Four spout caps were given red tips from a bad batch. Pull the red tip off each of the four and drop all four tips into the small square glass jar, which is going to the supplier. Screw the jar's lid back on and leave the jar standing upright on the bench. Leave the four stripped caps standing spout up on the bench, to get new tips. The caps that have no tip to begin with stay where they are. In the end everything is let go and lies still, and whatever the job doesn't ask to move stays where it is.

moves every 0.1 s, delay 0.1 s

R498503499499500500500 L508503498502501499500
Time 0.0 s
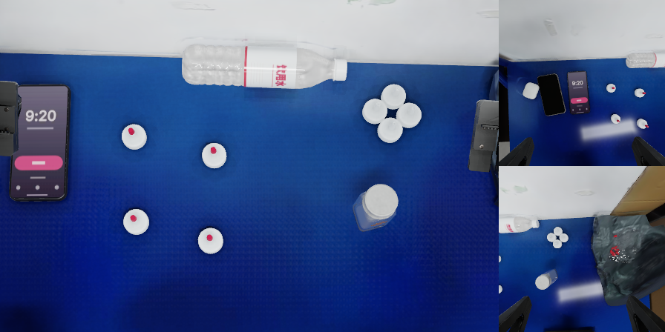C576 R565690307503588547600501493094 L427689314504588548600500493094

R495506499498499500500 L515507496504502499500
R490515497495499500500 L533514491509504497500
R484520496493498500500 L546514488514504496500
R478527494490498500492 L558515486520505494493
R475530492489498499492 L563515490523503492493
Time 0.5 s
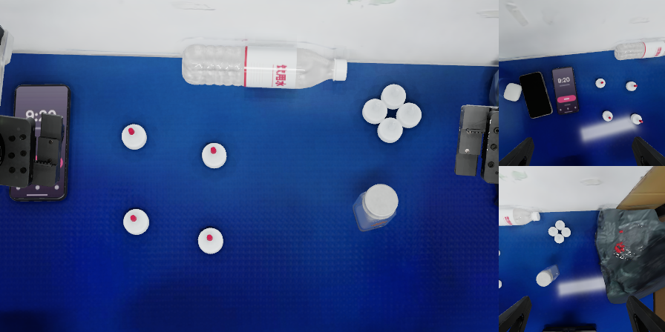C576 R561696307501591542600501495093 L439698308510586550599498484093

R474534491488499499491 L565516494525501491493
R474535490488499499495 L565515497526499490500
R475535490488500499493 L564513500527497489494
R474535491487499499495 L563511501527495487500
R475538492486499499493 L564508502528493485494
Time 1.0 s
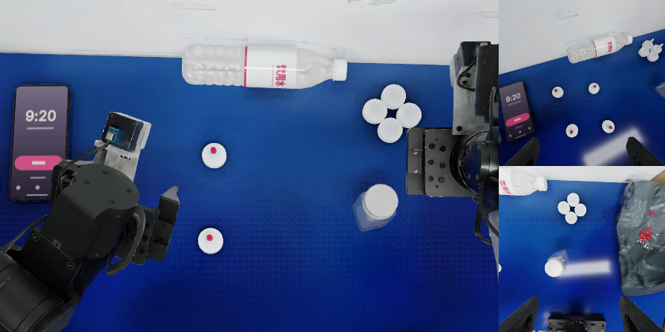C576 R550710303499597526600500502079 L469713298525573563593500464082

R475540492486499500495 L565506502528493484500
R478542492486500500493 L567506501528493483495
R481541492486499500495 L568505499527494482500
R486538495488499500494 L570505497527496481494
R490536495489499501500 L571500495527497479500
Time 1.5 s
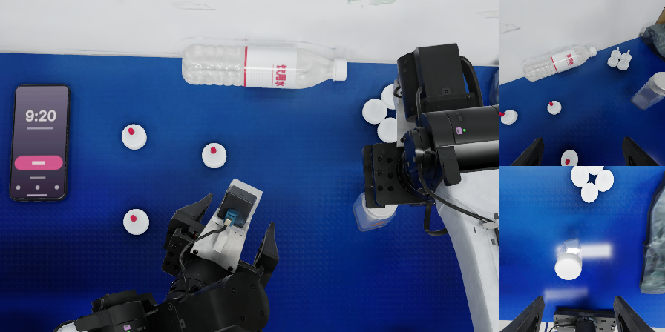C576 R540726300499600507600500506068 L497729292533553578590507457074

R493530496492499501500 L570498494526498478495
R495525497495500501500 L568496493525499479500
R495518497 L558491494519497480500
R496513497 L551486494513496482500
R496508497 L540477497508496483500
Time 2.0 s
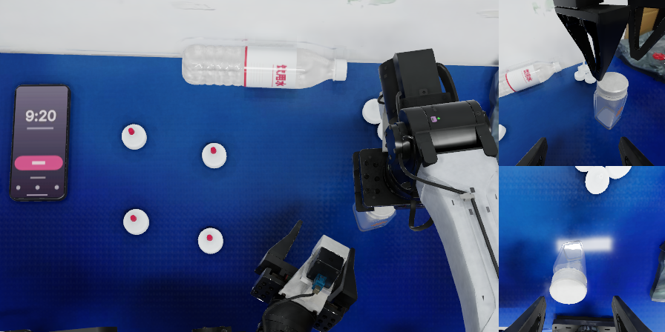C576 R539737300500600501600500506066 L521742287540530586588511455069

R496505496 L530479497505496486500
R496504494497499501500 L514487499503497492500
R497503493496499500500 L506493500502497496500
R497503492496499500500 L503494501501498497500
R497502493496500500500 L503494501501498497500
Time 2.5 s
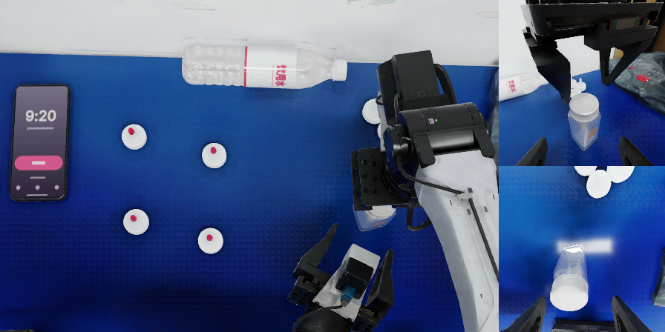C576 R539738301499600503600501506066 L530738287542521588590503457069

R499502493497500500500 L503494500501498497500
R500501495 L503494500501498497500
R500500496 L503495500
L502498500
hold
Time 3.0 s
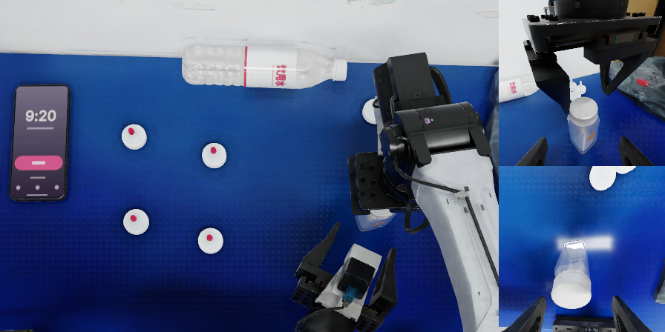C576 R538738299499600500600501507066 L531736287541520589591502458069

hold
hold
hold
R496503501500501500500 L501504500
R493506500 L501508501502500500500
R494511500500502500500 L502517503504500499500
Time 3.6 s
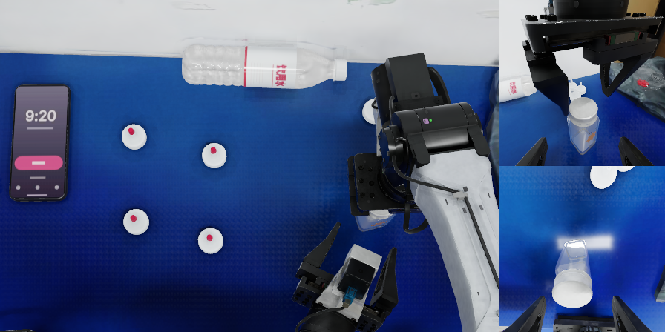C576 R538738299499600499600501507066 L531737287541519589591501458069

R497514501501503500500 L502523505506500498500
R499511503501503500500 L501528507507501497500
R499506505 L500529509508500495500
R499502506 L502524513507500494500
R499501505 L504517517506500494500
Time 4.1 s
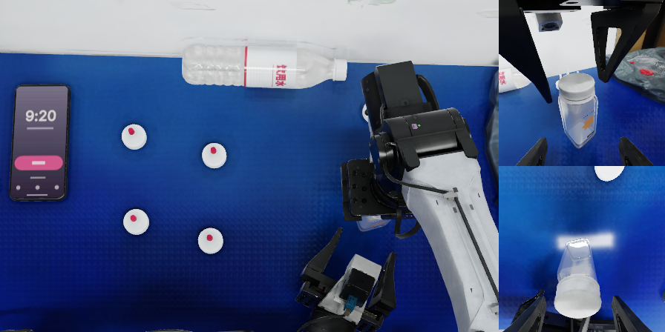C576 R537742297500600498600501504066 L533751287541514590590505458069

R500501505 L508504520504500493500
R500501504 L511498519503502493500
R500501502501500500468 L511497517502503496500
R500500501501500500468 L510501515501503499500
R500500500500500500483 L508502512500503501500
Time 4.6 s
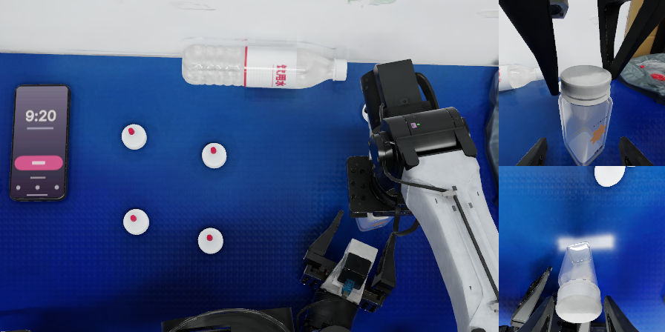C576 R537742299499600499600501504046 L535755295539507592592501461069

R500500500500500500493 L507503510500503502500
R500500500500514500493 L504505506500503503500
R500500500500528500493 L502506504500503503500
R500500500500539500490 L501507502500503503500
R500500500500545500490 L501506502500503503500
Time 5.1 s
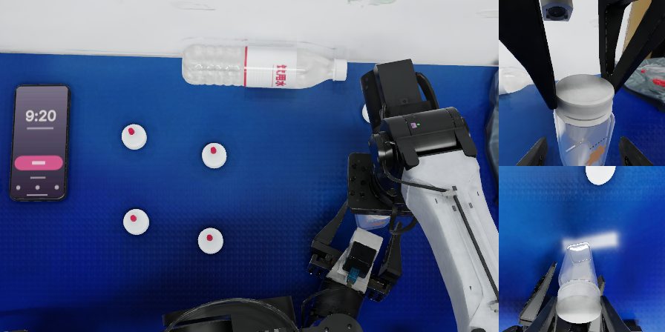C576 R536742299499600500599501490041 L536754297540506592592499460069

R500500500500548500490 L500505502500502503500
R500500500500550500490 L500503502500502502500
R500500500500536500490 L500503502
R501500499500523500490 L500503501
R501500499500512500490 L499503500500501502460
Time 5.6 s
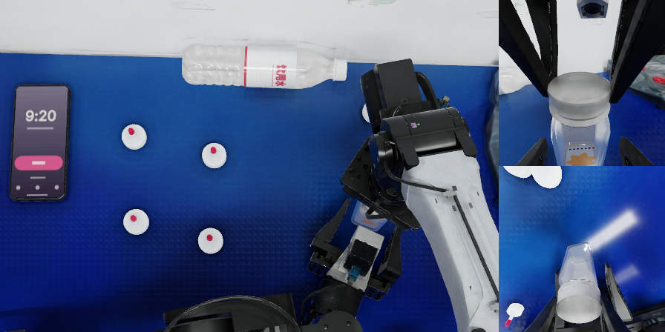C576 R536742299499600500582501442041 L537755298541507591591501459069

R501500499500506500490 L499502499500501501460
R501500499500503500490 L499501499500500501476
L500501498500501501486
L500501498500501501486
L500501499500500501486
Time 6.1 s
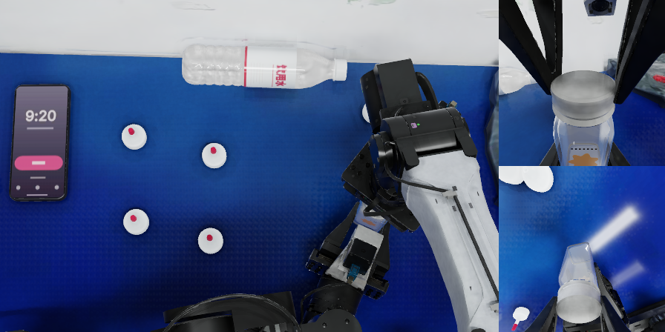C576 R536742299500600500578500438041 L536755298541507591591501459040

R500500500500482500490
R500500500500461500490
R500500500500443500490
R500500500500431500490
R501500500500425500490
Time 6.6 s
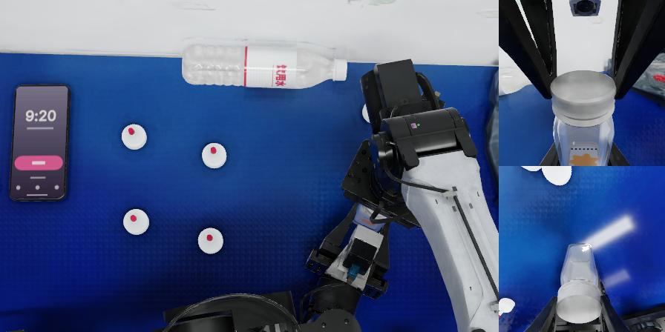C576 R536742299499600500592501461041 L536755298541507591591502459040

R501500500500423500490
R501500500500422500490
R501500500500422499490
R501500499500442499490
R501500499500462499490
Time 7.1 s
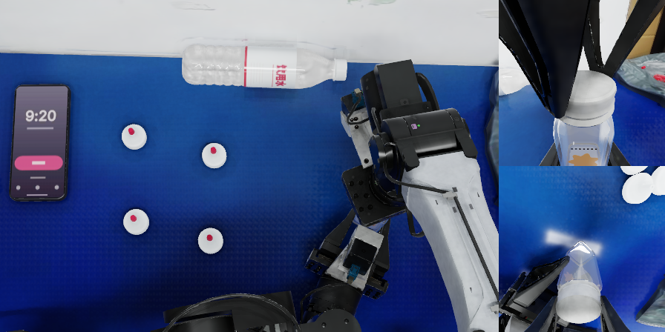C576 R536742299499600499590502543041 L536755298541507591591502459040

R501492500500479499490
R501484500500487499490
R501478500500491500490
R501474500500492500490
R501479499500493500490
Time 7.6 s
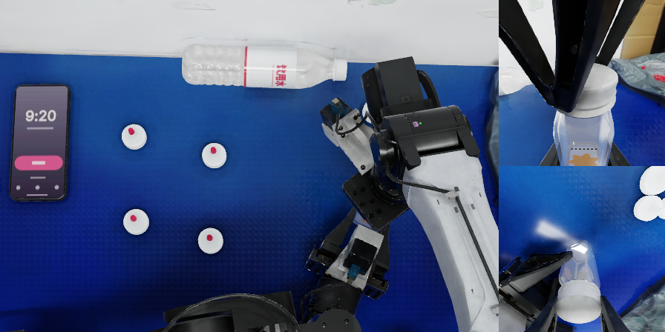C576 R537740299499600499580502560041 L536755298541507591591502459040

R501485499500494500490
R502489498500495500490
R502490499500495500490
R501490500501495500490
R500490501501495500490
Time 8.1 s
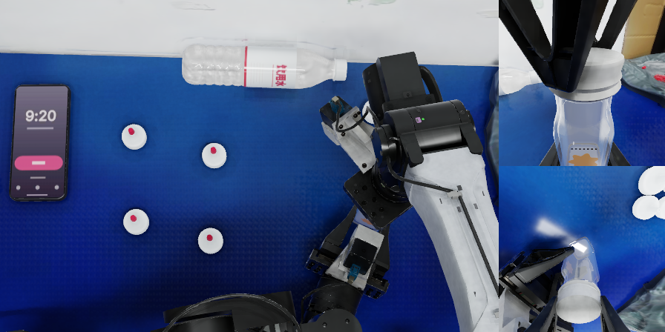C576 R537738299499600498578502562041 L536755299541507591591502459040

R500492501501496500490
R501494500
R501497499
hold
hold
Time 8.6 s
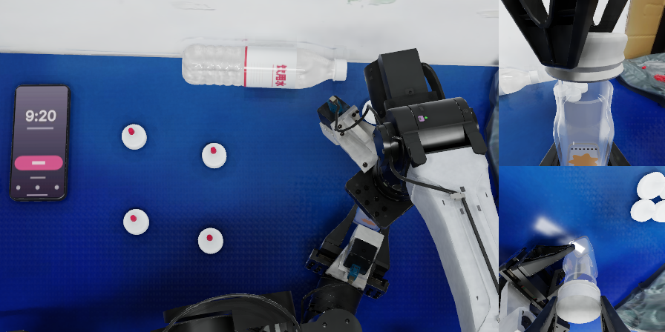C576 R537735299499600498576502565041 L536755299541507591591502459040

hold
hold
R509499499
R518498496
R533497491500512500490 L500501500499500500533
R543498486499521500490 L500501500499500500533
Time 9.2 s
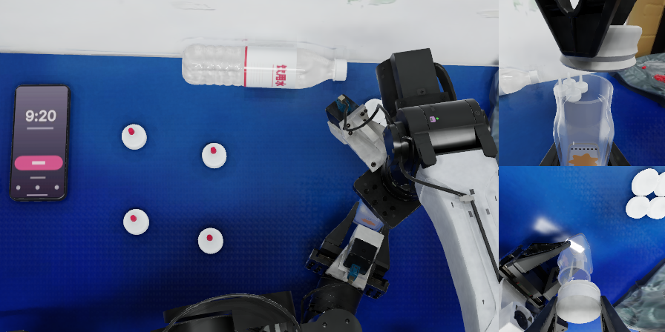C576 R540734299498600500577501564041 L536756299541507591591502459045

R549502481498530500490 L500498500500500499522
R548507478496534500490 L501493500501500496500
R540522480496536500490 L500490498501501496500
R532535483497537501490 L499489496501501496500
R518549489497538501490 L496485491501500496500
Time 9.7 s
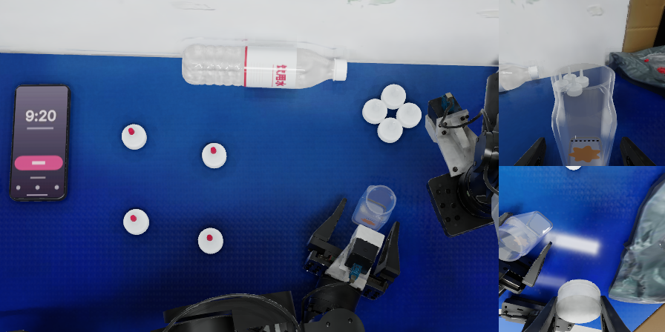C576 R560735294498600500596501528041 L536758298540510591591505459072

R509555498500539500490 L494480486501500496500
R504554505502532499490 L489473484501501497500
R503554507502526499490 L483466487500500497500
R503545508502517499490 L477465496496502500500
R502537508502510499490 L474468503493505503500
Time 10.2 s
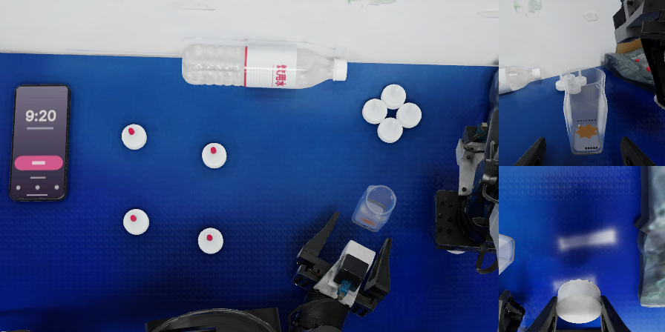C576 R562753290498600498600502491041 L532753293544511589589506455072

R502529507502506499490 L473475508490508506495
R501526504501504499490 L474483511488510509495
R501520501500503500490 L473492509487512511495
R500515499 L473497504487515513500
R500511498499502500522 L471503499487516513500
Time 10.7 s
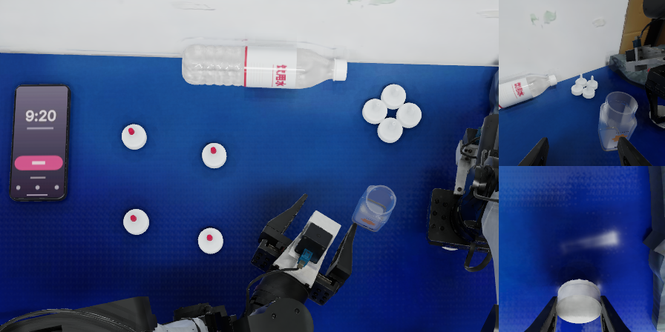C576 R563760292499600501599501485041 L519741296550524583585505447066

R499511496498502500522 L470506495487517514500
R499511495498502500515 L470508491487517514500
R499511494497502501500 L469509488487518514500
R499499494497502501500 L469511486487519514495
R499484497 L468513485487519515495
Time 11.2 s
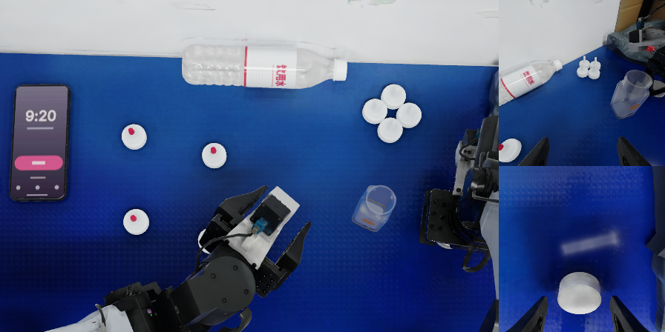C576 R563762292499600501599501485062 L506739296558542569575505434065

R499466499500506503500 L468514483487520514500
R500450502502510506500 L468514481487521514500
R499449502503519513500 L468514480487521513500
R496455497501526520500 L469514479487522512500
R490464492497530526492 L475512481491519508500
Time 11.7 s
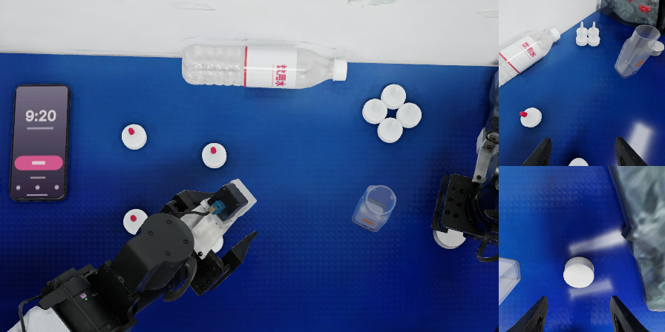C576 R564750294493600503596508472062 L491743294560562551563503422061

R485467493495531529492 L481508484495515504500
R481467497494531530488 L491507487499512500495
R478468499492531531492 L495510490501509499495
R474468500490530532489 L498512493501506499500
R472468501489530532492 L502508498503504498500
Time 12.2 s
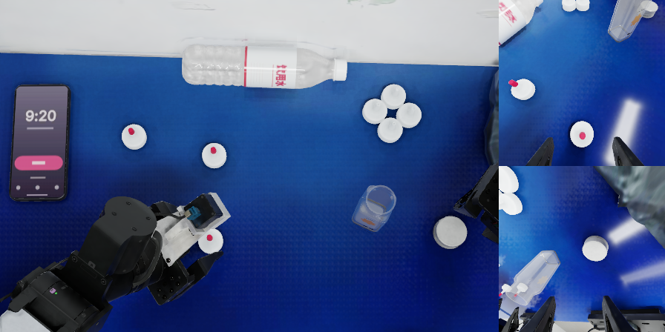C576 R563739293465593507570531436045 L483750289561570537553498415057

R469470503487530533489 L505501504505503496500
R467471504485530533492 L506498506505503496500
R465474506482528533489 L506494507506502495500
R465475507481528534493 L506492508506502496500
R465477508479526534489 L506491507505502496500
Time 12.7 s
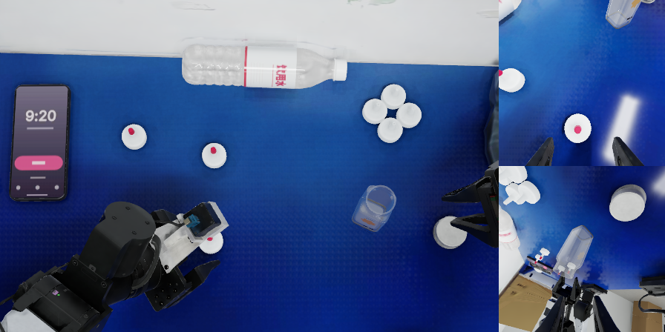C576 R554732295437577510530536412028 L482754287561571535552498414057

R465477508478526534492 L506491507505502496500
R464480507476524534495 L505491506505502496500
R462482506474522535500 L505490506505501496500
R462485505478516530500 L504492505504501497500
R464487506482512524500 L503494503503501498500
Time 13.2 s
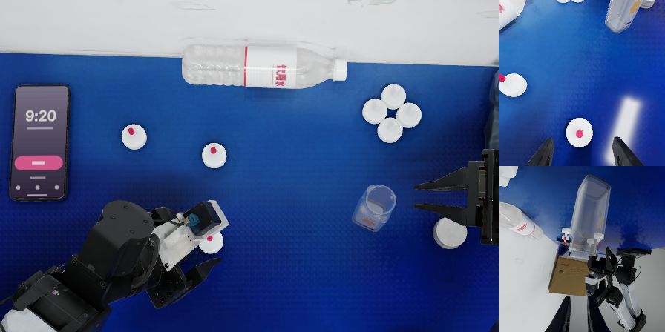C576 R543728298417554514493515401018 L483753288563569536551499414057

R469488505488508516500 L502496502
R474490506493506510500 L501498501
R483492504497505506500
R490491503499504504500
R494490502500503503500
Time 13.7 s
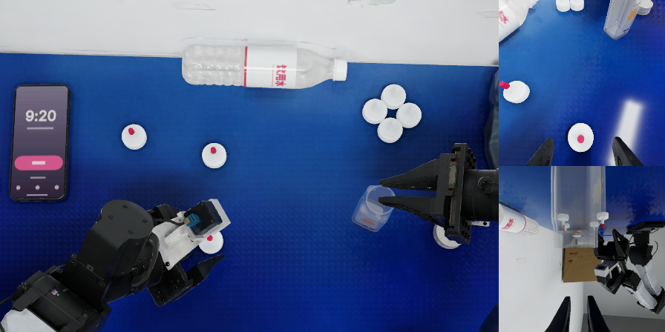C576 R534727299411544513485500401018 L484752289564567537550500413057

R495491501500502503500
R495491500500501503500
R495491499501501503500
R495492498
R496493498
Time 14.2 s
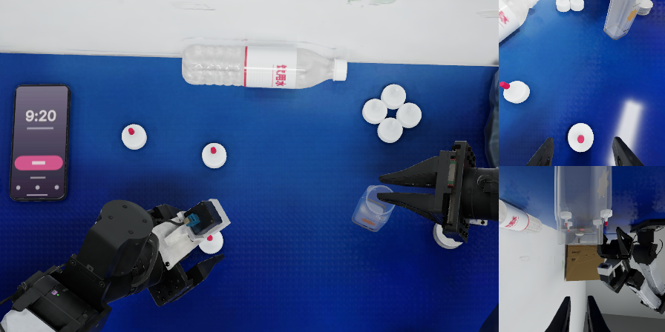C576 R533726300411543516483501401018 L484752289564567537550500413057

R497496498
R498499498
hold
hold
hold
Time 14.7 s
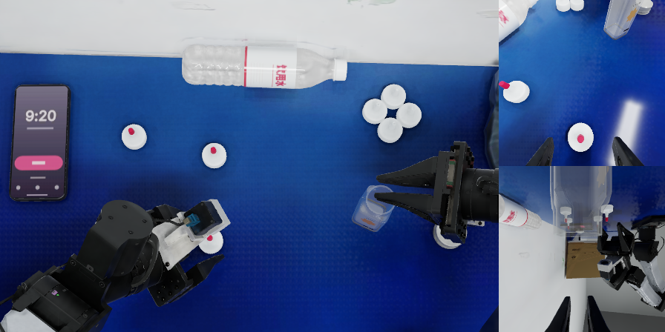C576 R532725299410541516483501402018 L483752289564567537550500413057

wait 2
L500510501
L501519502
L501527503
L503525506
L505516509504500497500
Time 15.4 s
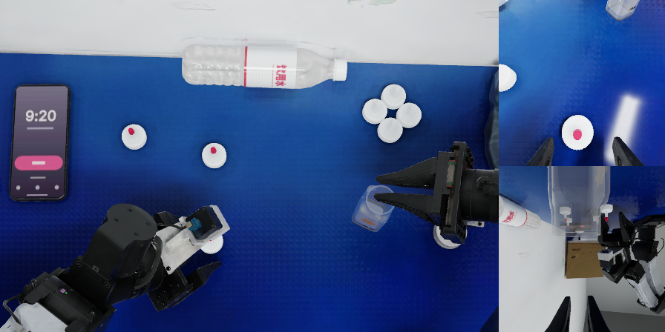C576 R532725299410541516483500402018 L482761287562571534550497414057

L508509511506500495500
L500500500500500500500
L500500500500500500500
L496498495497499502500
L497502496497499502500
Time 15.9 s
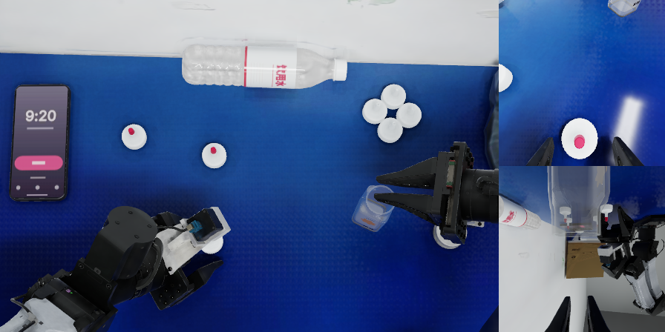C576 R532725299410541516483500402018 L483762288563569536550500413057

L497505496497499502500
L498503498
L498502499
L498502499
L499502500
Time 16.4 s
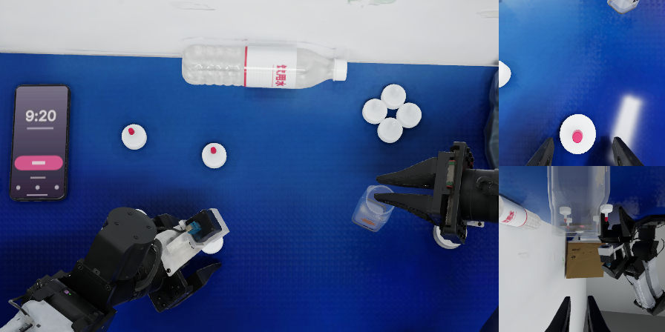C576 R532725299410541516483500402018 L482763287562570535550498413057

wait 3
L502499503
L504499505502500499500
L505499507503501498500
L507499509504501497500
L505499507503501498500
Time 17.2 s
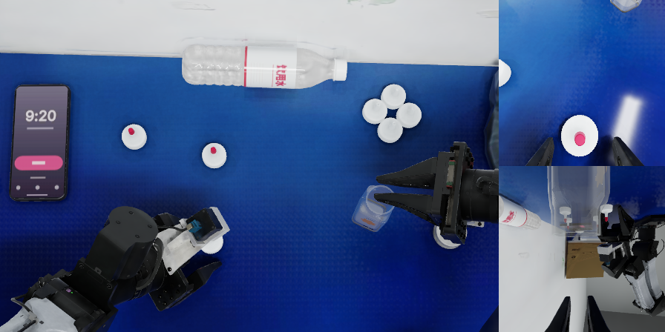C576 R532725299410541516483500402018 L483763288562570535551499414057

L504499504
L502499502
L502499502
L501499501
L501499501
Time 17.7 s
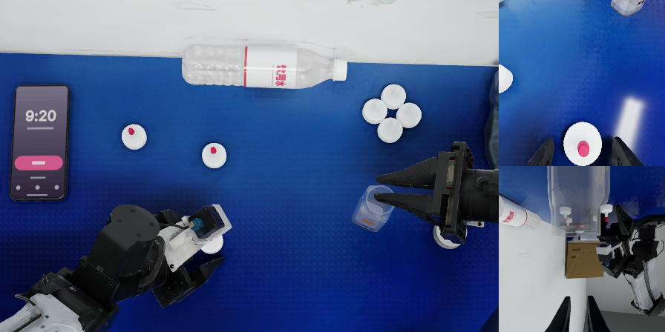C576 R532725299410541516483500402018 L483763289563569536550500414057

hold
hold
hold
hold
hold
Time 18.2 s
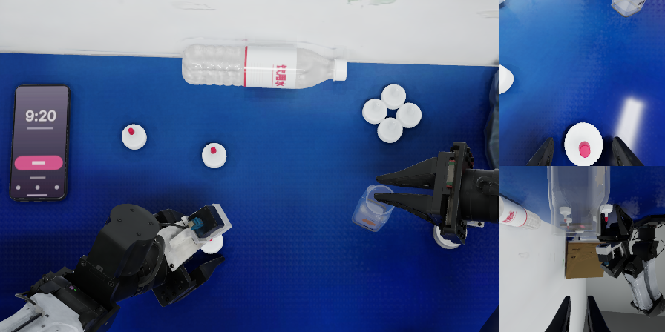C576 R532725299410541516483500402018 L483763290563568536550500414057

L501501500500500499463
L501502500500500499464
L501502500500500499482
L500502499500500500490
L499495498500499500490
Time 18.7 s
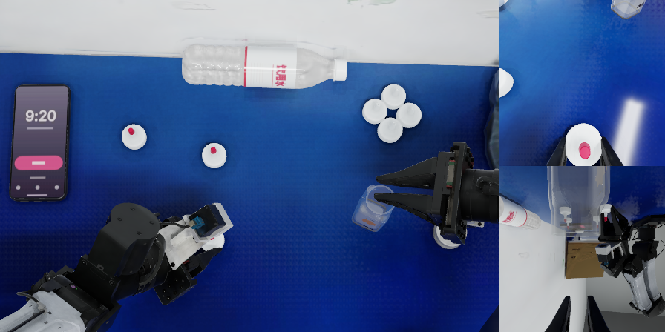C576 R532725299410541516483500402018 L484763290564568537550500413032

L499487498500499500490
L500468499500501500490
L501451501499503499490
L513441503499511496490
L520442501497518495490
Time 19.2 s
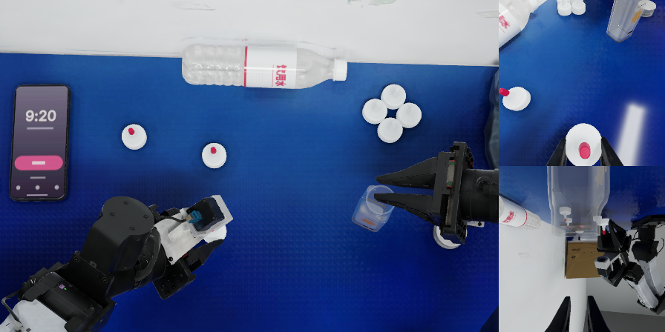C576 R532725299410541516483500401018 L485751292567563539549502413032

L536460500495524495490
L549469502496527493490
L562478506498528490490
L569478508501528487490
L573476507504526484490
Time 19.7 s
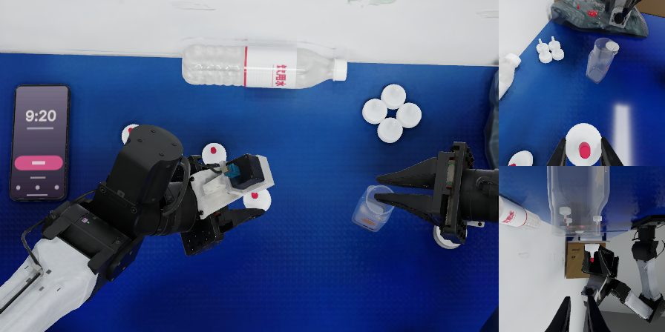C576 R532725299410541516483500401018 L501737299579559517525495403032

L574474506507525481490
L565476499507518484490
L556481495506512488490
L540483494504506492490
L530485497502502494490
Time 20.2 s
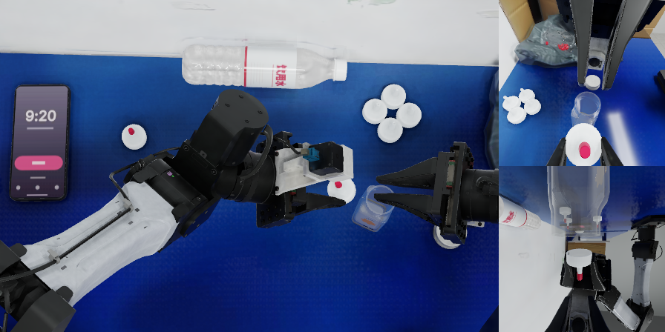C576 R532725299410541516483500401018 L526734300588547498499497400032

L518489501501500496490
L511492502
L508493503
L507494502
L506494502
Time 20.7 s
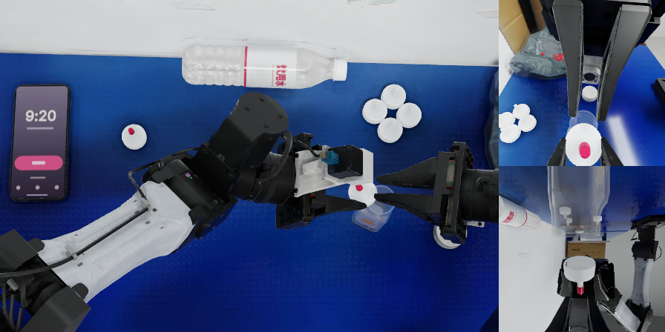C576 R532725299410541516483500401018 L530733300590544496497498400032

L506494502
L505495502
L503497502
hold
hold
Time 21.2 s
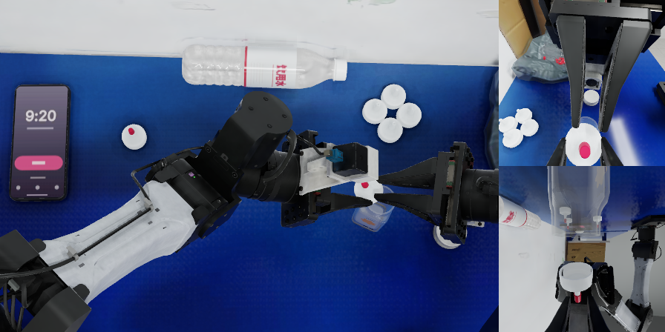C576 R532725299410541516483500401018 L532731300590543498498499400032

hold
hold
R494499502
R487499505
R483499505
R482496506
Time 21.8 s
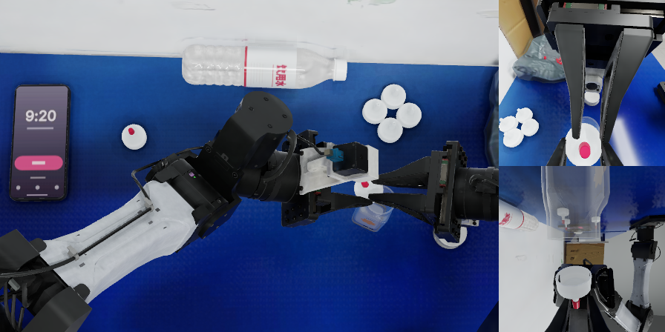C576 R530726300410542514484499401018 L531732300590544498498498400032

R487494505502502501495 L501496499
R490492504501501502495 L502494498
R492492502501501503495 L504493496502502498490
R497492502501502503500 L501495499
R499492502502502503500 L498498500
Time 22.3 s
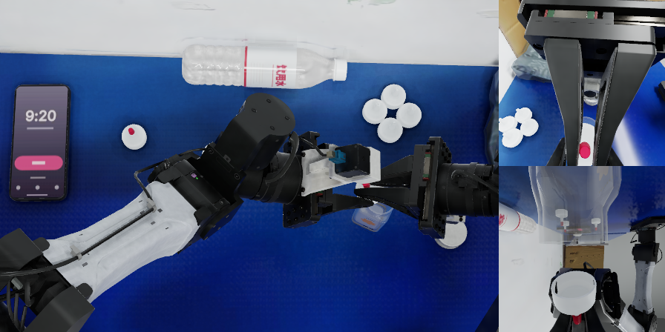C576 R526727300411544513485498401012 L532732300590544498498499400032

R499492502503501502500 L498498501
R499493502503501502489 L498498501
R499494501502501501489 L498498500
R499495501502501501493
R499496501501501501493
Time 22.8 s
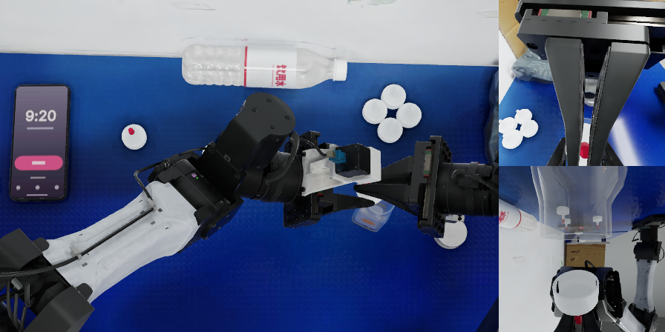C576 R526726301411542514484499401007 L532731300590543498498499400032

R498490501501500501493 L498501499
R496484501 L499502499
R495475500 L499503499
R493467501 L499504499
R491466500 L498508499
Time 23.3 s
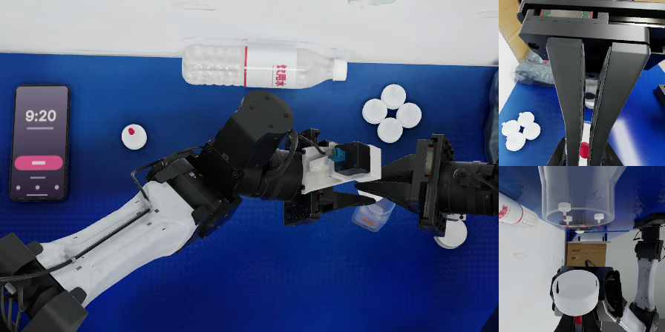C576 R526723301411543516483501401007 L532728301591541498498501400032

R490467498 L497515498497499503490
R490473497498500504493 L497520497496499505490
R495484498498500502493 L498516498497499504490
R498495499497500501493 L500505500
R500499501 L501497502
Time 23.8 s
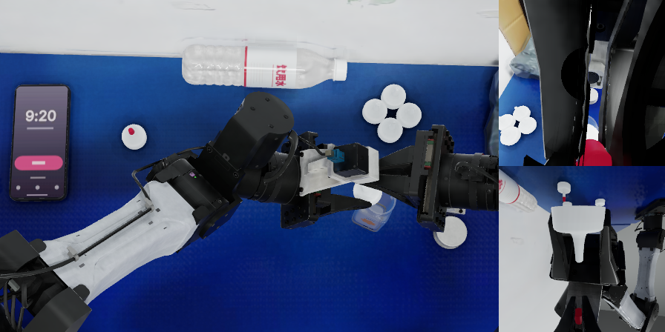C576 R524713301410541516483501401007 L531732300589545497498497400032

L501495502
L501496502
R500501501 L501495502
R500503501 L501496501
R500503500 L501497501
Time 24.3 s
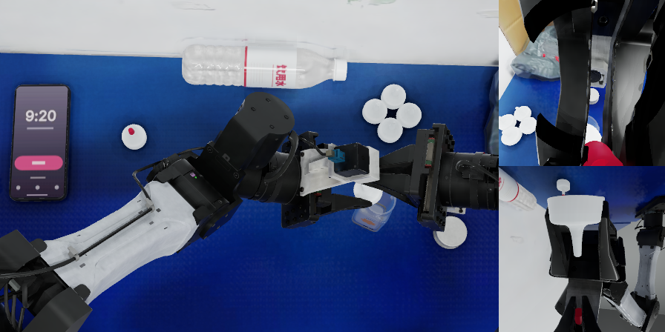C576 R524712301410540516483501401007 L532732300590544498498498400032

R501503500 L500498501
R501503500 L500498501
R501502500 L500498500
R501502500 L501497501
R501502500 L500498501
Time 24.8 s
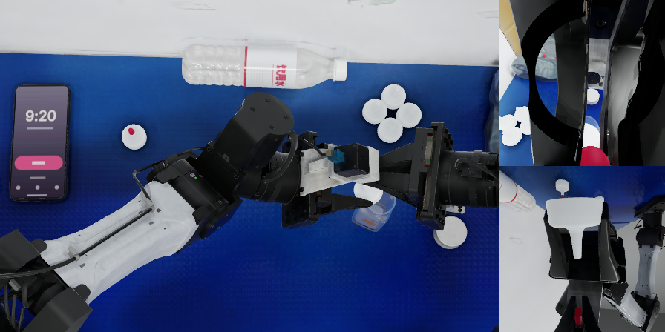C576 R523713301410540515483500401007 L532732300590544498498498400032

L500498500
L500498500
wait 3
L492498502
L483499503
R506507499 L462501502499495503490
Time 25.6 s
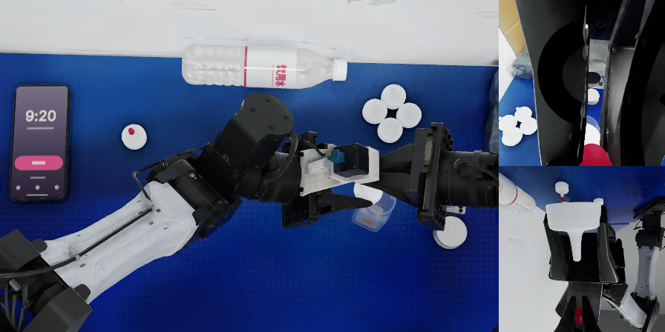C576 R524713301410541515484500401007 L531732300590544498499498400032

R513514498 L444502501499491506490
R520526497 L431508492497484511490
R525534494 L427516485496478515490
R521542491 L425529479494473519490
R515544490 L425537478493469520490
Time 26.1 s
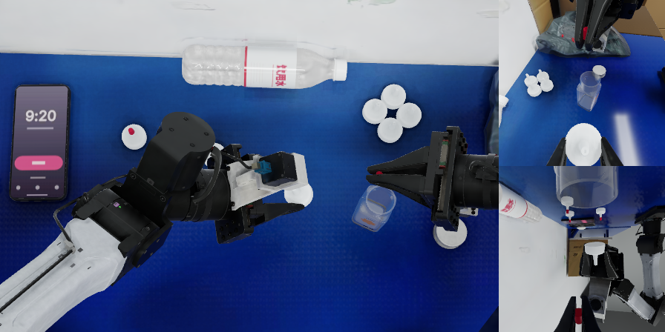C576 R530721302410541516482498402007 L508732298585550514517500401032

R508538491502498499493 L432549482493469519490
R504531495504498499493 L439559485493471517490
R502524497504499498493 L457561492493479513490
R502521498503499499493 L472556498495487508490
R501515497 L488538505499493503490
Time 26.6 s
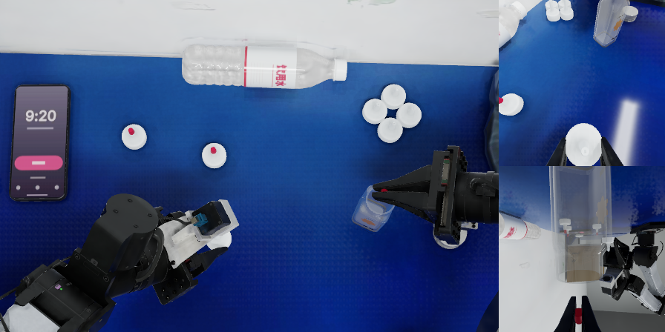C576 R533733300410541514483498401007 L485752288566567533546499411032

R501509497 L497524509503496500490
R501505497 L503512511505497497490
R501503496 L504508511505498497490
R500503496500500500514 L503504509504498497490
R500503496500500500511 L502500508503498498490
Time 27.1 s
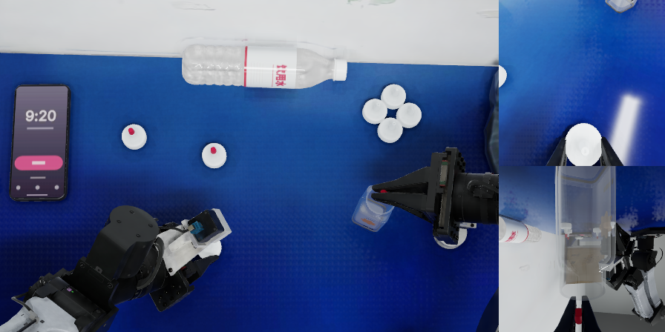C576 R533735300410541515484500401008 L483763288563570534549498413032

R500503496500500500509 L501499505502498499525
R500502497 L499500504501498500525
L498502502500498501516
L498503501
R502491500 L498493501
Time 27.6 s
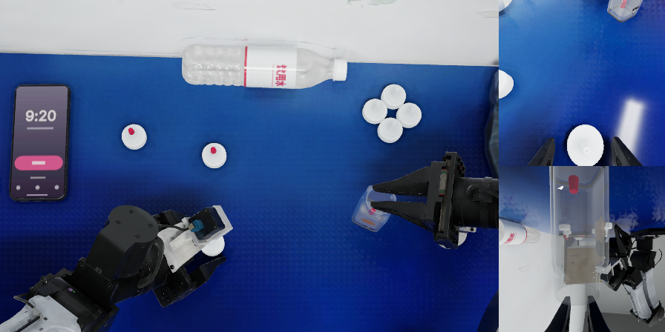C576 R533736299410541515484500401018 L484762289564567537549500413055

R503483500 L499483500
R505472500 L491462502
R505463500 L484446505
R499464499500501500500 L461465507497501502500
R493470498 L442497502493504504500
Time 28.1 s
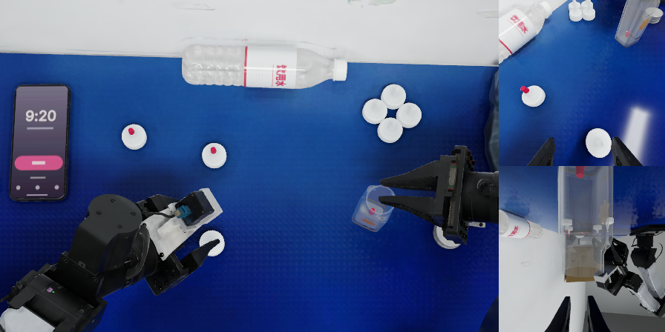C576 R535731300410542515484501401018 L481747295564562545554505416055

R492480497 L441524493489507505500
R494486499 L456525485490512503500
R495489500 L481509485496516499500
R496489501 L492497492501515497500
R497490501 L501491495503512496500
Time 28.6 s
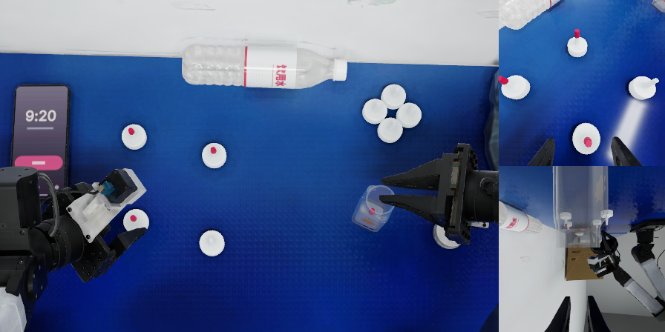C576 R534727299411542515483500401018 L457754297558571540558499419055

R498493502 L504492495502509496500
R499496501 L507492494501507496500
R499498501 L507492495500506496500
L506493496500504497500
L505493496499504497500
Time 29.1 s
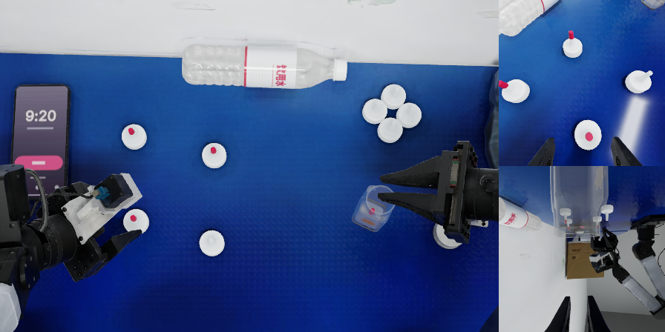C576 R533725299410542515483499402018 L457754296561569538553501415055

L504494497499503497500
L503495498500502498500
L502498498
hold
hold
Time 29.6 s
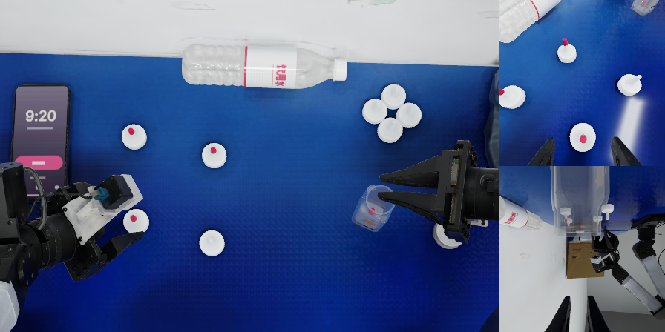C576 R533725300410541516482499402018 L458752296564568536550499413055

hold
hold
L500510501
L501520502
L501527501
L501529501
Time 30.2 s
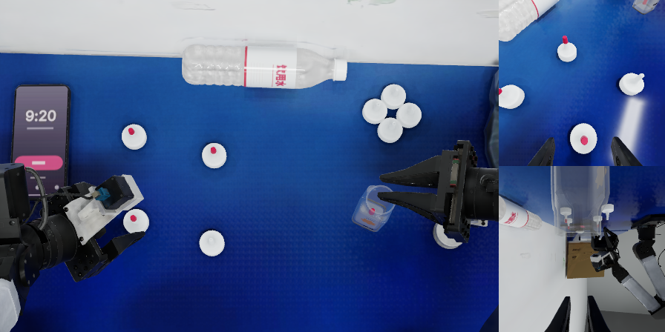C576 R533725300410541516482499402018 L458755296564568536550499413055

L500521504
L500515506503499500500
L500510505503499500500
L500509503
L500509501
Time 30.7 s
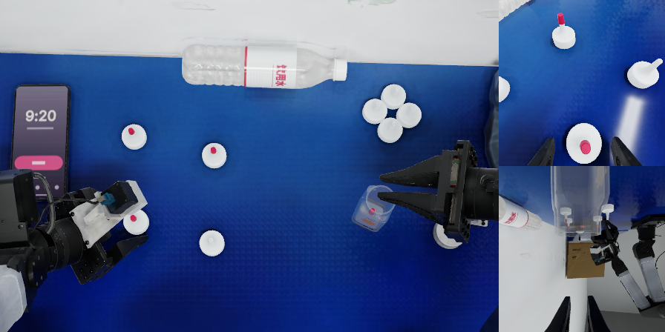C576 R533725300410541516482499402018 L458762296564568536550499413055

L500510499
L500508498499499500465
L500506498499499500465
L500505498499499500482
L500505498499499500490
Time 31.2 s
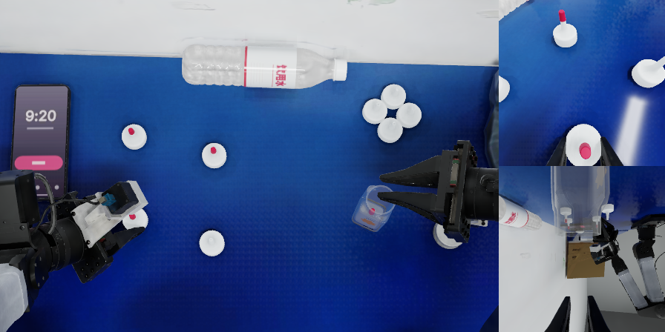C576 R533725300410541516482499402018 L458763297564567537550500413032

L500496497499499500490
L501487497499499500490
L503464497499500500490
L505445499498502499490
L521437500497508497490
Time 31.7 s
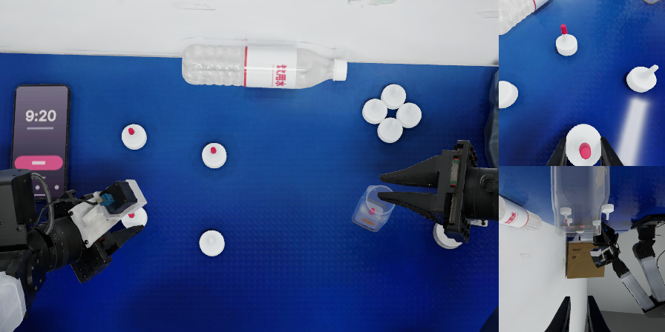C576 R533725300410541516482499402018 L459756298564566539550503413032

L537441494493514494490
L559463488490518492490
L569477491491518491490
L575487497493516490490
L577486508498514489490
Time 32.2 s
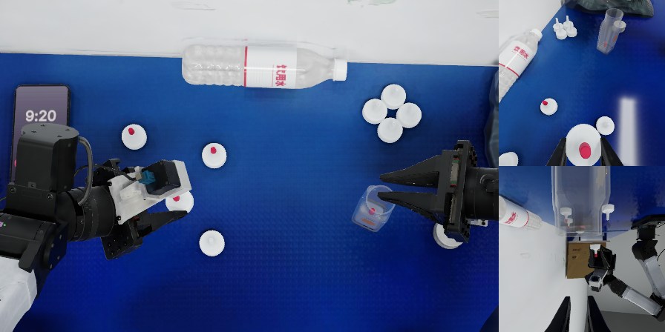C576 R533725300410541516482500402018 L478737297576562520527498404032

L580479517503513487490
L583475521506513485490
L584475519507513483490
L583477515507513483490
L573481509506508486490
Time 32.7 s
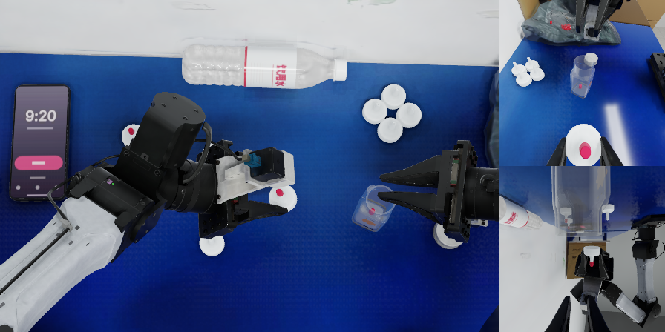C576 R533725300410541516482500402018 L510735299585552499503494400032

L563483506506503490490
L546486505505499493490
L535489508504496495490
L520493512504495497490
L512495513503495498490
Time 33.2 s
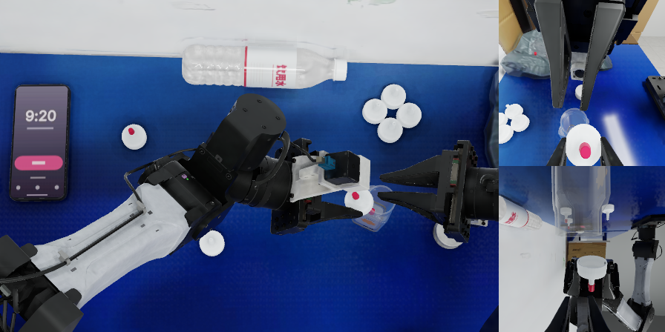C576 R533725300410541516482500402018 L529732297589544493494496400032

L507496512503496499490
L507496511503496499490
L506497511504496499490
L506498510503496499490
L505498508503497499490
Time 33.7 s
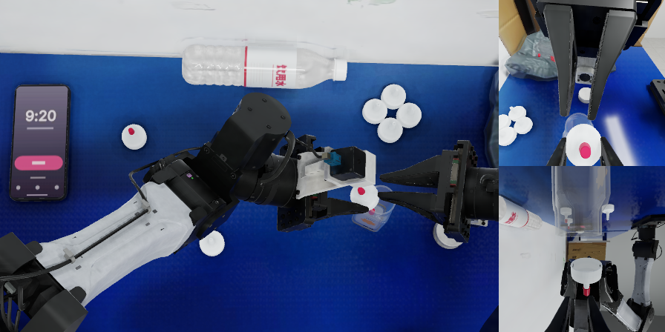C576 R533725300410541516482500402018 L531732299590544495496497400032

L504497505
L502498503
hold
hold
hold
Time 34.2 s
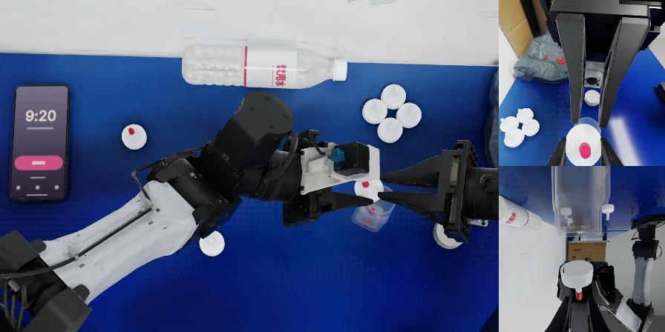C576 R533725300410541516482500402018 L532731301590543498498499400032

hold
R493501502
R485501503
R480501504
R479501504
R488502504498503502495
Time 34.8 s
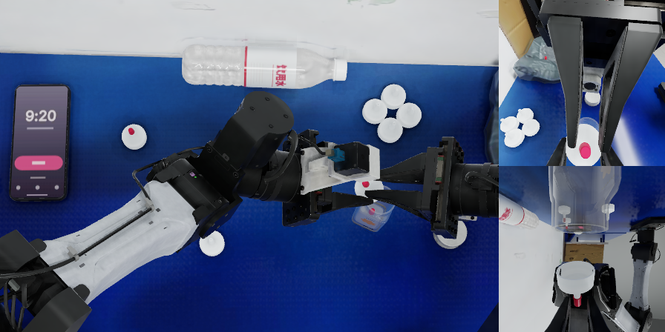C576 R529724300411543514485502401018 L532731301590543498498499400032

R494503503498503503495
R499503502498503503495
R499503500498502503500
R499503499498501503500
R499503499498501502500
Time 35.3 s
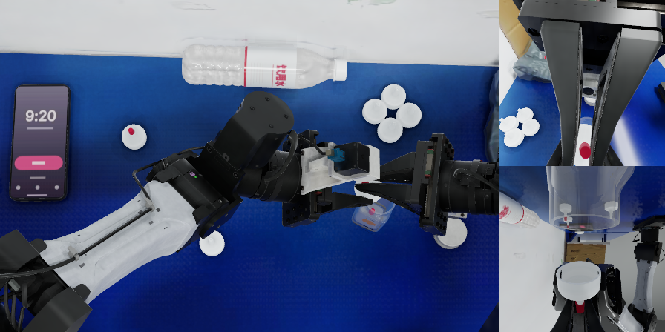C576 R526724301411543515484502401011 L532731301590543498498499400032

R499503499498501502488
R500502500498501501488
R500502500499501501493
R500501500499500501493
R499494500499500501493
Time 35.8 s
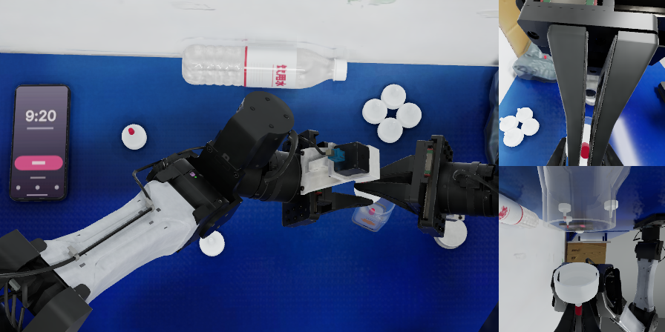C576 R526724301410542516483501401007 L532731300590544498498499400032

R497487500
R495477500
R493468500
R491464499
R489461498 L498504497
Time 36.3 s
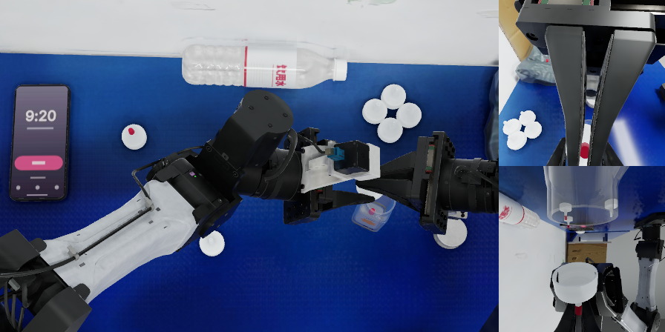C576 R527723302411544515483500401007 L532730301591541499498501400032

R489466496500500504493 L497508495497500503490
R488470496500500506493 L496512495497500504490
R488473496500500507493 L496514495496500505490
R488473497500500507493 L496515496496499506490
R488473497501500507493 L496515496496499506490
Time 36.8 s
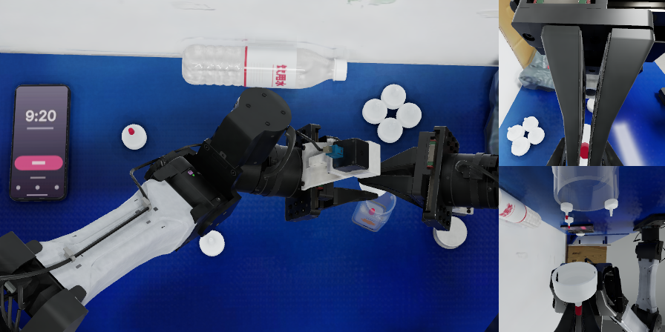C576 R527720302413547515483500401007 L533727301592539499498502400032

R488473497501500507493 L496515496496499505490
R492479497501500505493 L497512497498499504490
R501496499 L498505501
R504505501 L499501503
R504505501 L499502503
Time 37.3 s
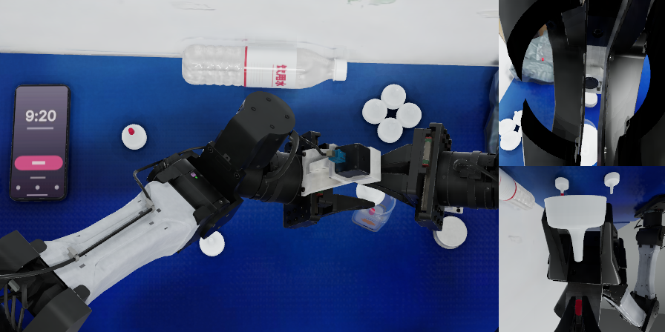C576 R523712301410540515483501401007 L532731300590543496497498400032

R504505501 L499502503
R503505502 L499501502
R502505502
R502504501
R502503501
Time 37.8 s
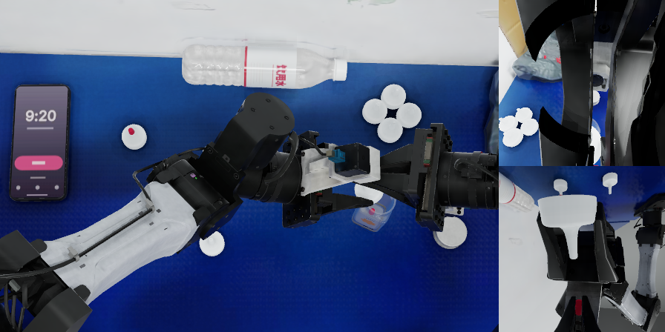C576 R523713301410540515483498401007 L532731300590544498499499400032

R502503501
R501502501 L500498500
R501502501 L501498500
R501502501 L501497500
R501502501 L501497500
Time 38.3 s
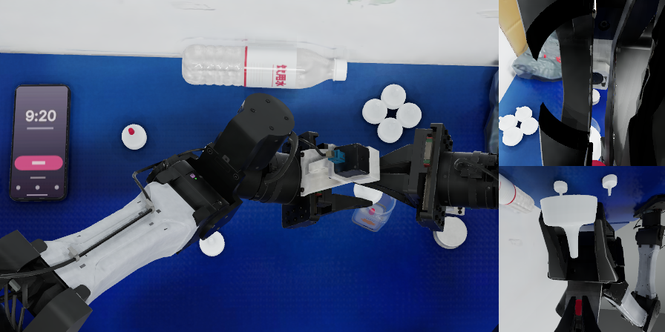C576 R523713301410541515483499401007 L532732300590544498499499400032

R501502501 L501497500
L501497500
L501497500
L501497500
L501497500
L501497499
L493497501
L485497503
R506507499 L464499504499499501490
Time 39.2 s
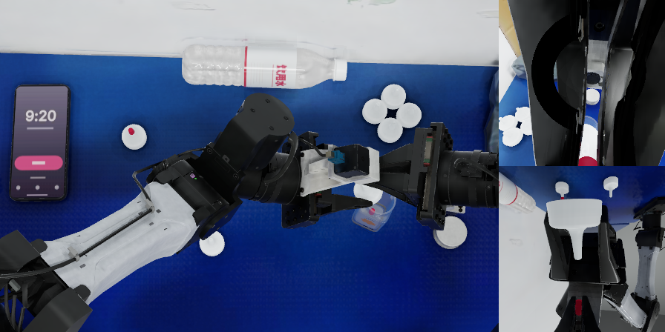C576 R523713301410541515484500401007 L531732300590544498498499400032

R512514498 L446498505499497502490
R520526496 L432498501499491506490
R523534492 L427501495498487509490
R518541489 L424509489496484512490
R513543488 L423517489495481514490
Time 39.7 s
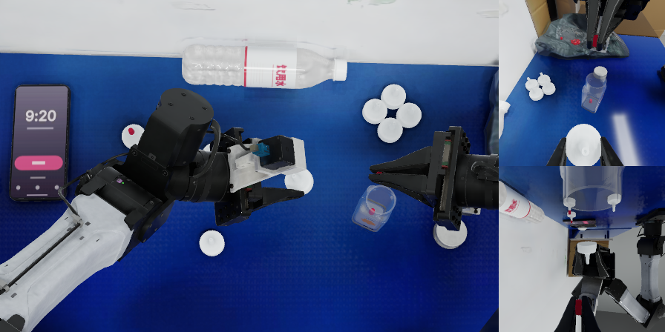C576 R531721302411541517481500402007 L508732303587548509511499401032

R506537490 L421523489494479515490
R502531494 L420525488494478516490
R500523496 L420527488494478515490
R499519497 L421528486494478515490
R499513497 L432540485494485512490
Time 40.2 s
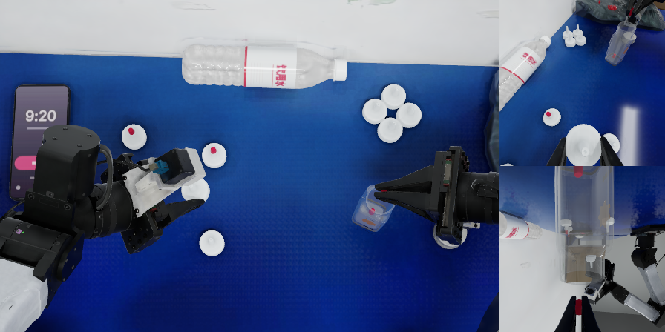C576 R533734300410541515483500401007 L477737301573560533541500409032

R499508496 L444550483494492509490
R499504496 L466553484495499505490
R498503495 L484547486497504502490
R498503494497501501514 L498531493502506500490
R498502494497501501512 L502520501505505499490
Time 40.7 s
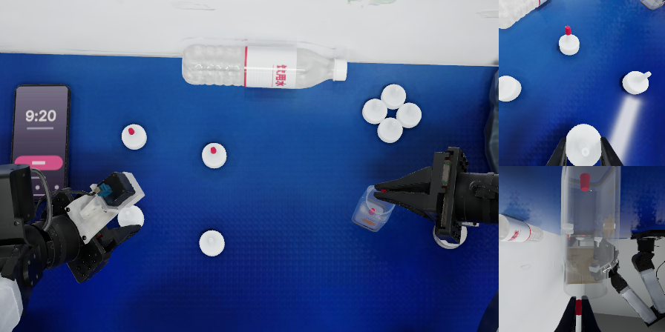C576 R533736301410542516484502401008 L458757295562570535553495415032

R498502495497501501509 L502513505506503498490
R499500498 L502511505505502498490
L502506503504501498490
L502501502503500498490
R502491499 L501500499501500499525
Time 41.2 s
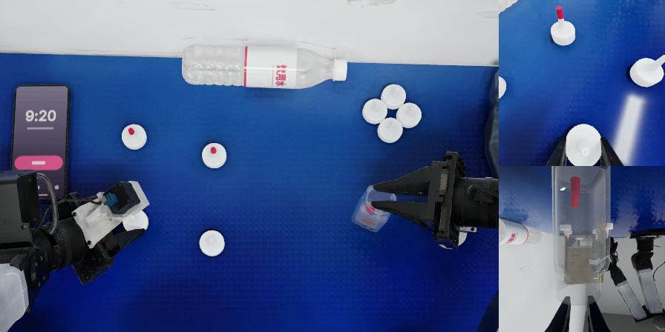C576 R533737300410541515483500401018 L458763296563568536550499413032

R503483499 L501500498500500499525
R505472499 L501500497499500499516
R506463500 L501501497
R500465500 L501490497
R493471499 L501478497
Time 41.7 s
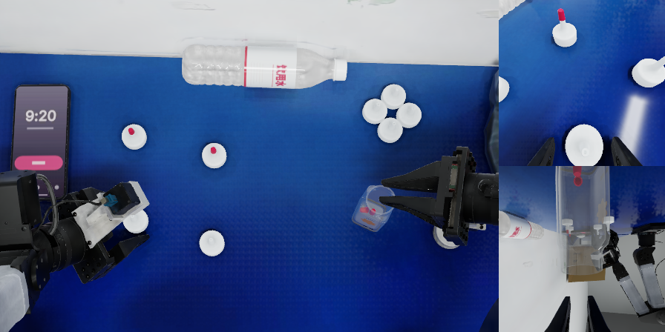C576 R535731300411542516482499402018 L458763296563568537550501413055

R492481497 L500458510
R494487499 L499444523
R496490501 L498463545497500499500
R497491501 L498490556494500498500
R497491502 L498512554493500498500
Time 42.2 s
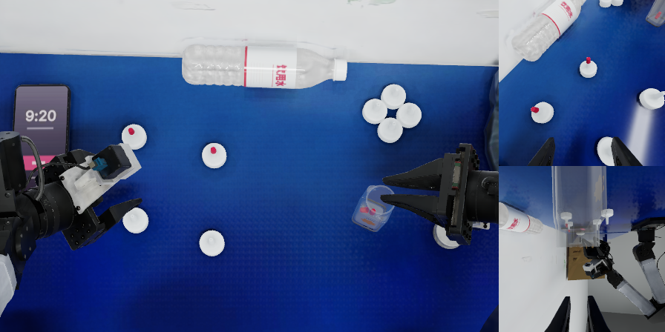C576 R534727299411542516482499402018 L457747308563566540550505413055

R497491502 L498515552496500499500
R497492501 L499500544503500500500
R498494500 L499495538505500500500
R498497500 L500495522504499500500
R499498501 L500498511
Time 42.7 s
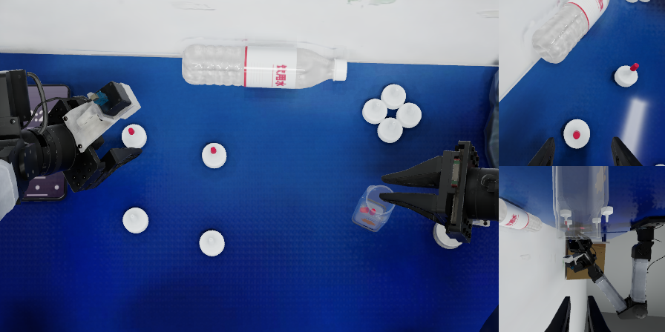C576 R534725300411542515483499401018 L456753324564568535550499413055

L500497506
L500498505
L500498504
L500498504
L500499504
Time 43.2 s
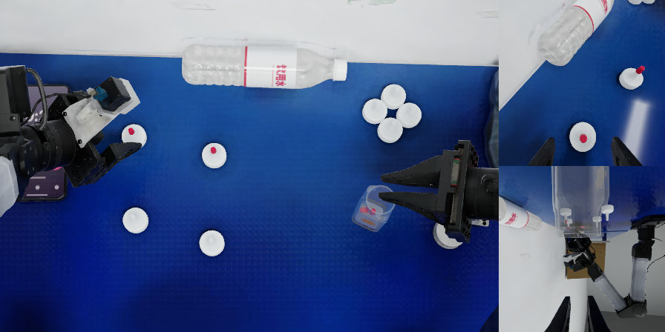C576 R533725300410542516483499402018 L456753325564568537550499414055

L500499504
L500499503
hold
hold
hold
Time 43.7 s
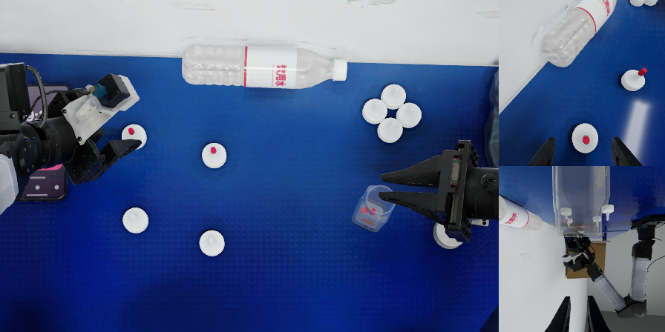C576 R533725300410541516483499402018 L456753326564567537551499414055

hold
L501509499
L502518498
L502525497
L501528495
L500523495
L500517497
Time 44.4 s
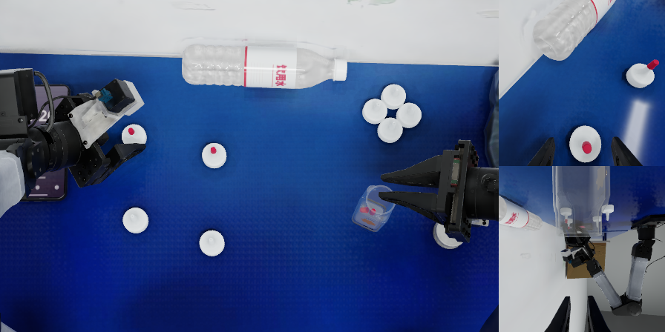C576 R533725300410541516483499402018 L457759326564568536550499414055

L500512498
L500511497
L500511495
L499511493
L499509493498500501465
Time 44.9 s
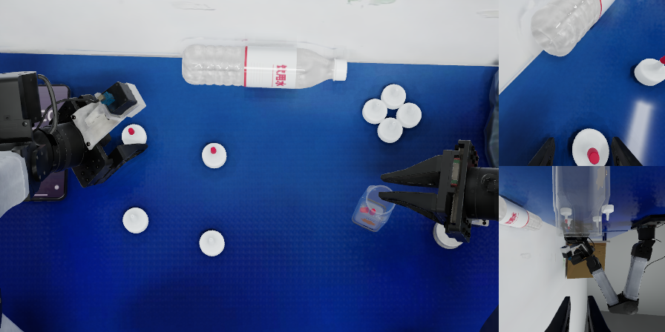C576 R533725300410541516483499402018 L457762327564567538550501414055

L499508493498500501465
L499507493498500501482
L499506493498500500490
L500498493498500500490
L500490493498500501490
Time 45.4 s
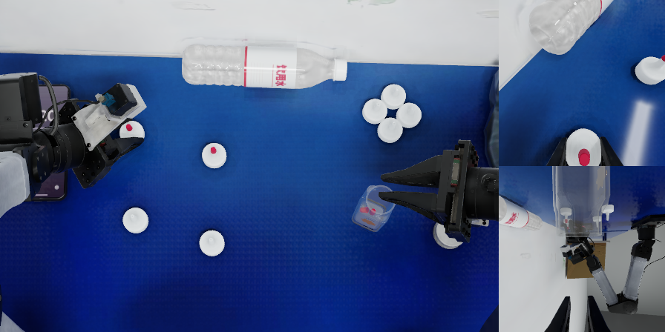C576 R533725300410541516483499402018 L457763327564567538550500414031

L501469493
L502449493
L515432492500506498490
L527430485499511495490
L547450471496516493490
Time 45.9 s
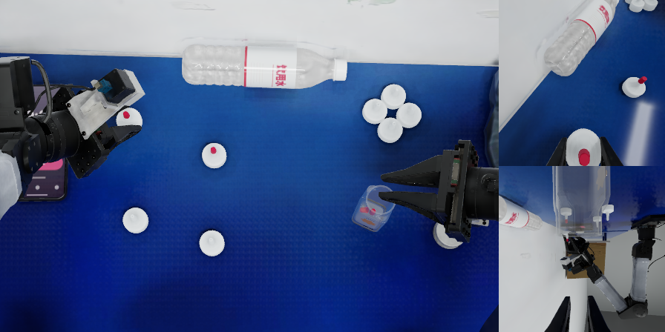C576 R533725300410541516483499402018 L459747328565566538548503413031

L560467459494518491490
L568480455494519490490
L569482459496518489490
L568484463498516488490
L568483466501515487490
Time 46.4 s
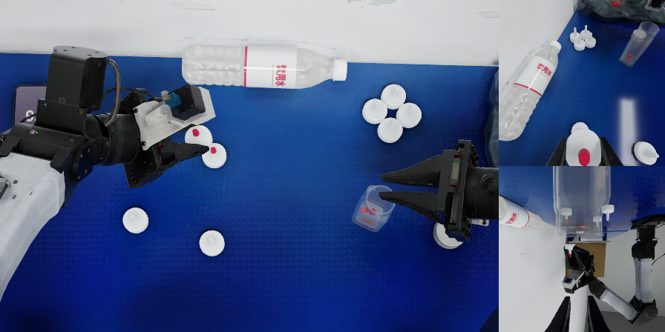C576 R533725300410541516483500402018 L485737316577561518524498403031

L569482470502514486490
L570481473503514485490
L569484478502512486490
L568488481502511487490
L560487489502506489490
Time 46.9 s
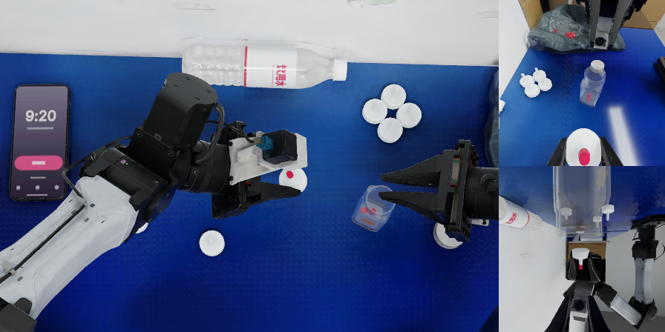C576 R533725300410541516483500402018 L513734302586551499501496400031

L554484497504502491490
L539483505504498493490
L529485508504496495490
L516489509503496496490
L508492509503496497490
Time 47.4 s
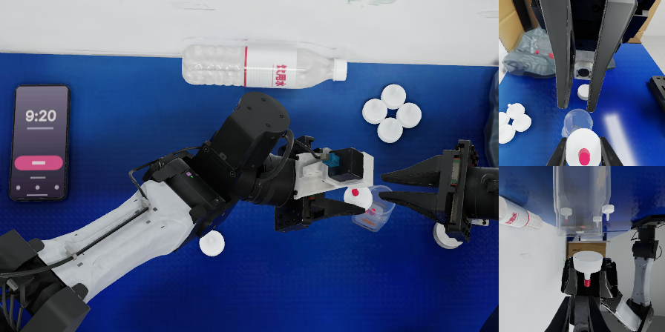C576 R533725300410541516483500402018 L530733298589545494495496400031

L504493507503497498490
L503493507503498498490
L503494505503499498490
L503493505503499498490
L503494505502499498490
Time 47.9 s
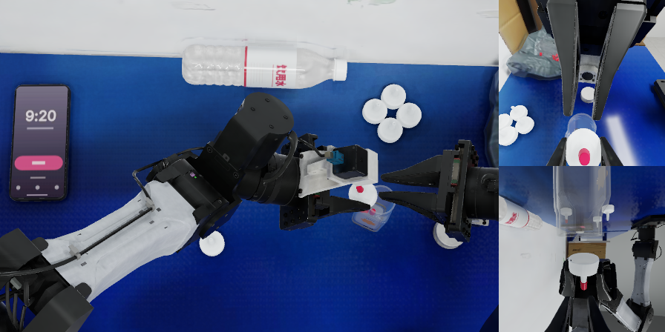C576 R533725300410541516483500402018 L531733299590544496497497400031

L502495503
L501497502
hold
hold
hold
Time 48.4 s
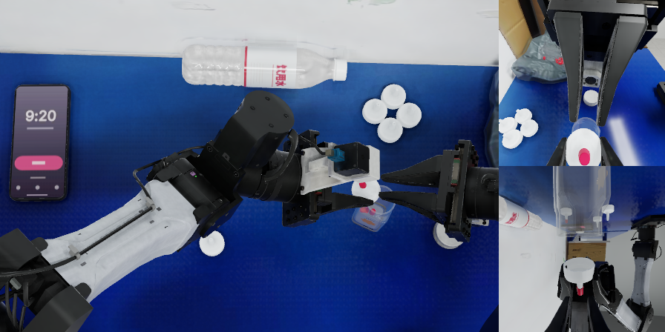C576 R533725300410541516483500402018 L532731300590543497497499400031

R495501500
R490503501
R483503502
R479502502
R481501502
R485500503500503502500
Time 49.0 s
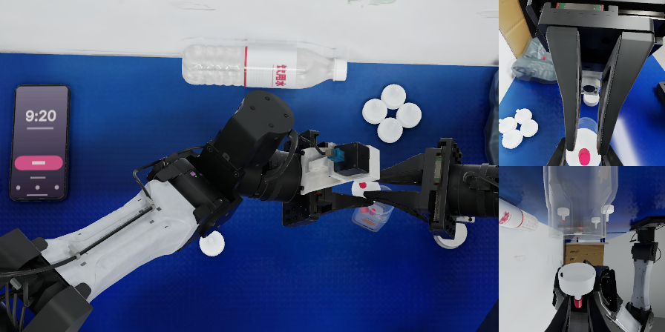C576 R528725300411543514485500401018 L532731300590543497497499400031

R491501502499503502495
R495501501499502502495
R498500500499502502495
hold
R498500499
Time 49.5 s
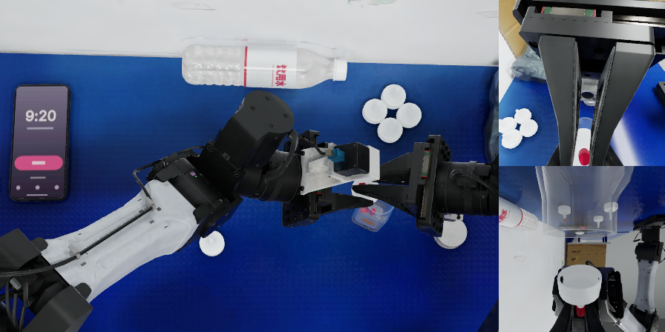C576 R526725301411543515483500401012 L532731300590543497497499400031

R498501499
R499500499501500501488
R499500499501500501488
R500499499501500500493
R500499499501500500493
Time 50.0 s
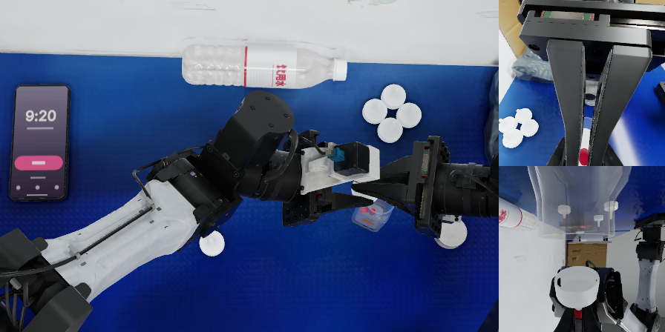C576 R526726301410542516482499402008 L532731300590543497498499400031

R498492499500500500493
R496485499
R494476499
R492468499
R490464499 L499503500
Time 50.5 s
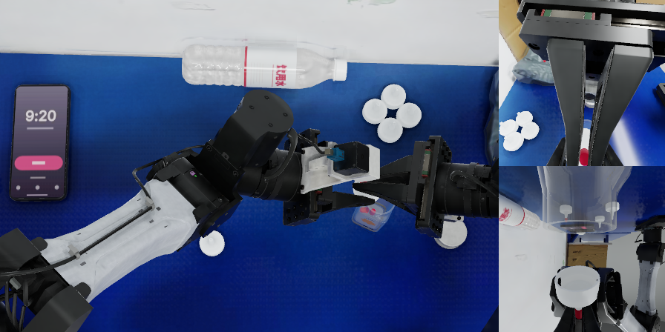C576 R526724301412544517482502402008 L532730301591541497497500400031

R488463497498500505493 L498507498498499503490
R490471496497500505493 L497510497498499504490
R496486498496501503493 L498507497
R499494500496500501493 L499504498
R500497501 L499503498
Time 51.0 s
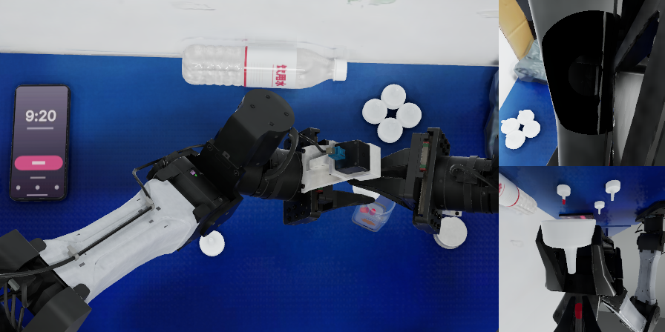C576 R523715300410541517482501402008 L532730301590543498498499400031

R501497502 L499502498
R501498503
R501499503
R500501502 L501498500
R500502501 L501498500
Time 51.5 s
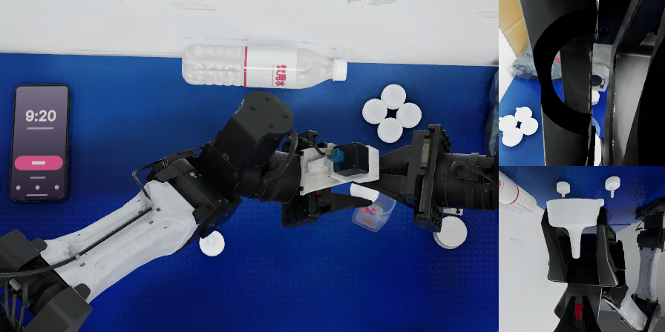C576 R523713301410541516482501402007 L532732300590544498498498400031

R500502500 L501498501
L501498501
L501498501
L501498501
L501498501
L501498501
L501498500
L501498500
L492499502
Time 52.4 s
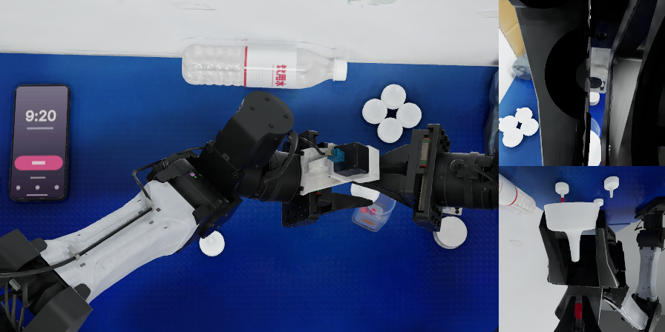C576 R523714301410541516483499402007 L532731300590544498498499400031

L483499503
R508507499 L461501508500499501490
R514513498 L443500513499496503490
R523524497 L429499517499491506490
R528532495 L425500518498487509490
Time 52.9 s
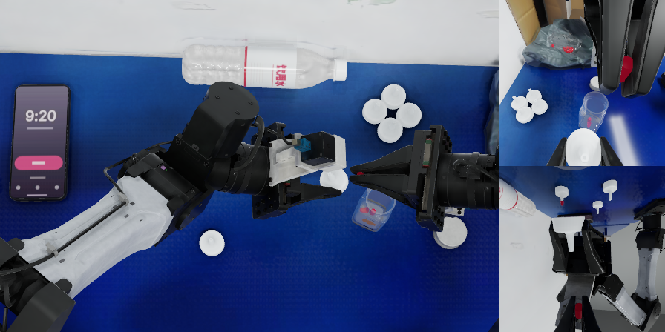C576 R525716301410541515482498402007 L520734305589546502504498400031

R524539493 L424508516496485512490
R518544490 L423515517495483514490
R509538491502498500493 L422520517494482515490
R505532494504498499493 L421522517494481515490
R503525496505499499493 L421522518495480514490
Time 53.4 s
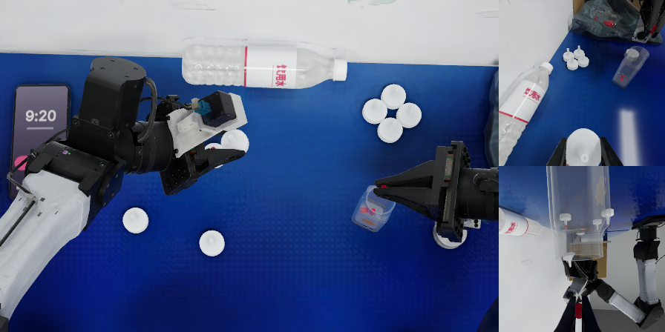C576 R532730300410541515482496402007 L490735317580556523529498404031

R503521498504499499493 L422522517496480514490
R502515498 L431531514497486511490
R502510497 L440541512497492508490
R501506496 L461550504496498505490
R501505495 L478552498497501503490
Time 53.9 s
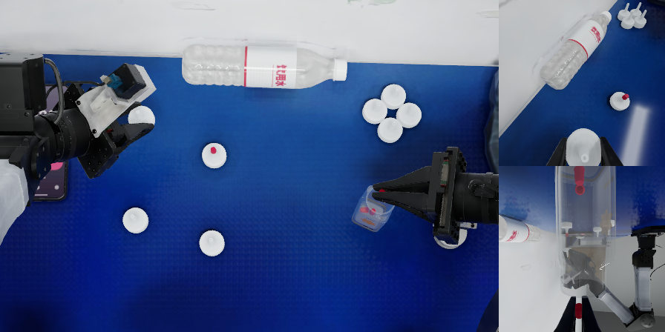C576 R533735301410541515483500401007 L460746327564566538552499415031

R501505495500500500514 L493538496501503501490
R501504495500500500511 L499525499503503500490
R500503496500500500508 L500517502504502499490
R500502498 L500514501503501499490
L500509499
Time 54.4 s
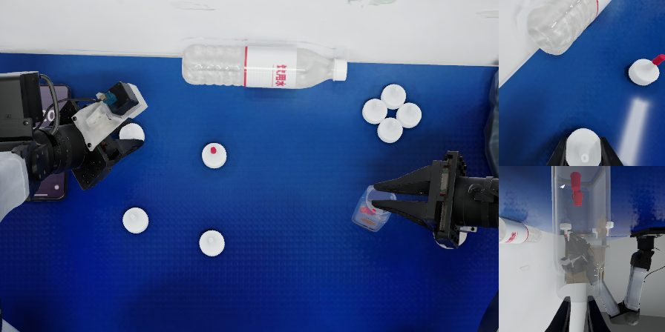C576 R533736300410541515483500401018 L457761326563569536551499414031

L500504498
R502493500 L500501497500501499525
R503485499 L500502495499501499525
R503474499 L500502494498501499517
R503464500 L500503494
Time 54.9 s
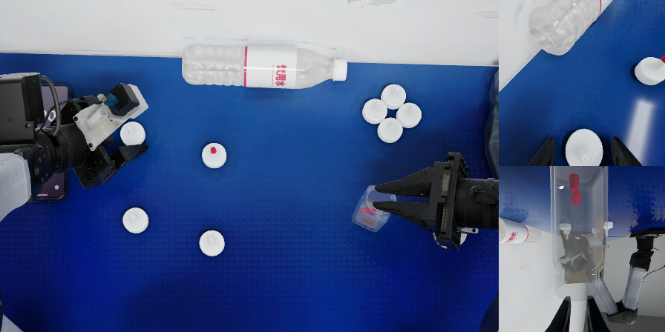C576 R534735299410541515483500401018 L457762327563568538551501414055

R498465500 L500492494497501499500
R493470499 L500482494497500499500
R492480498 L511461493
R494486499 L521439496
R495488500 L543451494
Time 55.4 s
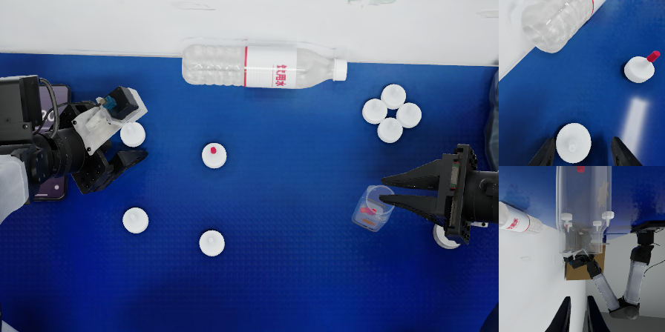C576 R534728300410542516483501401018 L458758325564568536550498413055

R496489501 L561478487
R496489501 L559505483496496501500
R496489501 L547514487496493501500
R497490501 L529505502500491501500
R498492501 L519500511503490500500
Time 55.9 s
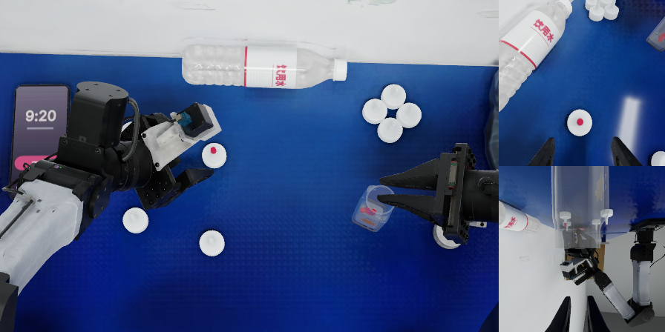C576 R533727299410542515483500401018 L482753316567569529543497410055

R499496501 L509498512503491500500
R499498501 L503498510503493500500
L500498509502495501500
L499498508502496501500
L499498506502497501500
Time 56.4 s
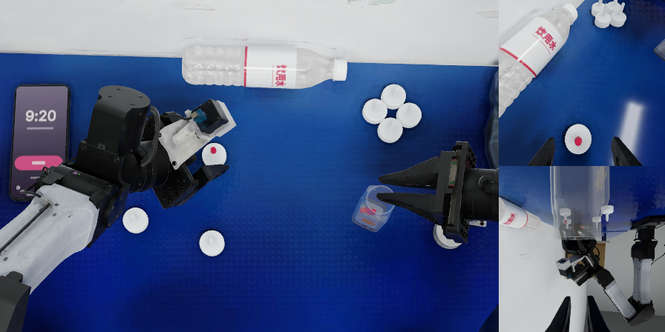C576 R533725300410541515483500401018 L485753318565568534548498412055

L499497506502497501500
L500497505502497500500
L501497504
L501497503
L500498501
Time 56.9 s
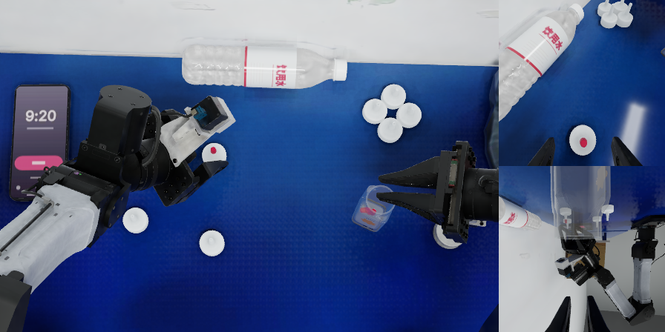C576 R533725300410541516483500401018 L485753319564568536551499414055

hold
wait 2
L500508499
L500516498
L499524498
L500527498
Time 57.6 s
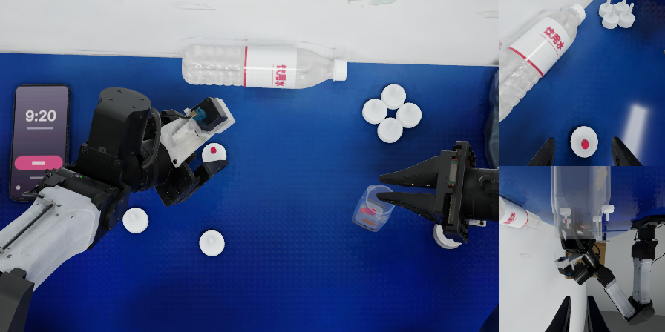C576 R533725300410541516483500401018 L484755319564567537551500414055

L500521500
L501514502
L501509503
L501508501
L500509500
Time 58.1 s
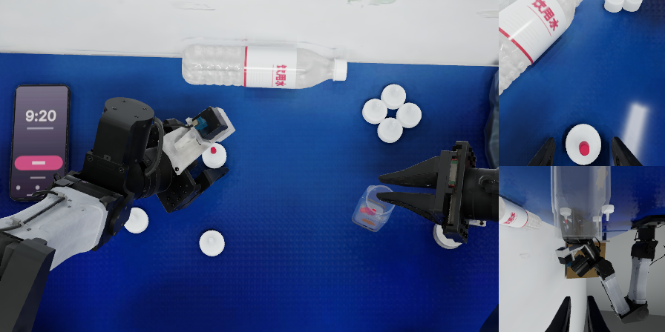C576 R533725300410541516483500401018 L484762319564568537551500414055

L500510499
L500509498499501501465
L500507498499501501465
L500505498499501501482
L500505498499501501490
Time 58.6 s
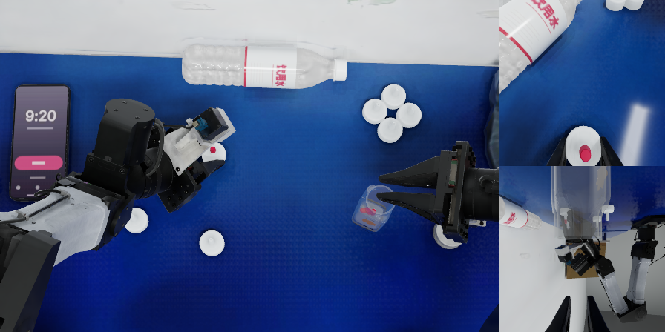C576 R533725300410541516483500401018 L484763320564567538551500414032

L500498498499501501490
L500489498499500501490
L500469497499502500490
L501449498499504499490
L513432495501512495490
L524429487500520492490
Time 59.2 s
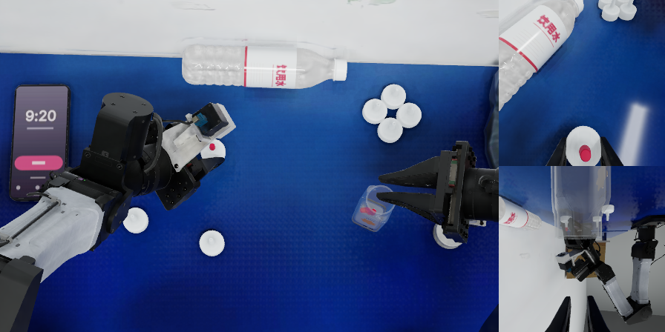C576 R533725300410541516483500401018 L485754320565566538550501413032

L539446470497525490490
L550461457496528490490
L561473450496529488490
L565475454499528486490
L566477465501524485490
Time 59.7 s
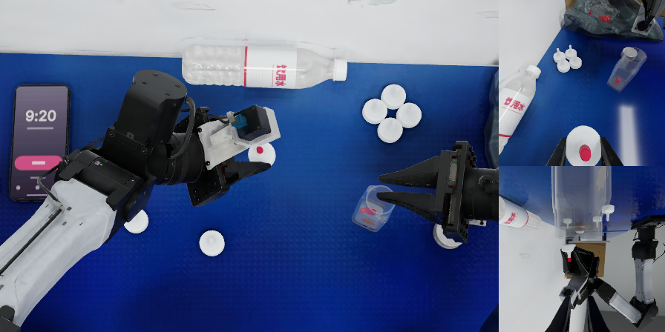C576 R533725300410541516483500401018 L503736310580557517521498402032

L567479473502522483490
L560481483502515486490
L552481490502509489490
L539481497502504492490
L529484501502501494490
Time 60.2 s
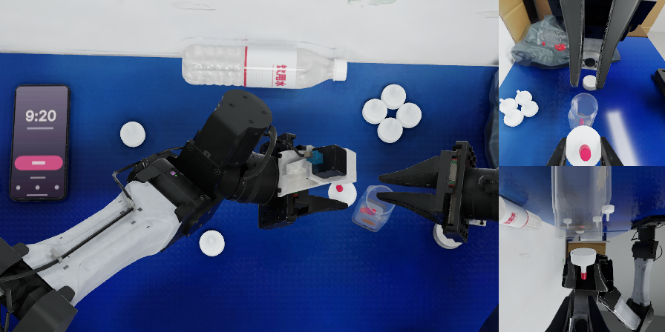C576 R533725300410541516483500401018 L526734299588547496497497400032

L517488505501499496490
L509492506501498497490
L505492506
L504493506
L504494505
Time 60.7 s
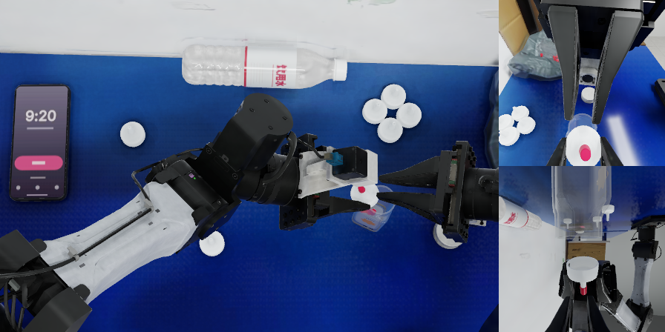C576 R533725300410541516483500401018 L531732299590544496497498400032

L504494504
L503494504
L503495503
L501497502
L500499501
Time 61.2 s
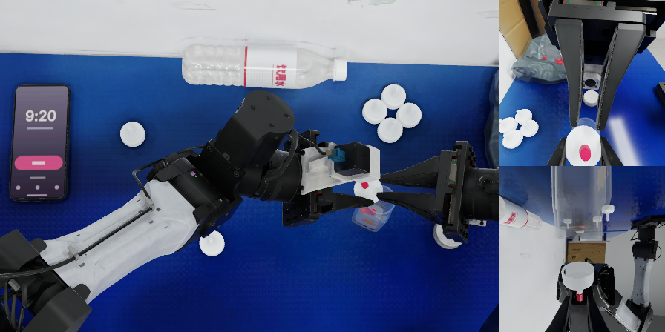C576 R533725300410541516483500401018 L532731300590543497497499400032

hold
hold
R493499501
R485498503
R480498503
R479498503
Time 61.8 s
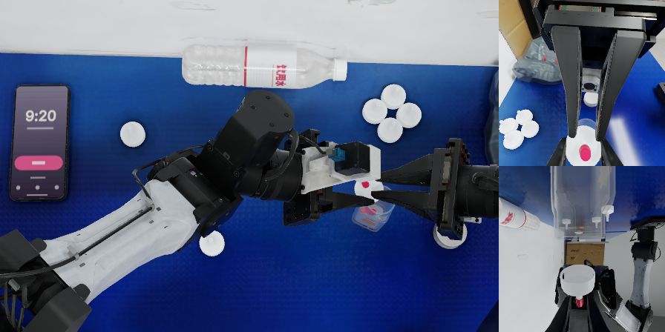C576 R530725300410542514485500401018 L532731300590543497497499400032

R487499502499503501495
R494500502498503502495
R498500501498503502495
R499500500499502502500
hold
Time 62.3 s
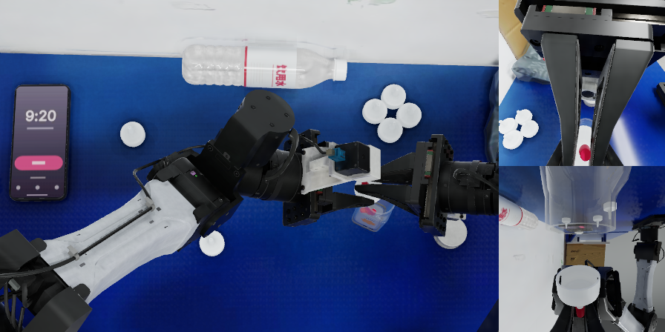C576 R526725301411543515484500401011 L532731300590543497497499400032

hold
R499500499500501501489
R499499499501501501489
R500499499501501500493
R500499499500501500493
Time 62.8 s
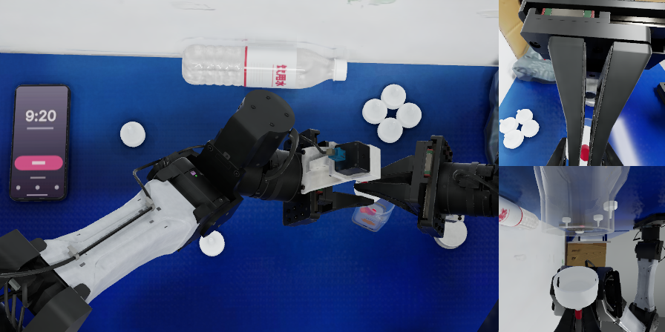C576 R526725301410542516483500401007 L532731300590543498498499400032

R498492499499500501493
R496485499
R494475499
R492466499
R491464498 L499503499
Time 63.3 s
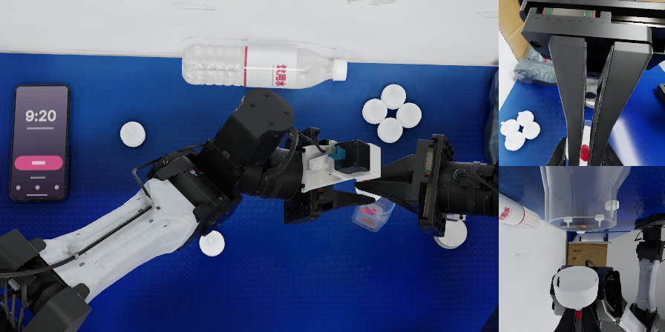C576 R527723301411543517482501402007 L533729301591541497497500400032

R488463497498500503493 L497509497498499503490
R489472496498500504493 L496512496497499504490
R495485497497500502493 L497509497498500503490
R499494499 L498506498
R500496501 L500502499
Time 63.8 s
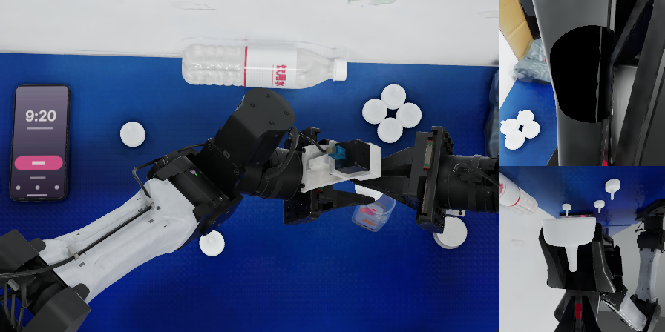C576 R524714301410541517482501402007 L532730301590543497498499400032

R500497502
R500498503
R500499502
hold
hold
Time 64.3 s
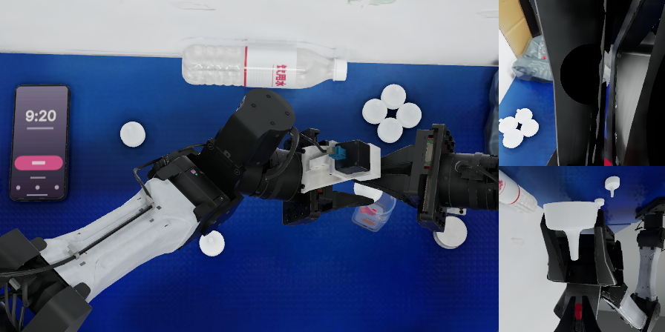C576 R524713301410541516482501402007 L532731301590544497498498400032

R500502500
hold
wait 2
L492499501
L483499503
R507508499 L462502509499495503490
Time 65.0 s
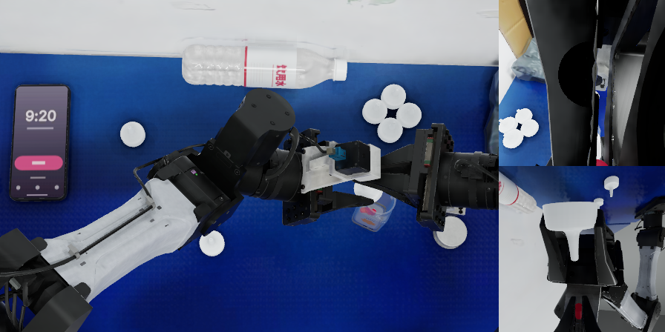C576 R524713301410541516482500402007 L532732300590544497497499400032

R513515499 L443501515499490506490
R521526497 L431501522499482510490
R526535495 L428504527498477513490
R523543492 L428516530497473516490
R518547490 L426527533496470518490
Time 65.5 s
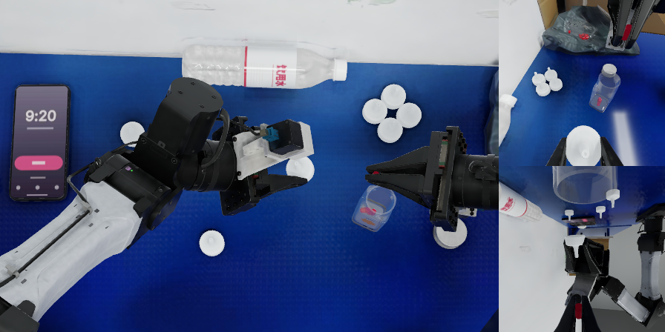C576 R529720302410540517481498402007 L509734309584553513517497402032

R510541491503497498493 L433541529497471516490
R506534494504498498493 L442547526498474514490
R504527497505498497493 L461547518500482509490
R504523498504499497493 L477542517502489504490
R504517498502500498493 L489532514504494501490
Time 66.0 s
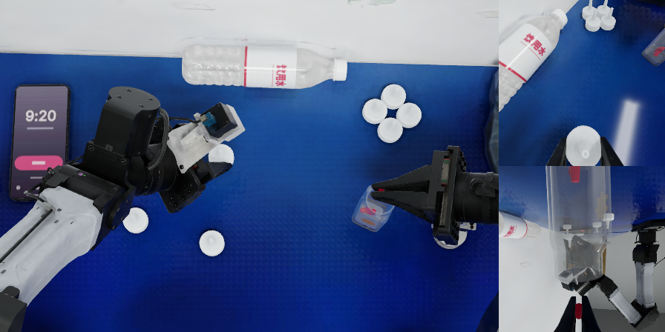C576 R532733300410540515483498402007 L487753316565569531546496412032

R503512497 L495521514506496499490
R502508496 L499510514507497498490
R502507495 L500507514507498497490
R502506495500500499514 L499502511505498498490
R502505495500500499511 L498501507503498499490
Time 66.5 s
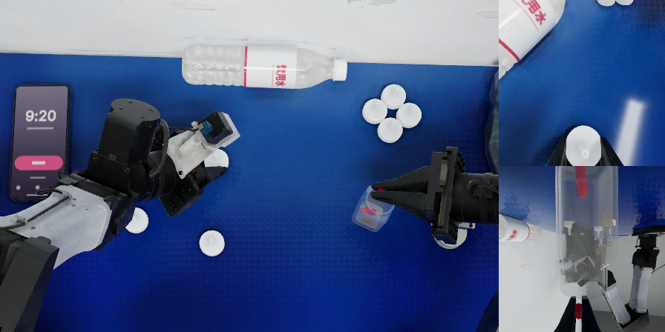C576 R533735301410540516483500402008 L486763318564569534548498413032

R501504496500500499509 L496501503501498500525
R501503497 L496501503501498500525
R509496497 L496501503501498500516
R517490496501499499500 L496500503
R521487495508494490500 L496491503
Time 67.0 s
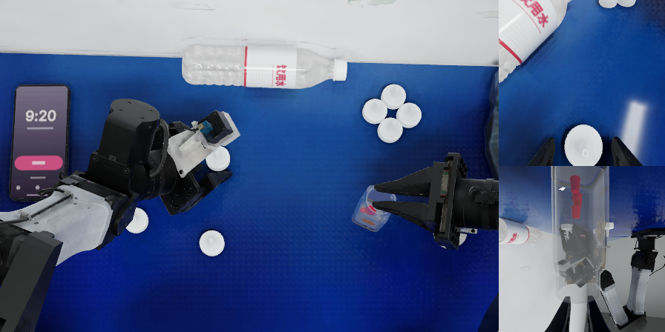C576 R534736299410541517482500402018 L486763318564568535549499413055

R520487495515488482500 L498482503
R519488492519483475500 L500460501502497499500
R520488492522480471500 L502439502503495497500
R522490492522478470511 L516425494509487493500
R523494492520477470511 L528425484511480490500
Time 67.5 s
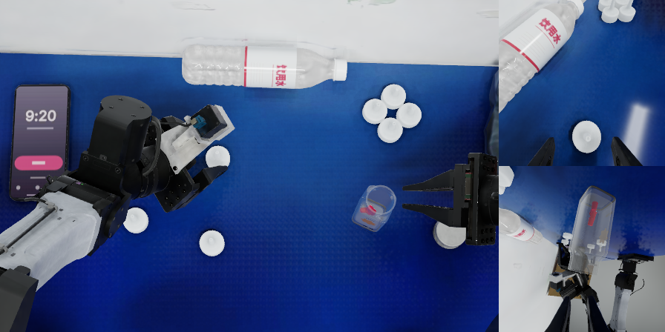C576 R543733298420558515499523403020 L485752319563566541552502415055

R524497491519475470513 L544451464511475487506
R525498491518473469507 L548475460510469485506
R526499493518471469510 L549490463512465482505
R527501495517469469507 L549486472516461478500
R525504497516467469511 L546478481520459474500
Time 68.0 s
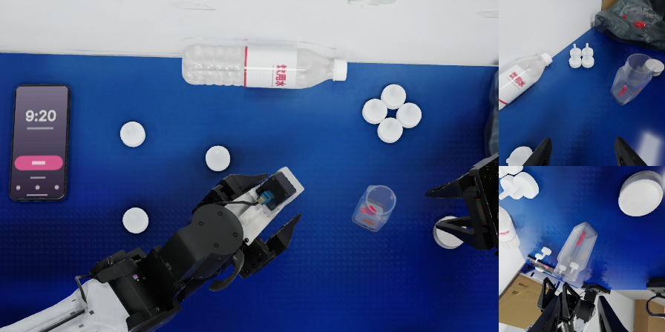C576 R551734294441580509537537415040 L509742298562552559564509424061

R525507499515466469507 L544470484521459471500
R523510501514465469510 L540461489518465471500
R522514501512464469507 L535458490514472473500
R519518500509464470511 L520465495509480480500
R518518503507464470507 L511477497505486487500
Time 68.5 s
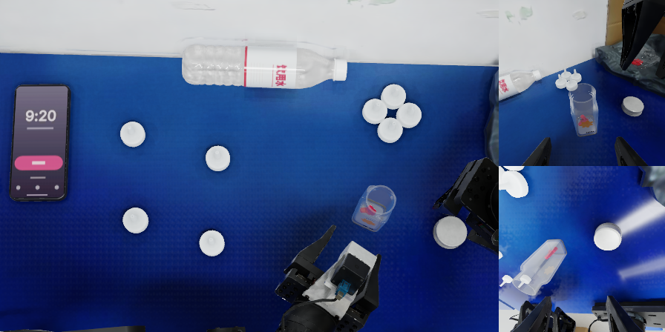C576 R558739292468595501579528445057 L530740286548527583585508448062

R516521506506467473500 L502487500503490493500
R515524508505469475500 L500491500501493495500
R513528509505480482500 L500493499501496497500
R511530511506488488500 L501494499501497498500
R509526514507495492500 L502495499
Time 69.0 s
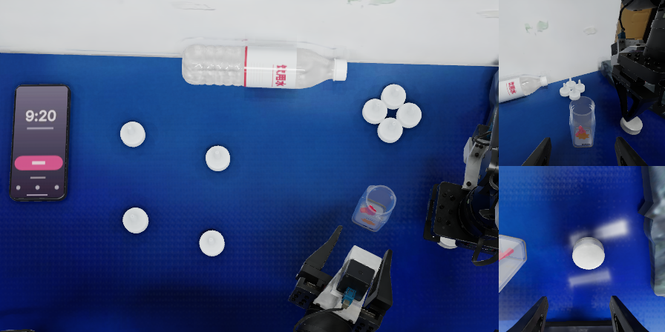C576 R560750289493600494598506479062 L530736286542521588590503456062

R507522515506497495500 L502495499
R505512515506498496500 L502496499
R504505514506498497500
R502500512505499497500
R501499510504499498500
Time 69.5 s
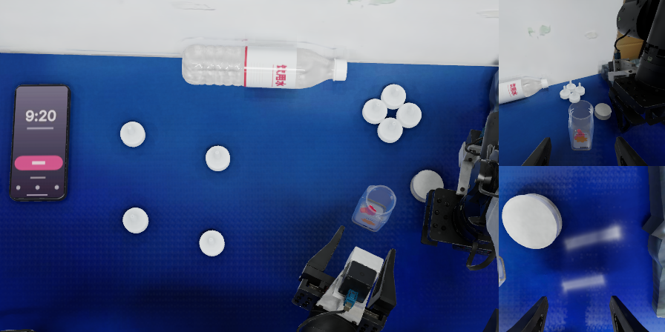C576 R562757290496600497598503482062 L531735286541519589591502458062

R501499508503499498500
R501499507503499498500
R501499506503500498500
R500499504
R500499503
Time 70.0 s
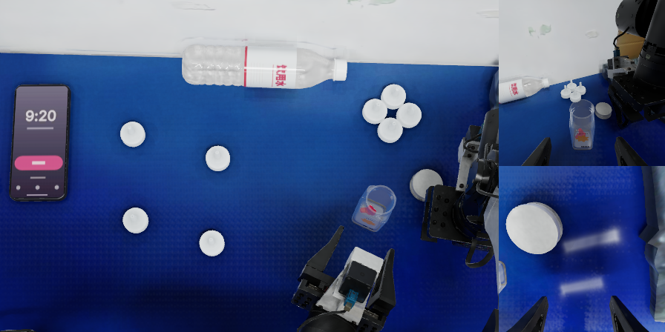C576 R562757292498600499599502483062 L531735286541520589591503458062

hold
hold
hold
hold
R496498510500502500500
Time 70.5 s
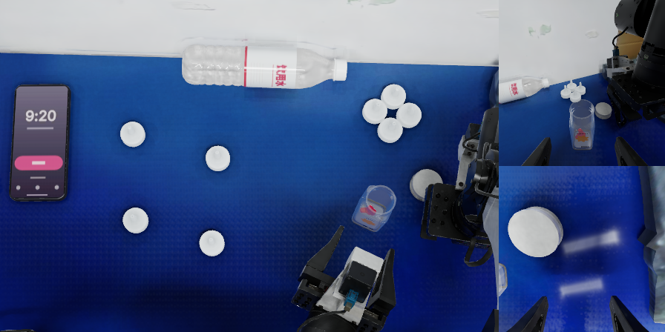C576 R562757293499600500599501483062 L531735286541520589591503458062

R492496520500503500500
R487494537500505501500
R485492550500508501500
R487498542500508501500
R490504527499508501500
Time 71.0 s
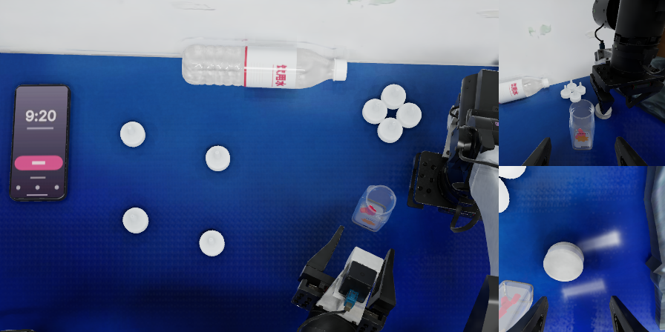C576 R558756304499600501598501480062 L531735286541520589591503458062

R495506509498506501500
R498504505498504501500
R500501506
R500500506
R500500505
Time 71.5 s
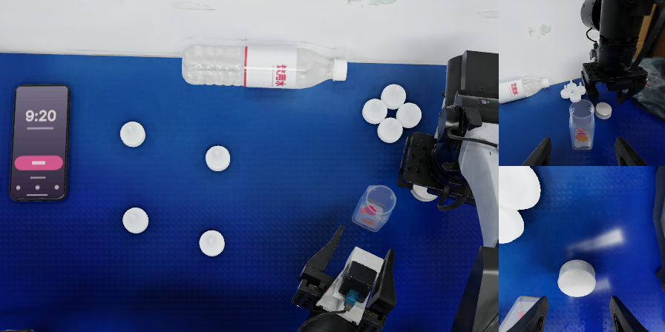C576 R556757308499600500597501475062 L531735286541520589591503458062

R500500505
R499500504
hold
hold
hold
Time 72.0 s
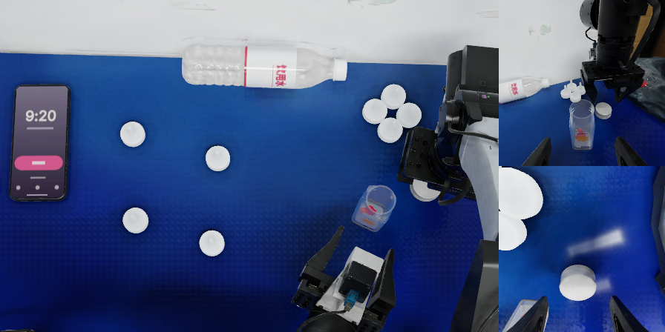C576 R556757309499600500597501475062 L531735286541520589591503458062

hold
hold
hold
hold
R499507500 L501508502501500499500
R498513500 L502515504503500498500
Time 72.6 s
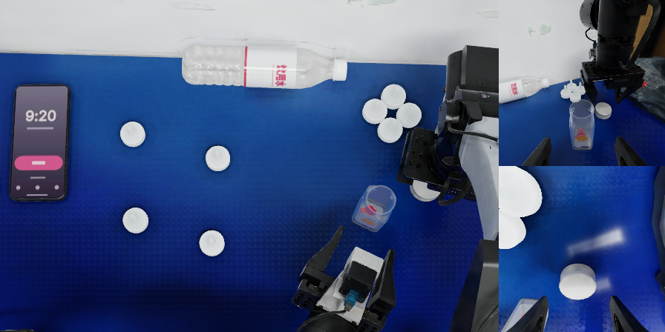C576 R556757309499600499597501475062 L531735286541520589591502458062

R498519500 L503530508506500496500
R499522498 L502539511509500495500
R500517497 L502539517509500494500
R500511499 L503530523508500492500
R500506500 L508508526505500489500
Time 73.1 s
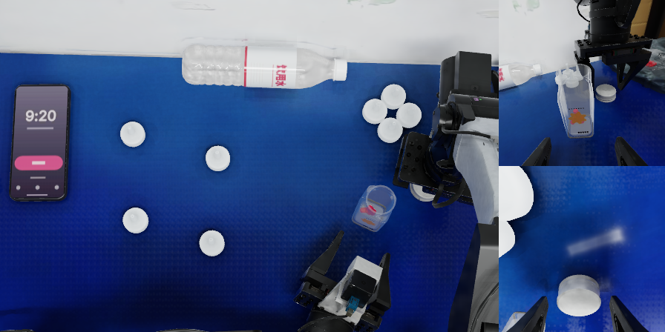C576 R556762309499600499597501475062 L532755288541516590590509457062

R500505499 L514494526504500488500
R500505497 L512491521503501493500
R500505496 L508495518502501496500
R500504496500500500472 L503499511
R500502498500500500472 L501500507
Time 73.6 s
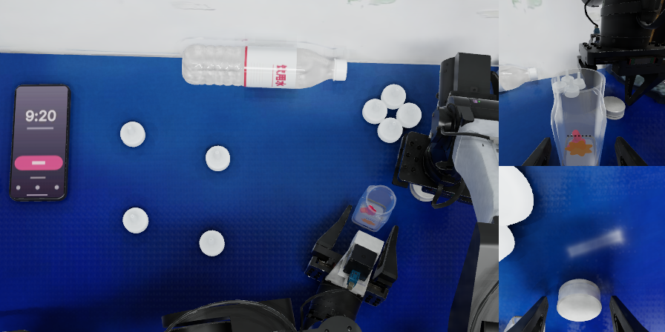C576 R556763309499600499597501475055 L536756297541508591591502458062

R500500500500500500485 L499500503
R500500500500500500494 L498500503
R501491500500500500494 L497500503
R501482500500500499494 L497500503
R501461500500497499504 L497500503
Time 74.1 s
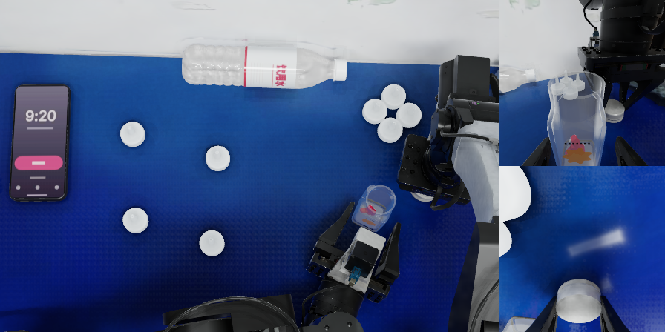C576 R555764308498600499597501475041 L537756297542508590591501458062

R501440502501495499500 L497501502
R500426503503483500500 L498502501
R499424498502471500500 L498502500
R488436485498461500500 L498502500500500501464
R477446475495456499500 L498501500500500501464
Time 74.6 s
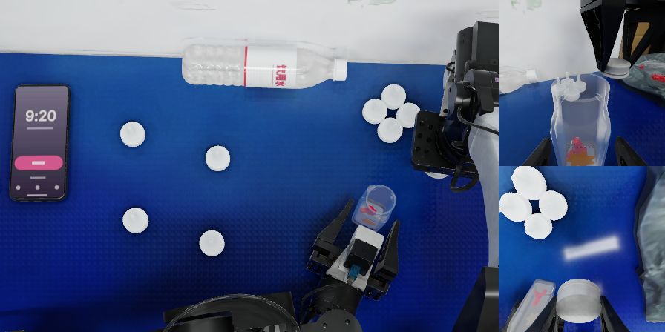C576 R556743312499600504599502489041 L537756298542507591591501458054

R462465467495454499500 L499500500500500501480
R455478464497454499500 L500500500500500501486
R459490467498463499500 L500500500500500501486
R465500470498473499500 L499501500500500501486
R480506481499485499500
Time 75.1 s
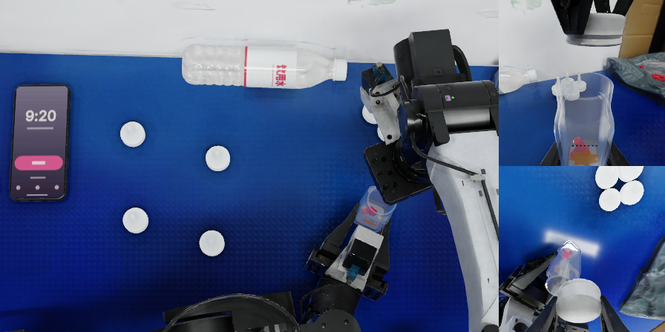C576 R540734303498600500591502541041 L536756298542507590591502458040

R491508489500492500500
R499503497502497500500
R500498501503498500500
R500494502503498500500
R501494501503498500500
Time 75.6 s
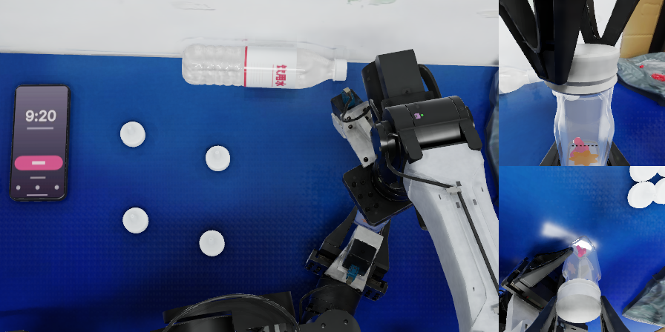C576 R536737299499600496587503549041 L536756298542507590591502458040

R501494500503498500500
R501494500503498500500
R501495500
R501497499
hold
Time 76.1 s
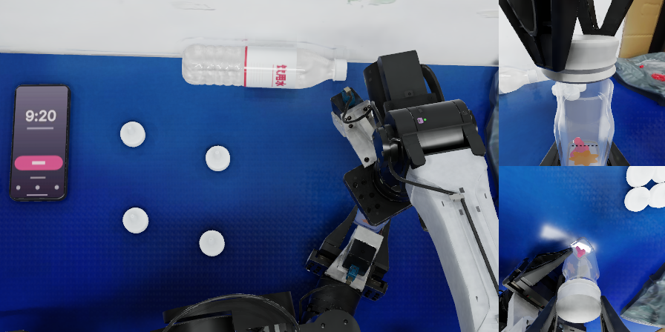C576 R536736299498600499587502550041 L536756298542507590591502458040

hold
hold
R501505499
R502509499
R502514500
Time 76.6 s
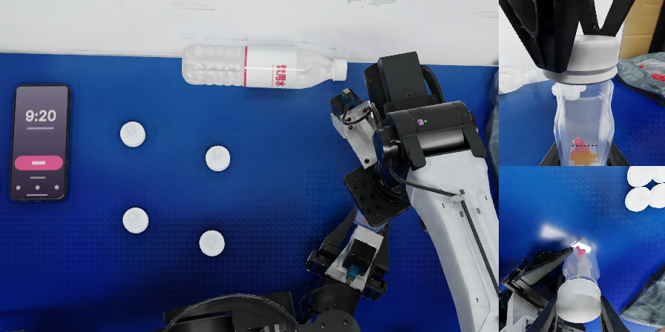C576 R536737298498600499586502551041 L536756298542507590591502458040

R502515502
R501515503
R500516501
R500511500
R501506500
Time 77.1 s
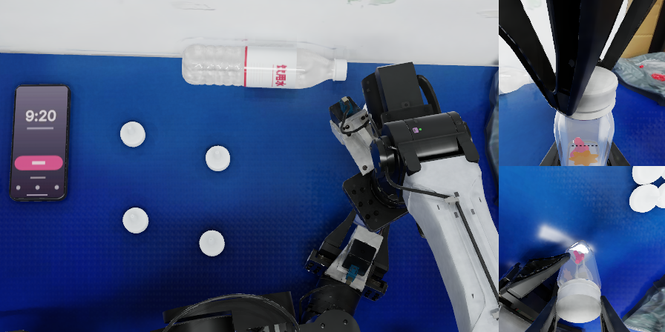C576 R537742299499600500586501551041 L536756298542507590591502458040

R501504500
R500504500
R500504500
R500504500
R500504500
R500504500
R500504500
R500504500
R500503499
R500503499
R500503499
R500503499498509500500
R500503499498517500500
R500503499498525500500
R500503500498529500500
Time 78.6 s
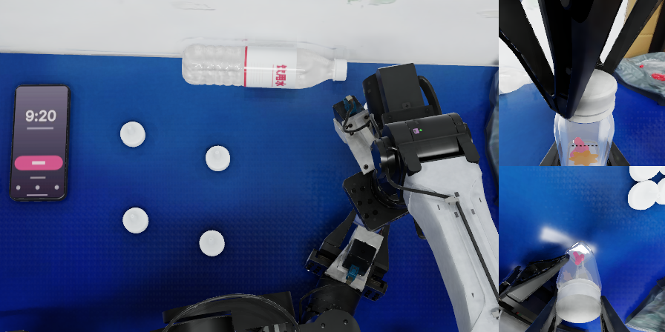C576 R537742299499600500589501545041 L536756298542507590590502457040

R500503500498540500500
R500503500499550500500
R500503500499558500500
R500503500499562500500
R500503499498564500500
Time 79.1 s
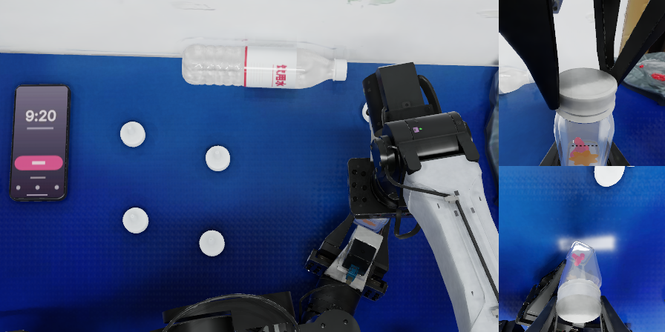C576 R537742298499600500600501496041 L536756298542507590591502458040

R500503499498565500500
R500503499498566500500
R500503499499566500500
R501503499499549499500
R501503499499533499500
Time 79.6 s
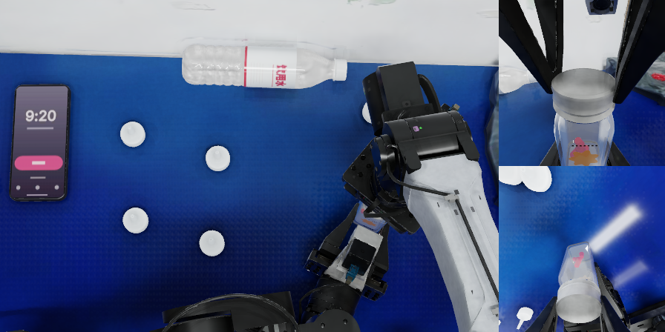C576 R536742298499600501573502432041 L536756298542507590590502457040

R501503499499520499500
R500503499499517499500
R500503500499514499500
R500503500499513499500
R500503500499513499500
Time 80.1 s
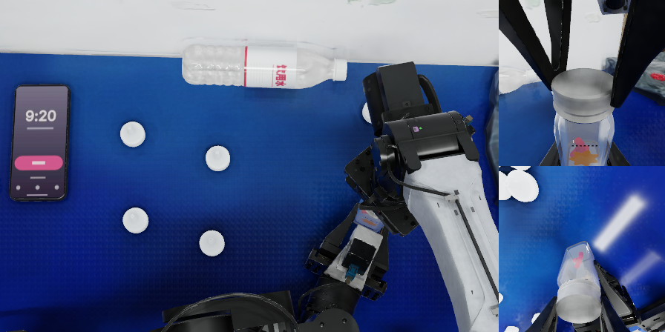C576 R536742298499600501564501424040 L536756298543507590590501457040

R500503500499513499500
R500503500499512500500
R500503500499512500500
R500503500499512499500
R500503499499512499500
R500503500499512499500
R500503500499512499515
R500503500499512499515
R500499500499509500510
R501490502501504500500
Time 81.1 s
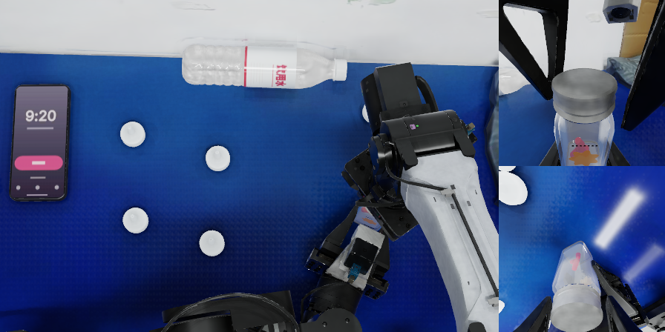C576 R536745298499600499557499418054 L536756298542508591591503458040

R501481502
R500474502
R500462503503499500500 L500500499499500499536
R501455502503498499500 L500500499499500499536
R501458499 L501498499499500497524
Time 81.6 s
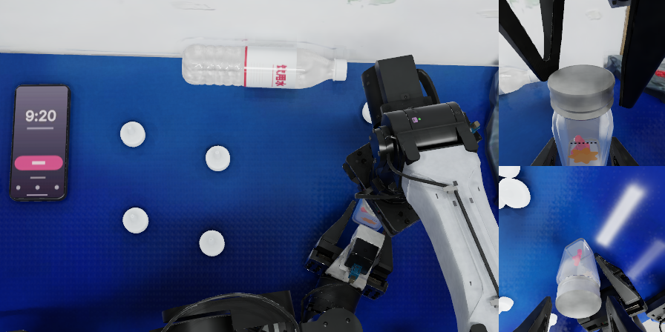C576 R535740299499600499554500416055 L536757298541509591591505458062

R502463496 L503493500500501495500
R503474493 L498489491500501495500
R503480493 L494485482500501495500
R503484495 L492481476500501496500
R502485498502498499500 L493478475501500496500
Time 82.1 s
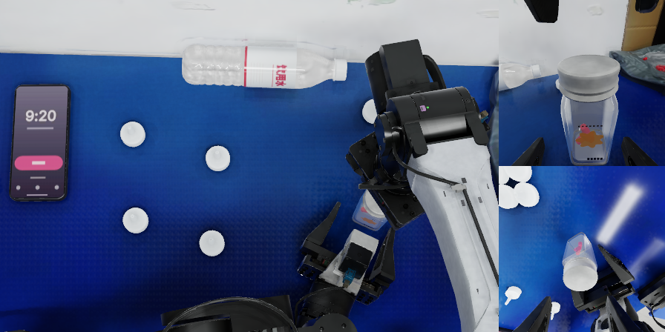C576 R535733299499600498553498415055 L534758296542510590590506458074

R502485499503498500500 L497479485501499494500
R502485500504497500500 L499481495501498493500
R502487500504497500500 L500484501500498493500
R501491500502497499500 L501485501500498493500
R501496500 L501485501500498493500
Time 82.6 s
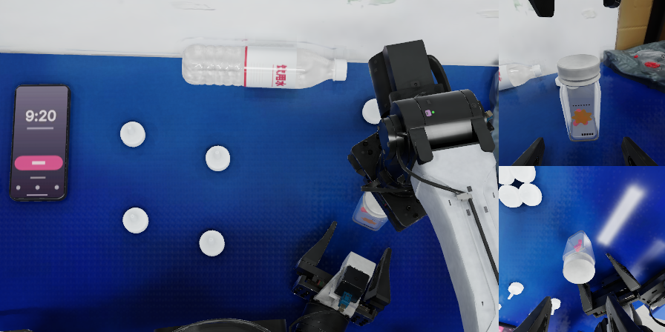C576 R535730299499600500554501416055 L532756290543511590590507456074

L502484501500499493500
R502502500 L502486501500499494500
R501502501 L502490501500499495500
R501502501 L501495500
R501502501 L501498500
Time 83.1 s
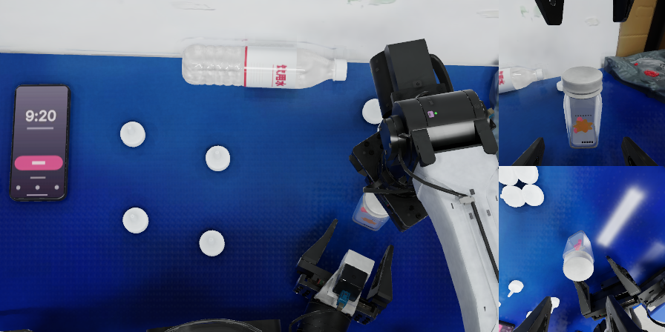C576 R536729298499600500555501417055 L532753290542509590591503458074

R500502501 L501498500
R500502501 L501499500
R500502501
hold
hold
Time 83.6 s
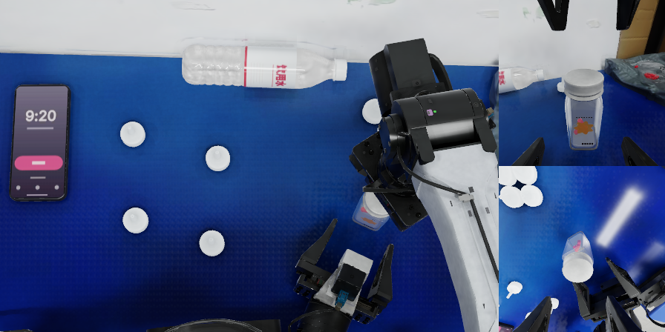C576 R536729299500600500555500417055 L532752290542508591591502458074

hold
hold
hold
hold
hold
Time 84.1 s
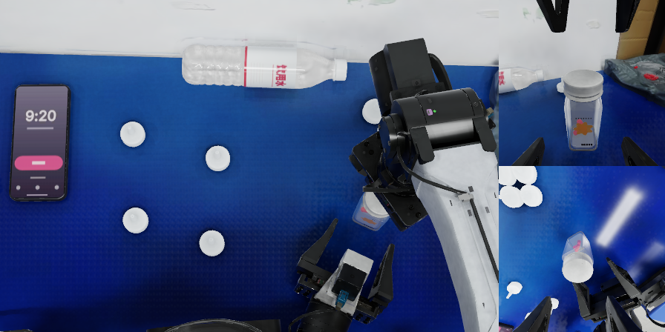C576 R536729299500600500555500417055 L533752290542508591591501458074

hold
hold
hold
hold
hold
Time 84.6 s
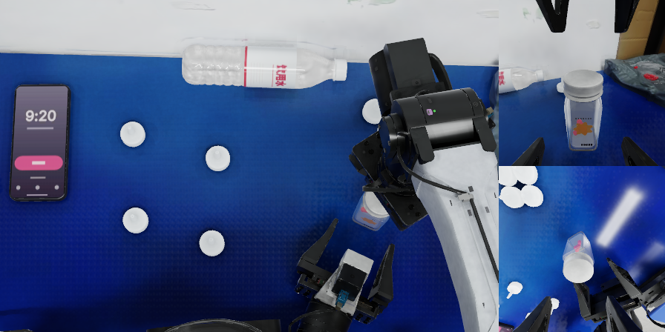C576 R536729299500600500555500417055 L533752290542508591591501458074

hold
hold
hold
hold
hold
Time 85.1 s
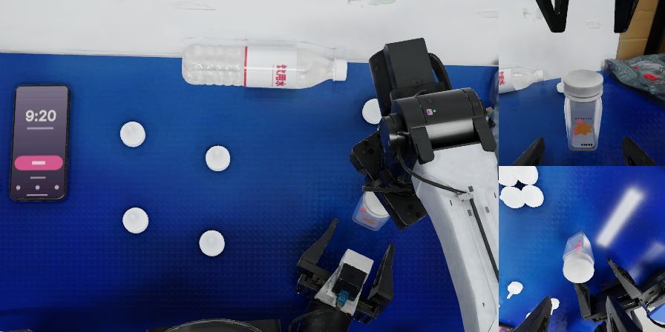C576 R536729299500600500555500417055 L533752290542508591591501458074

done
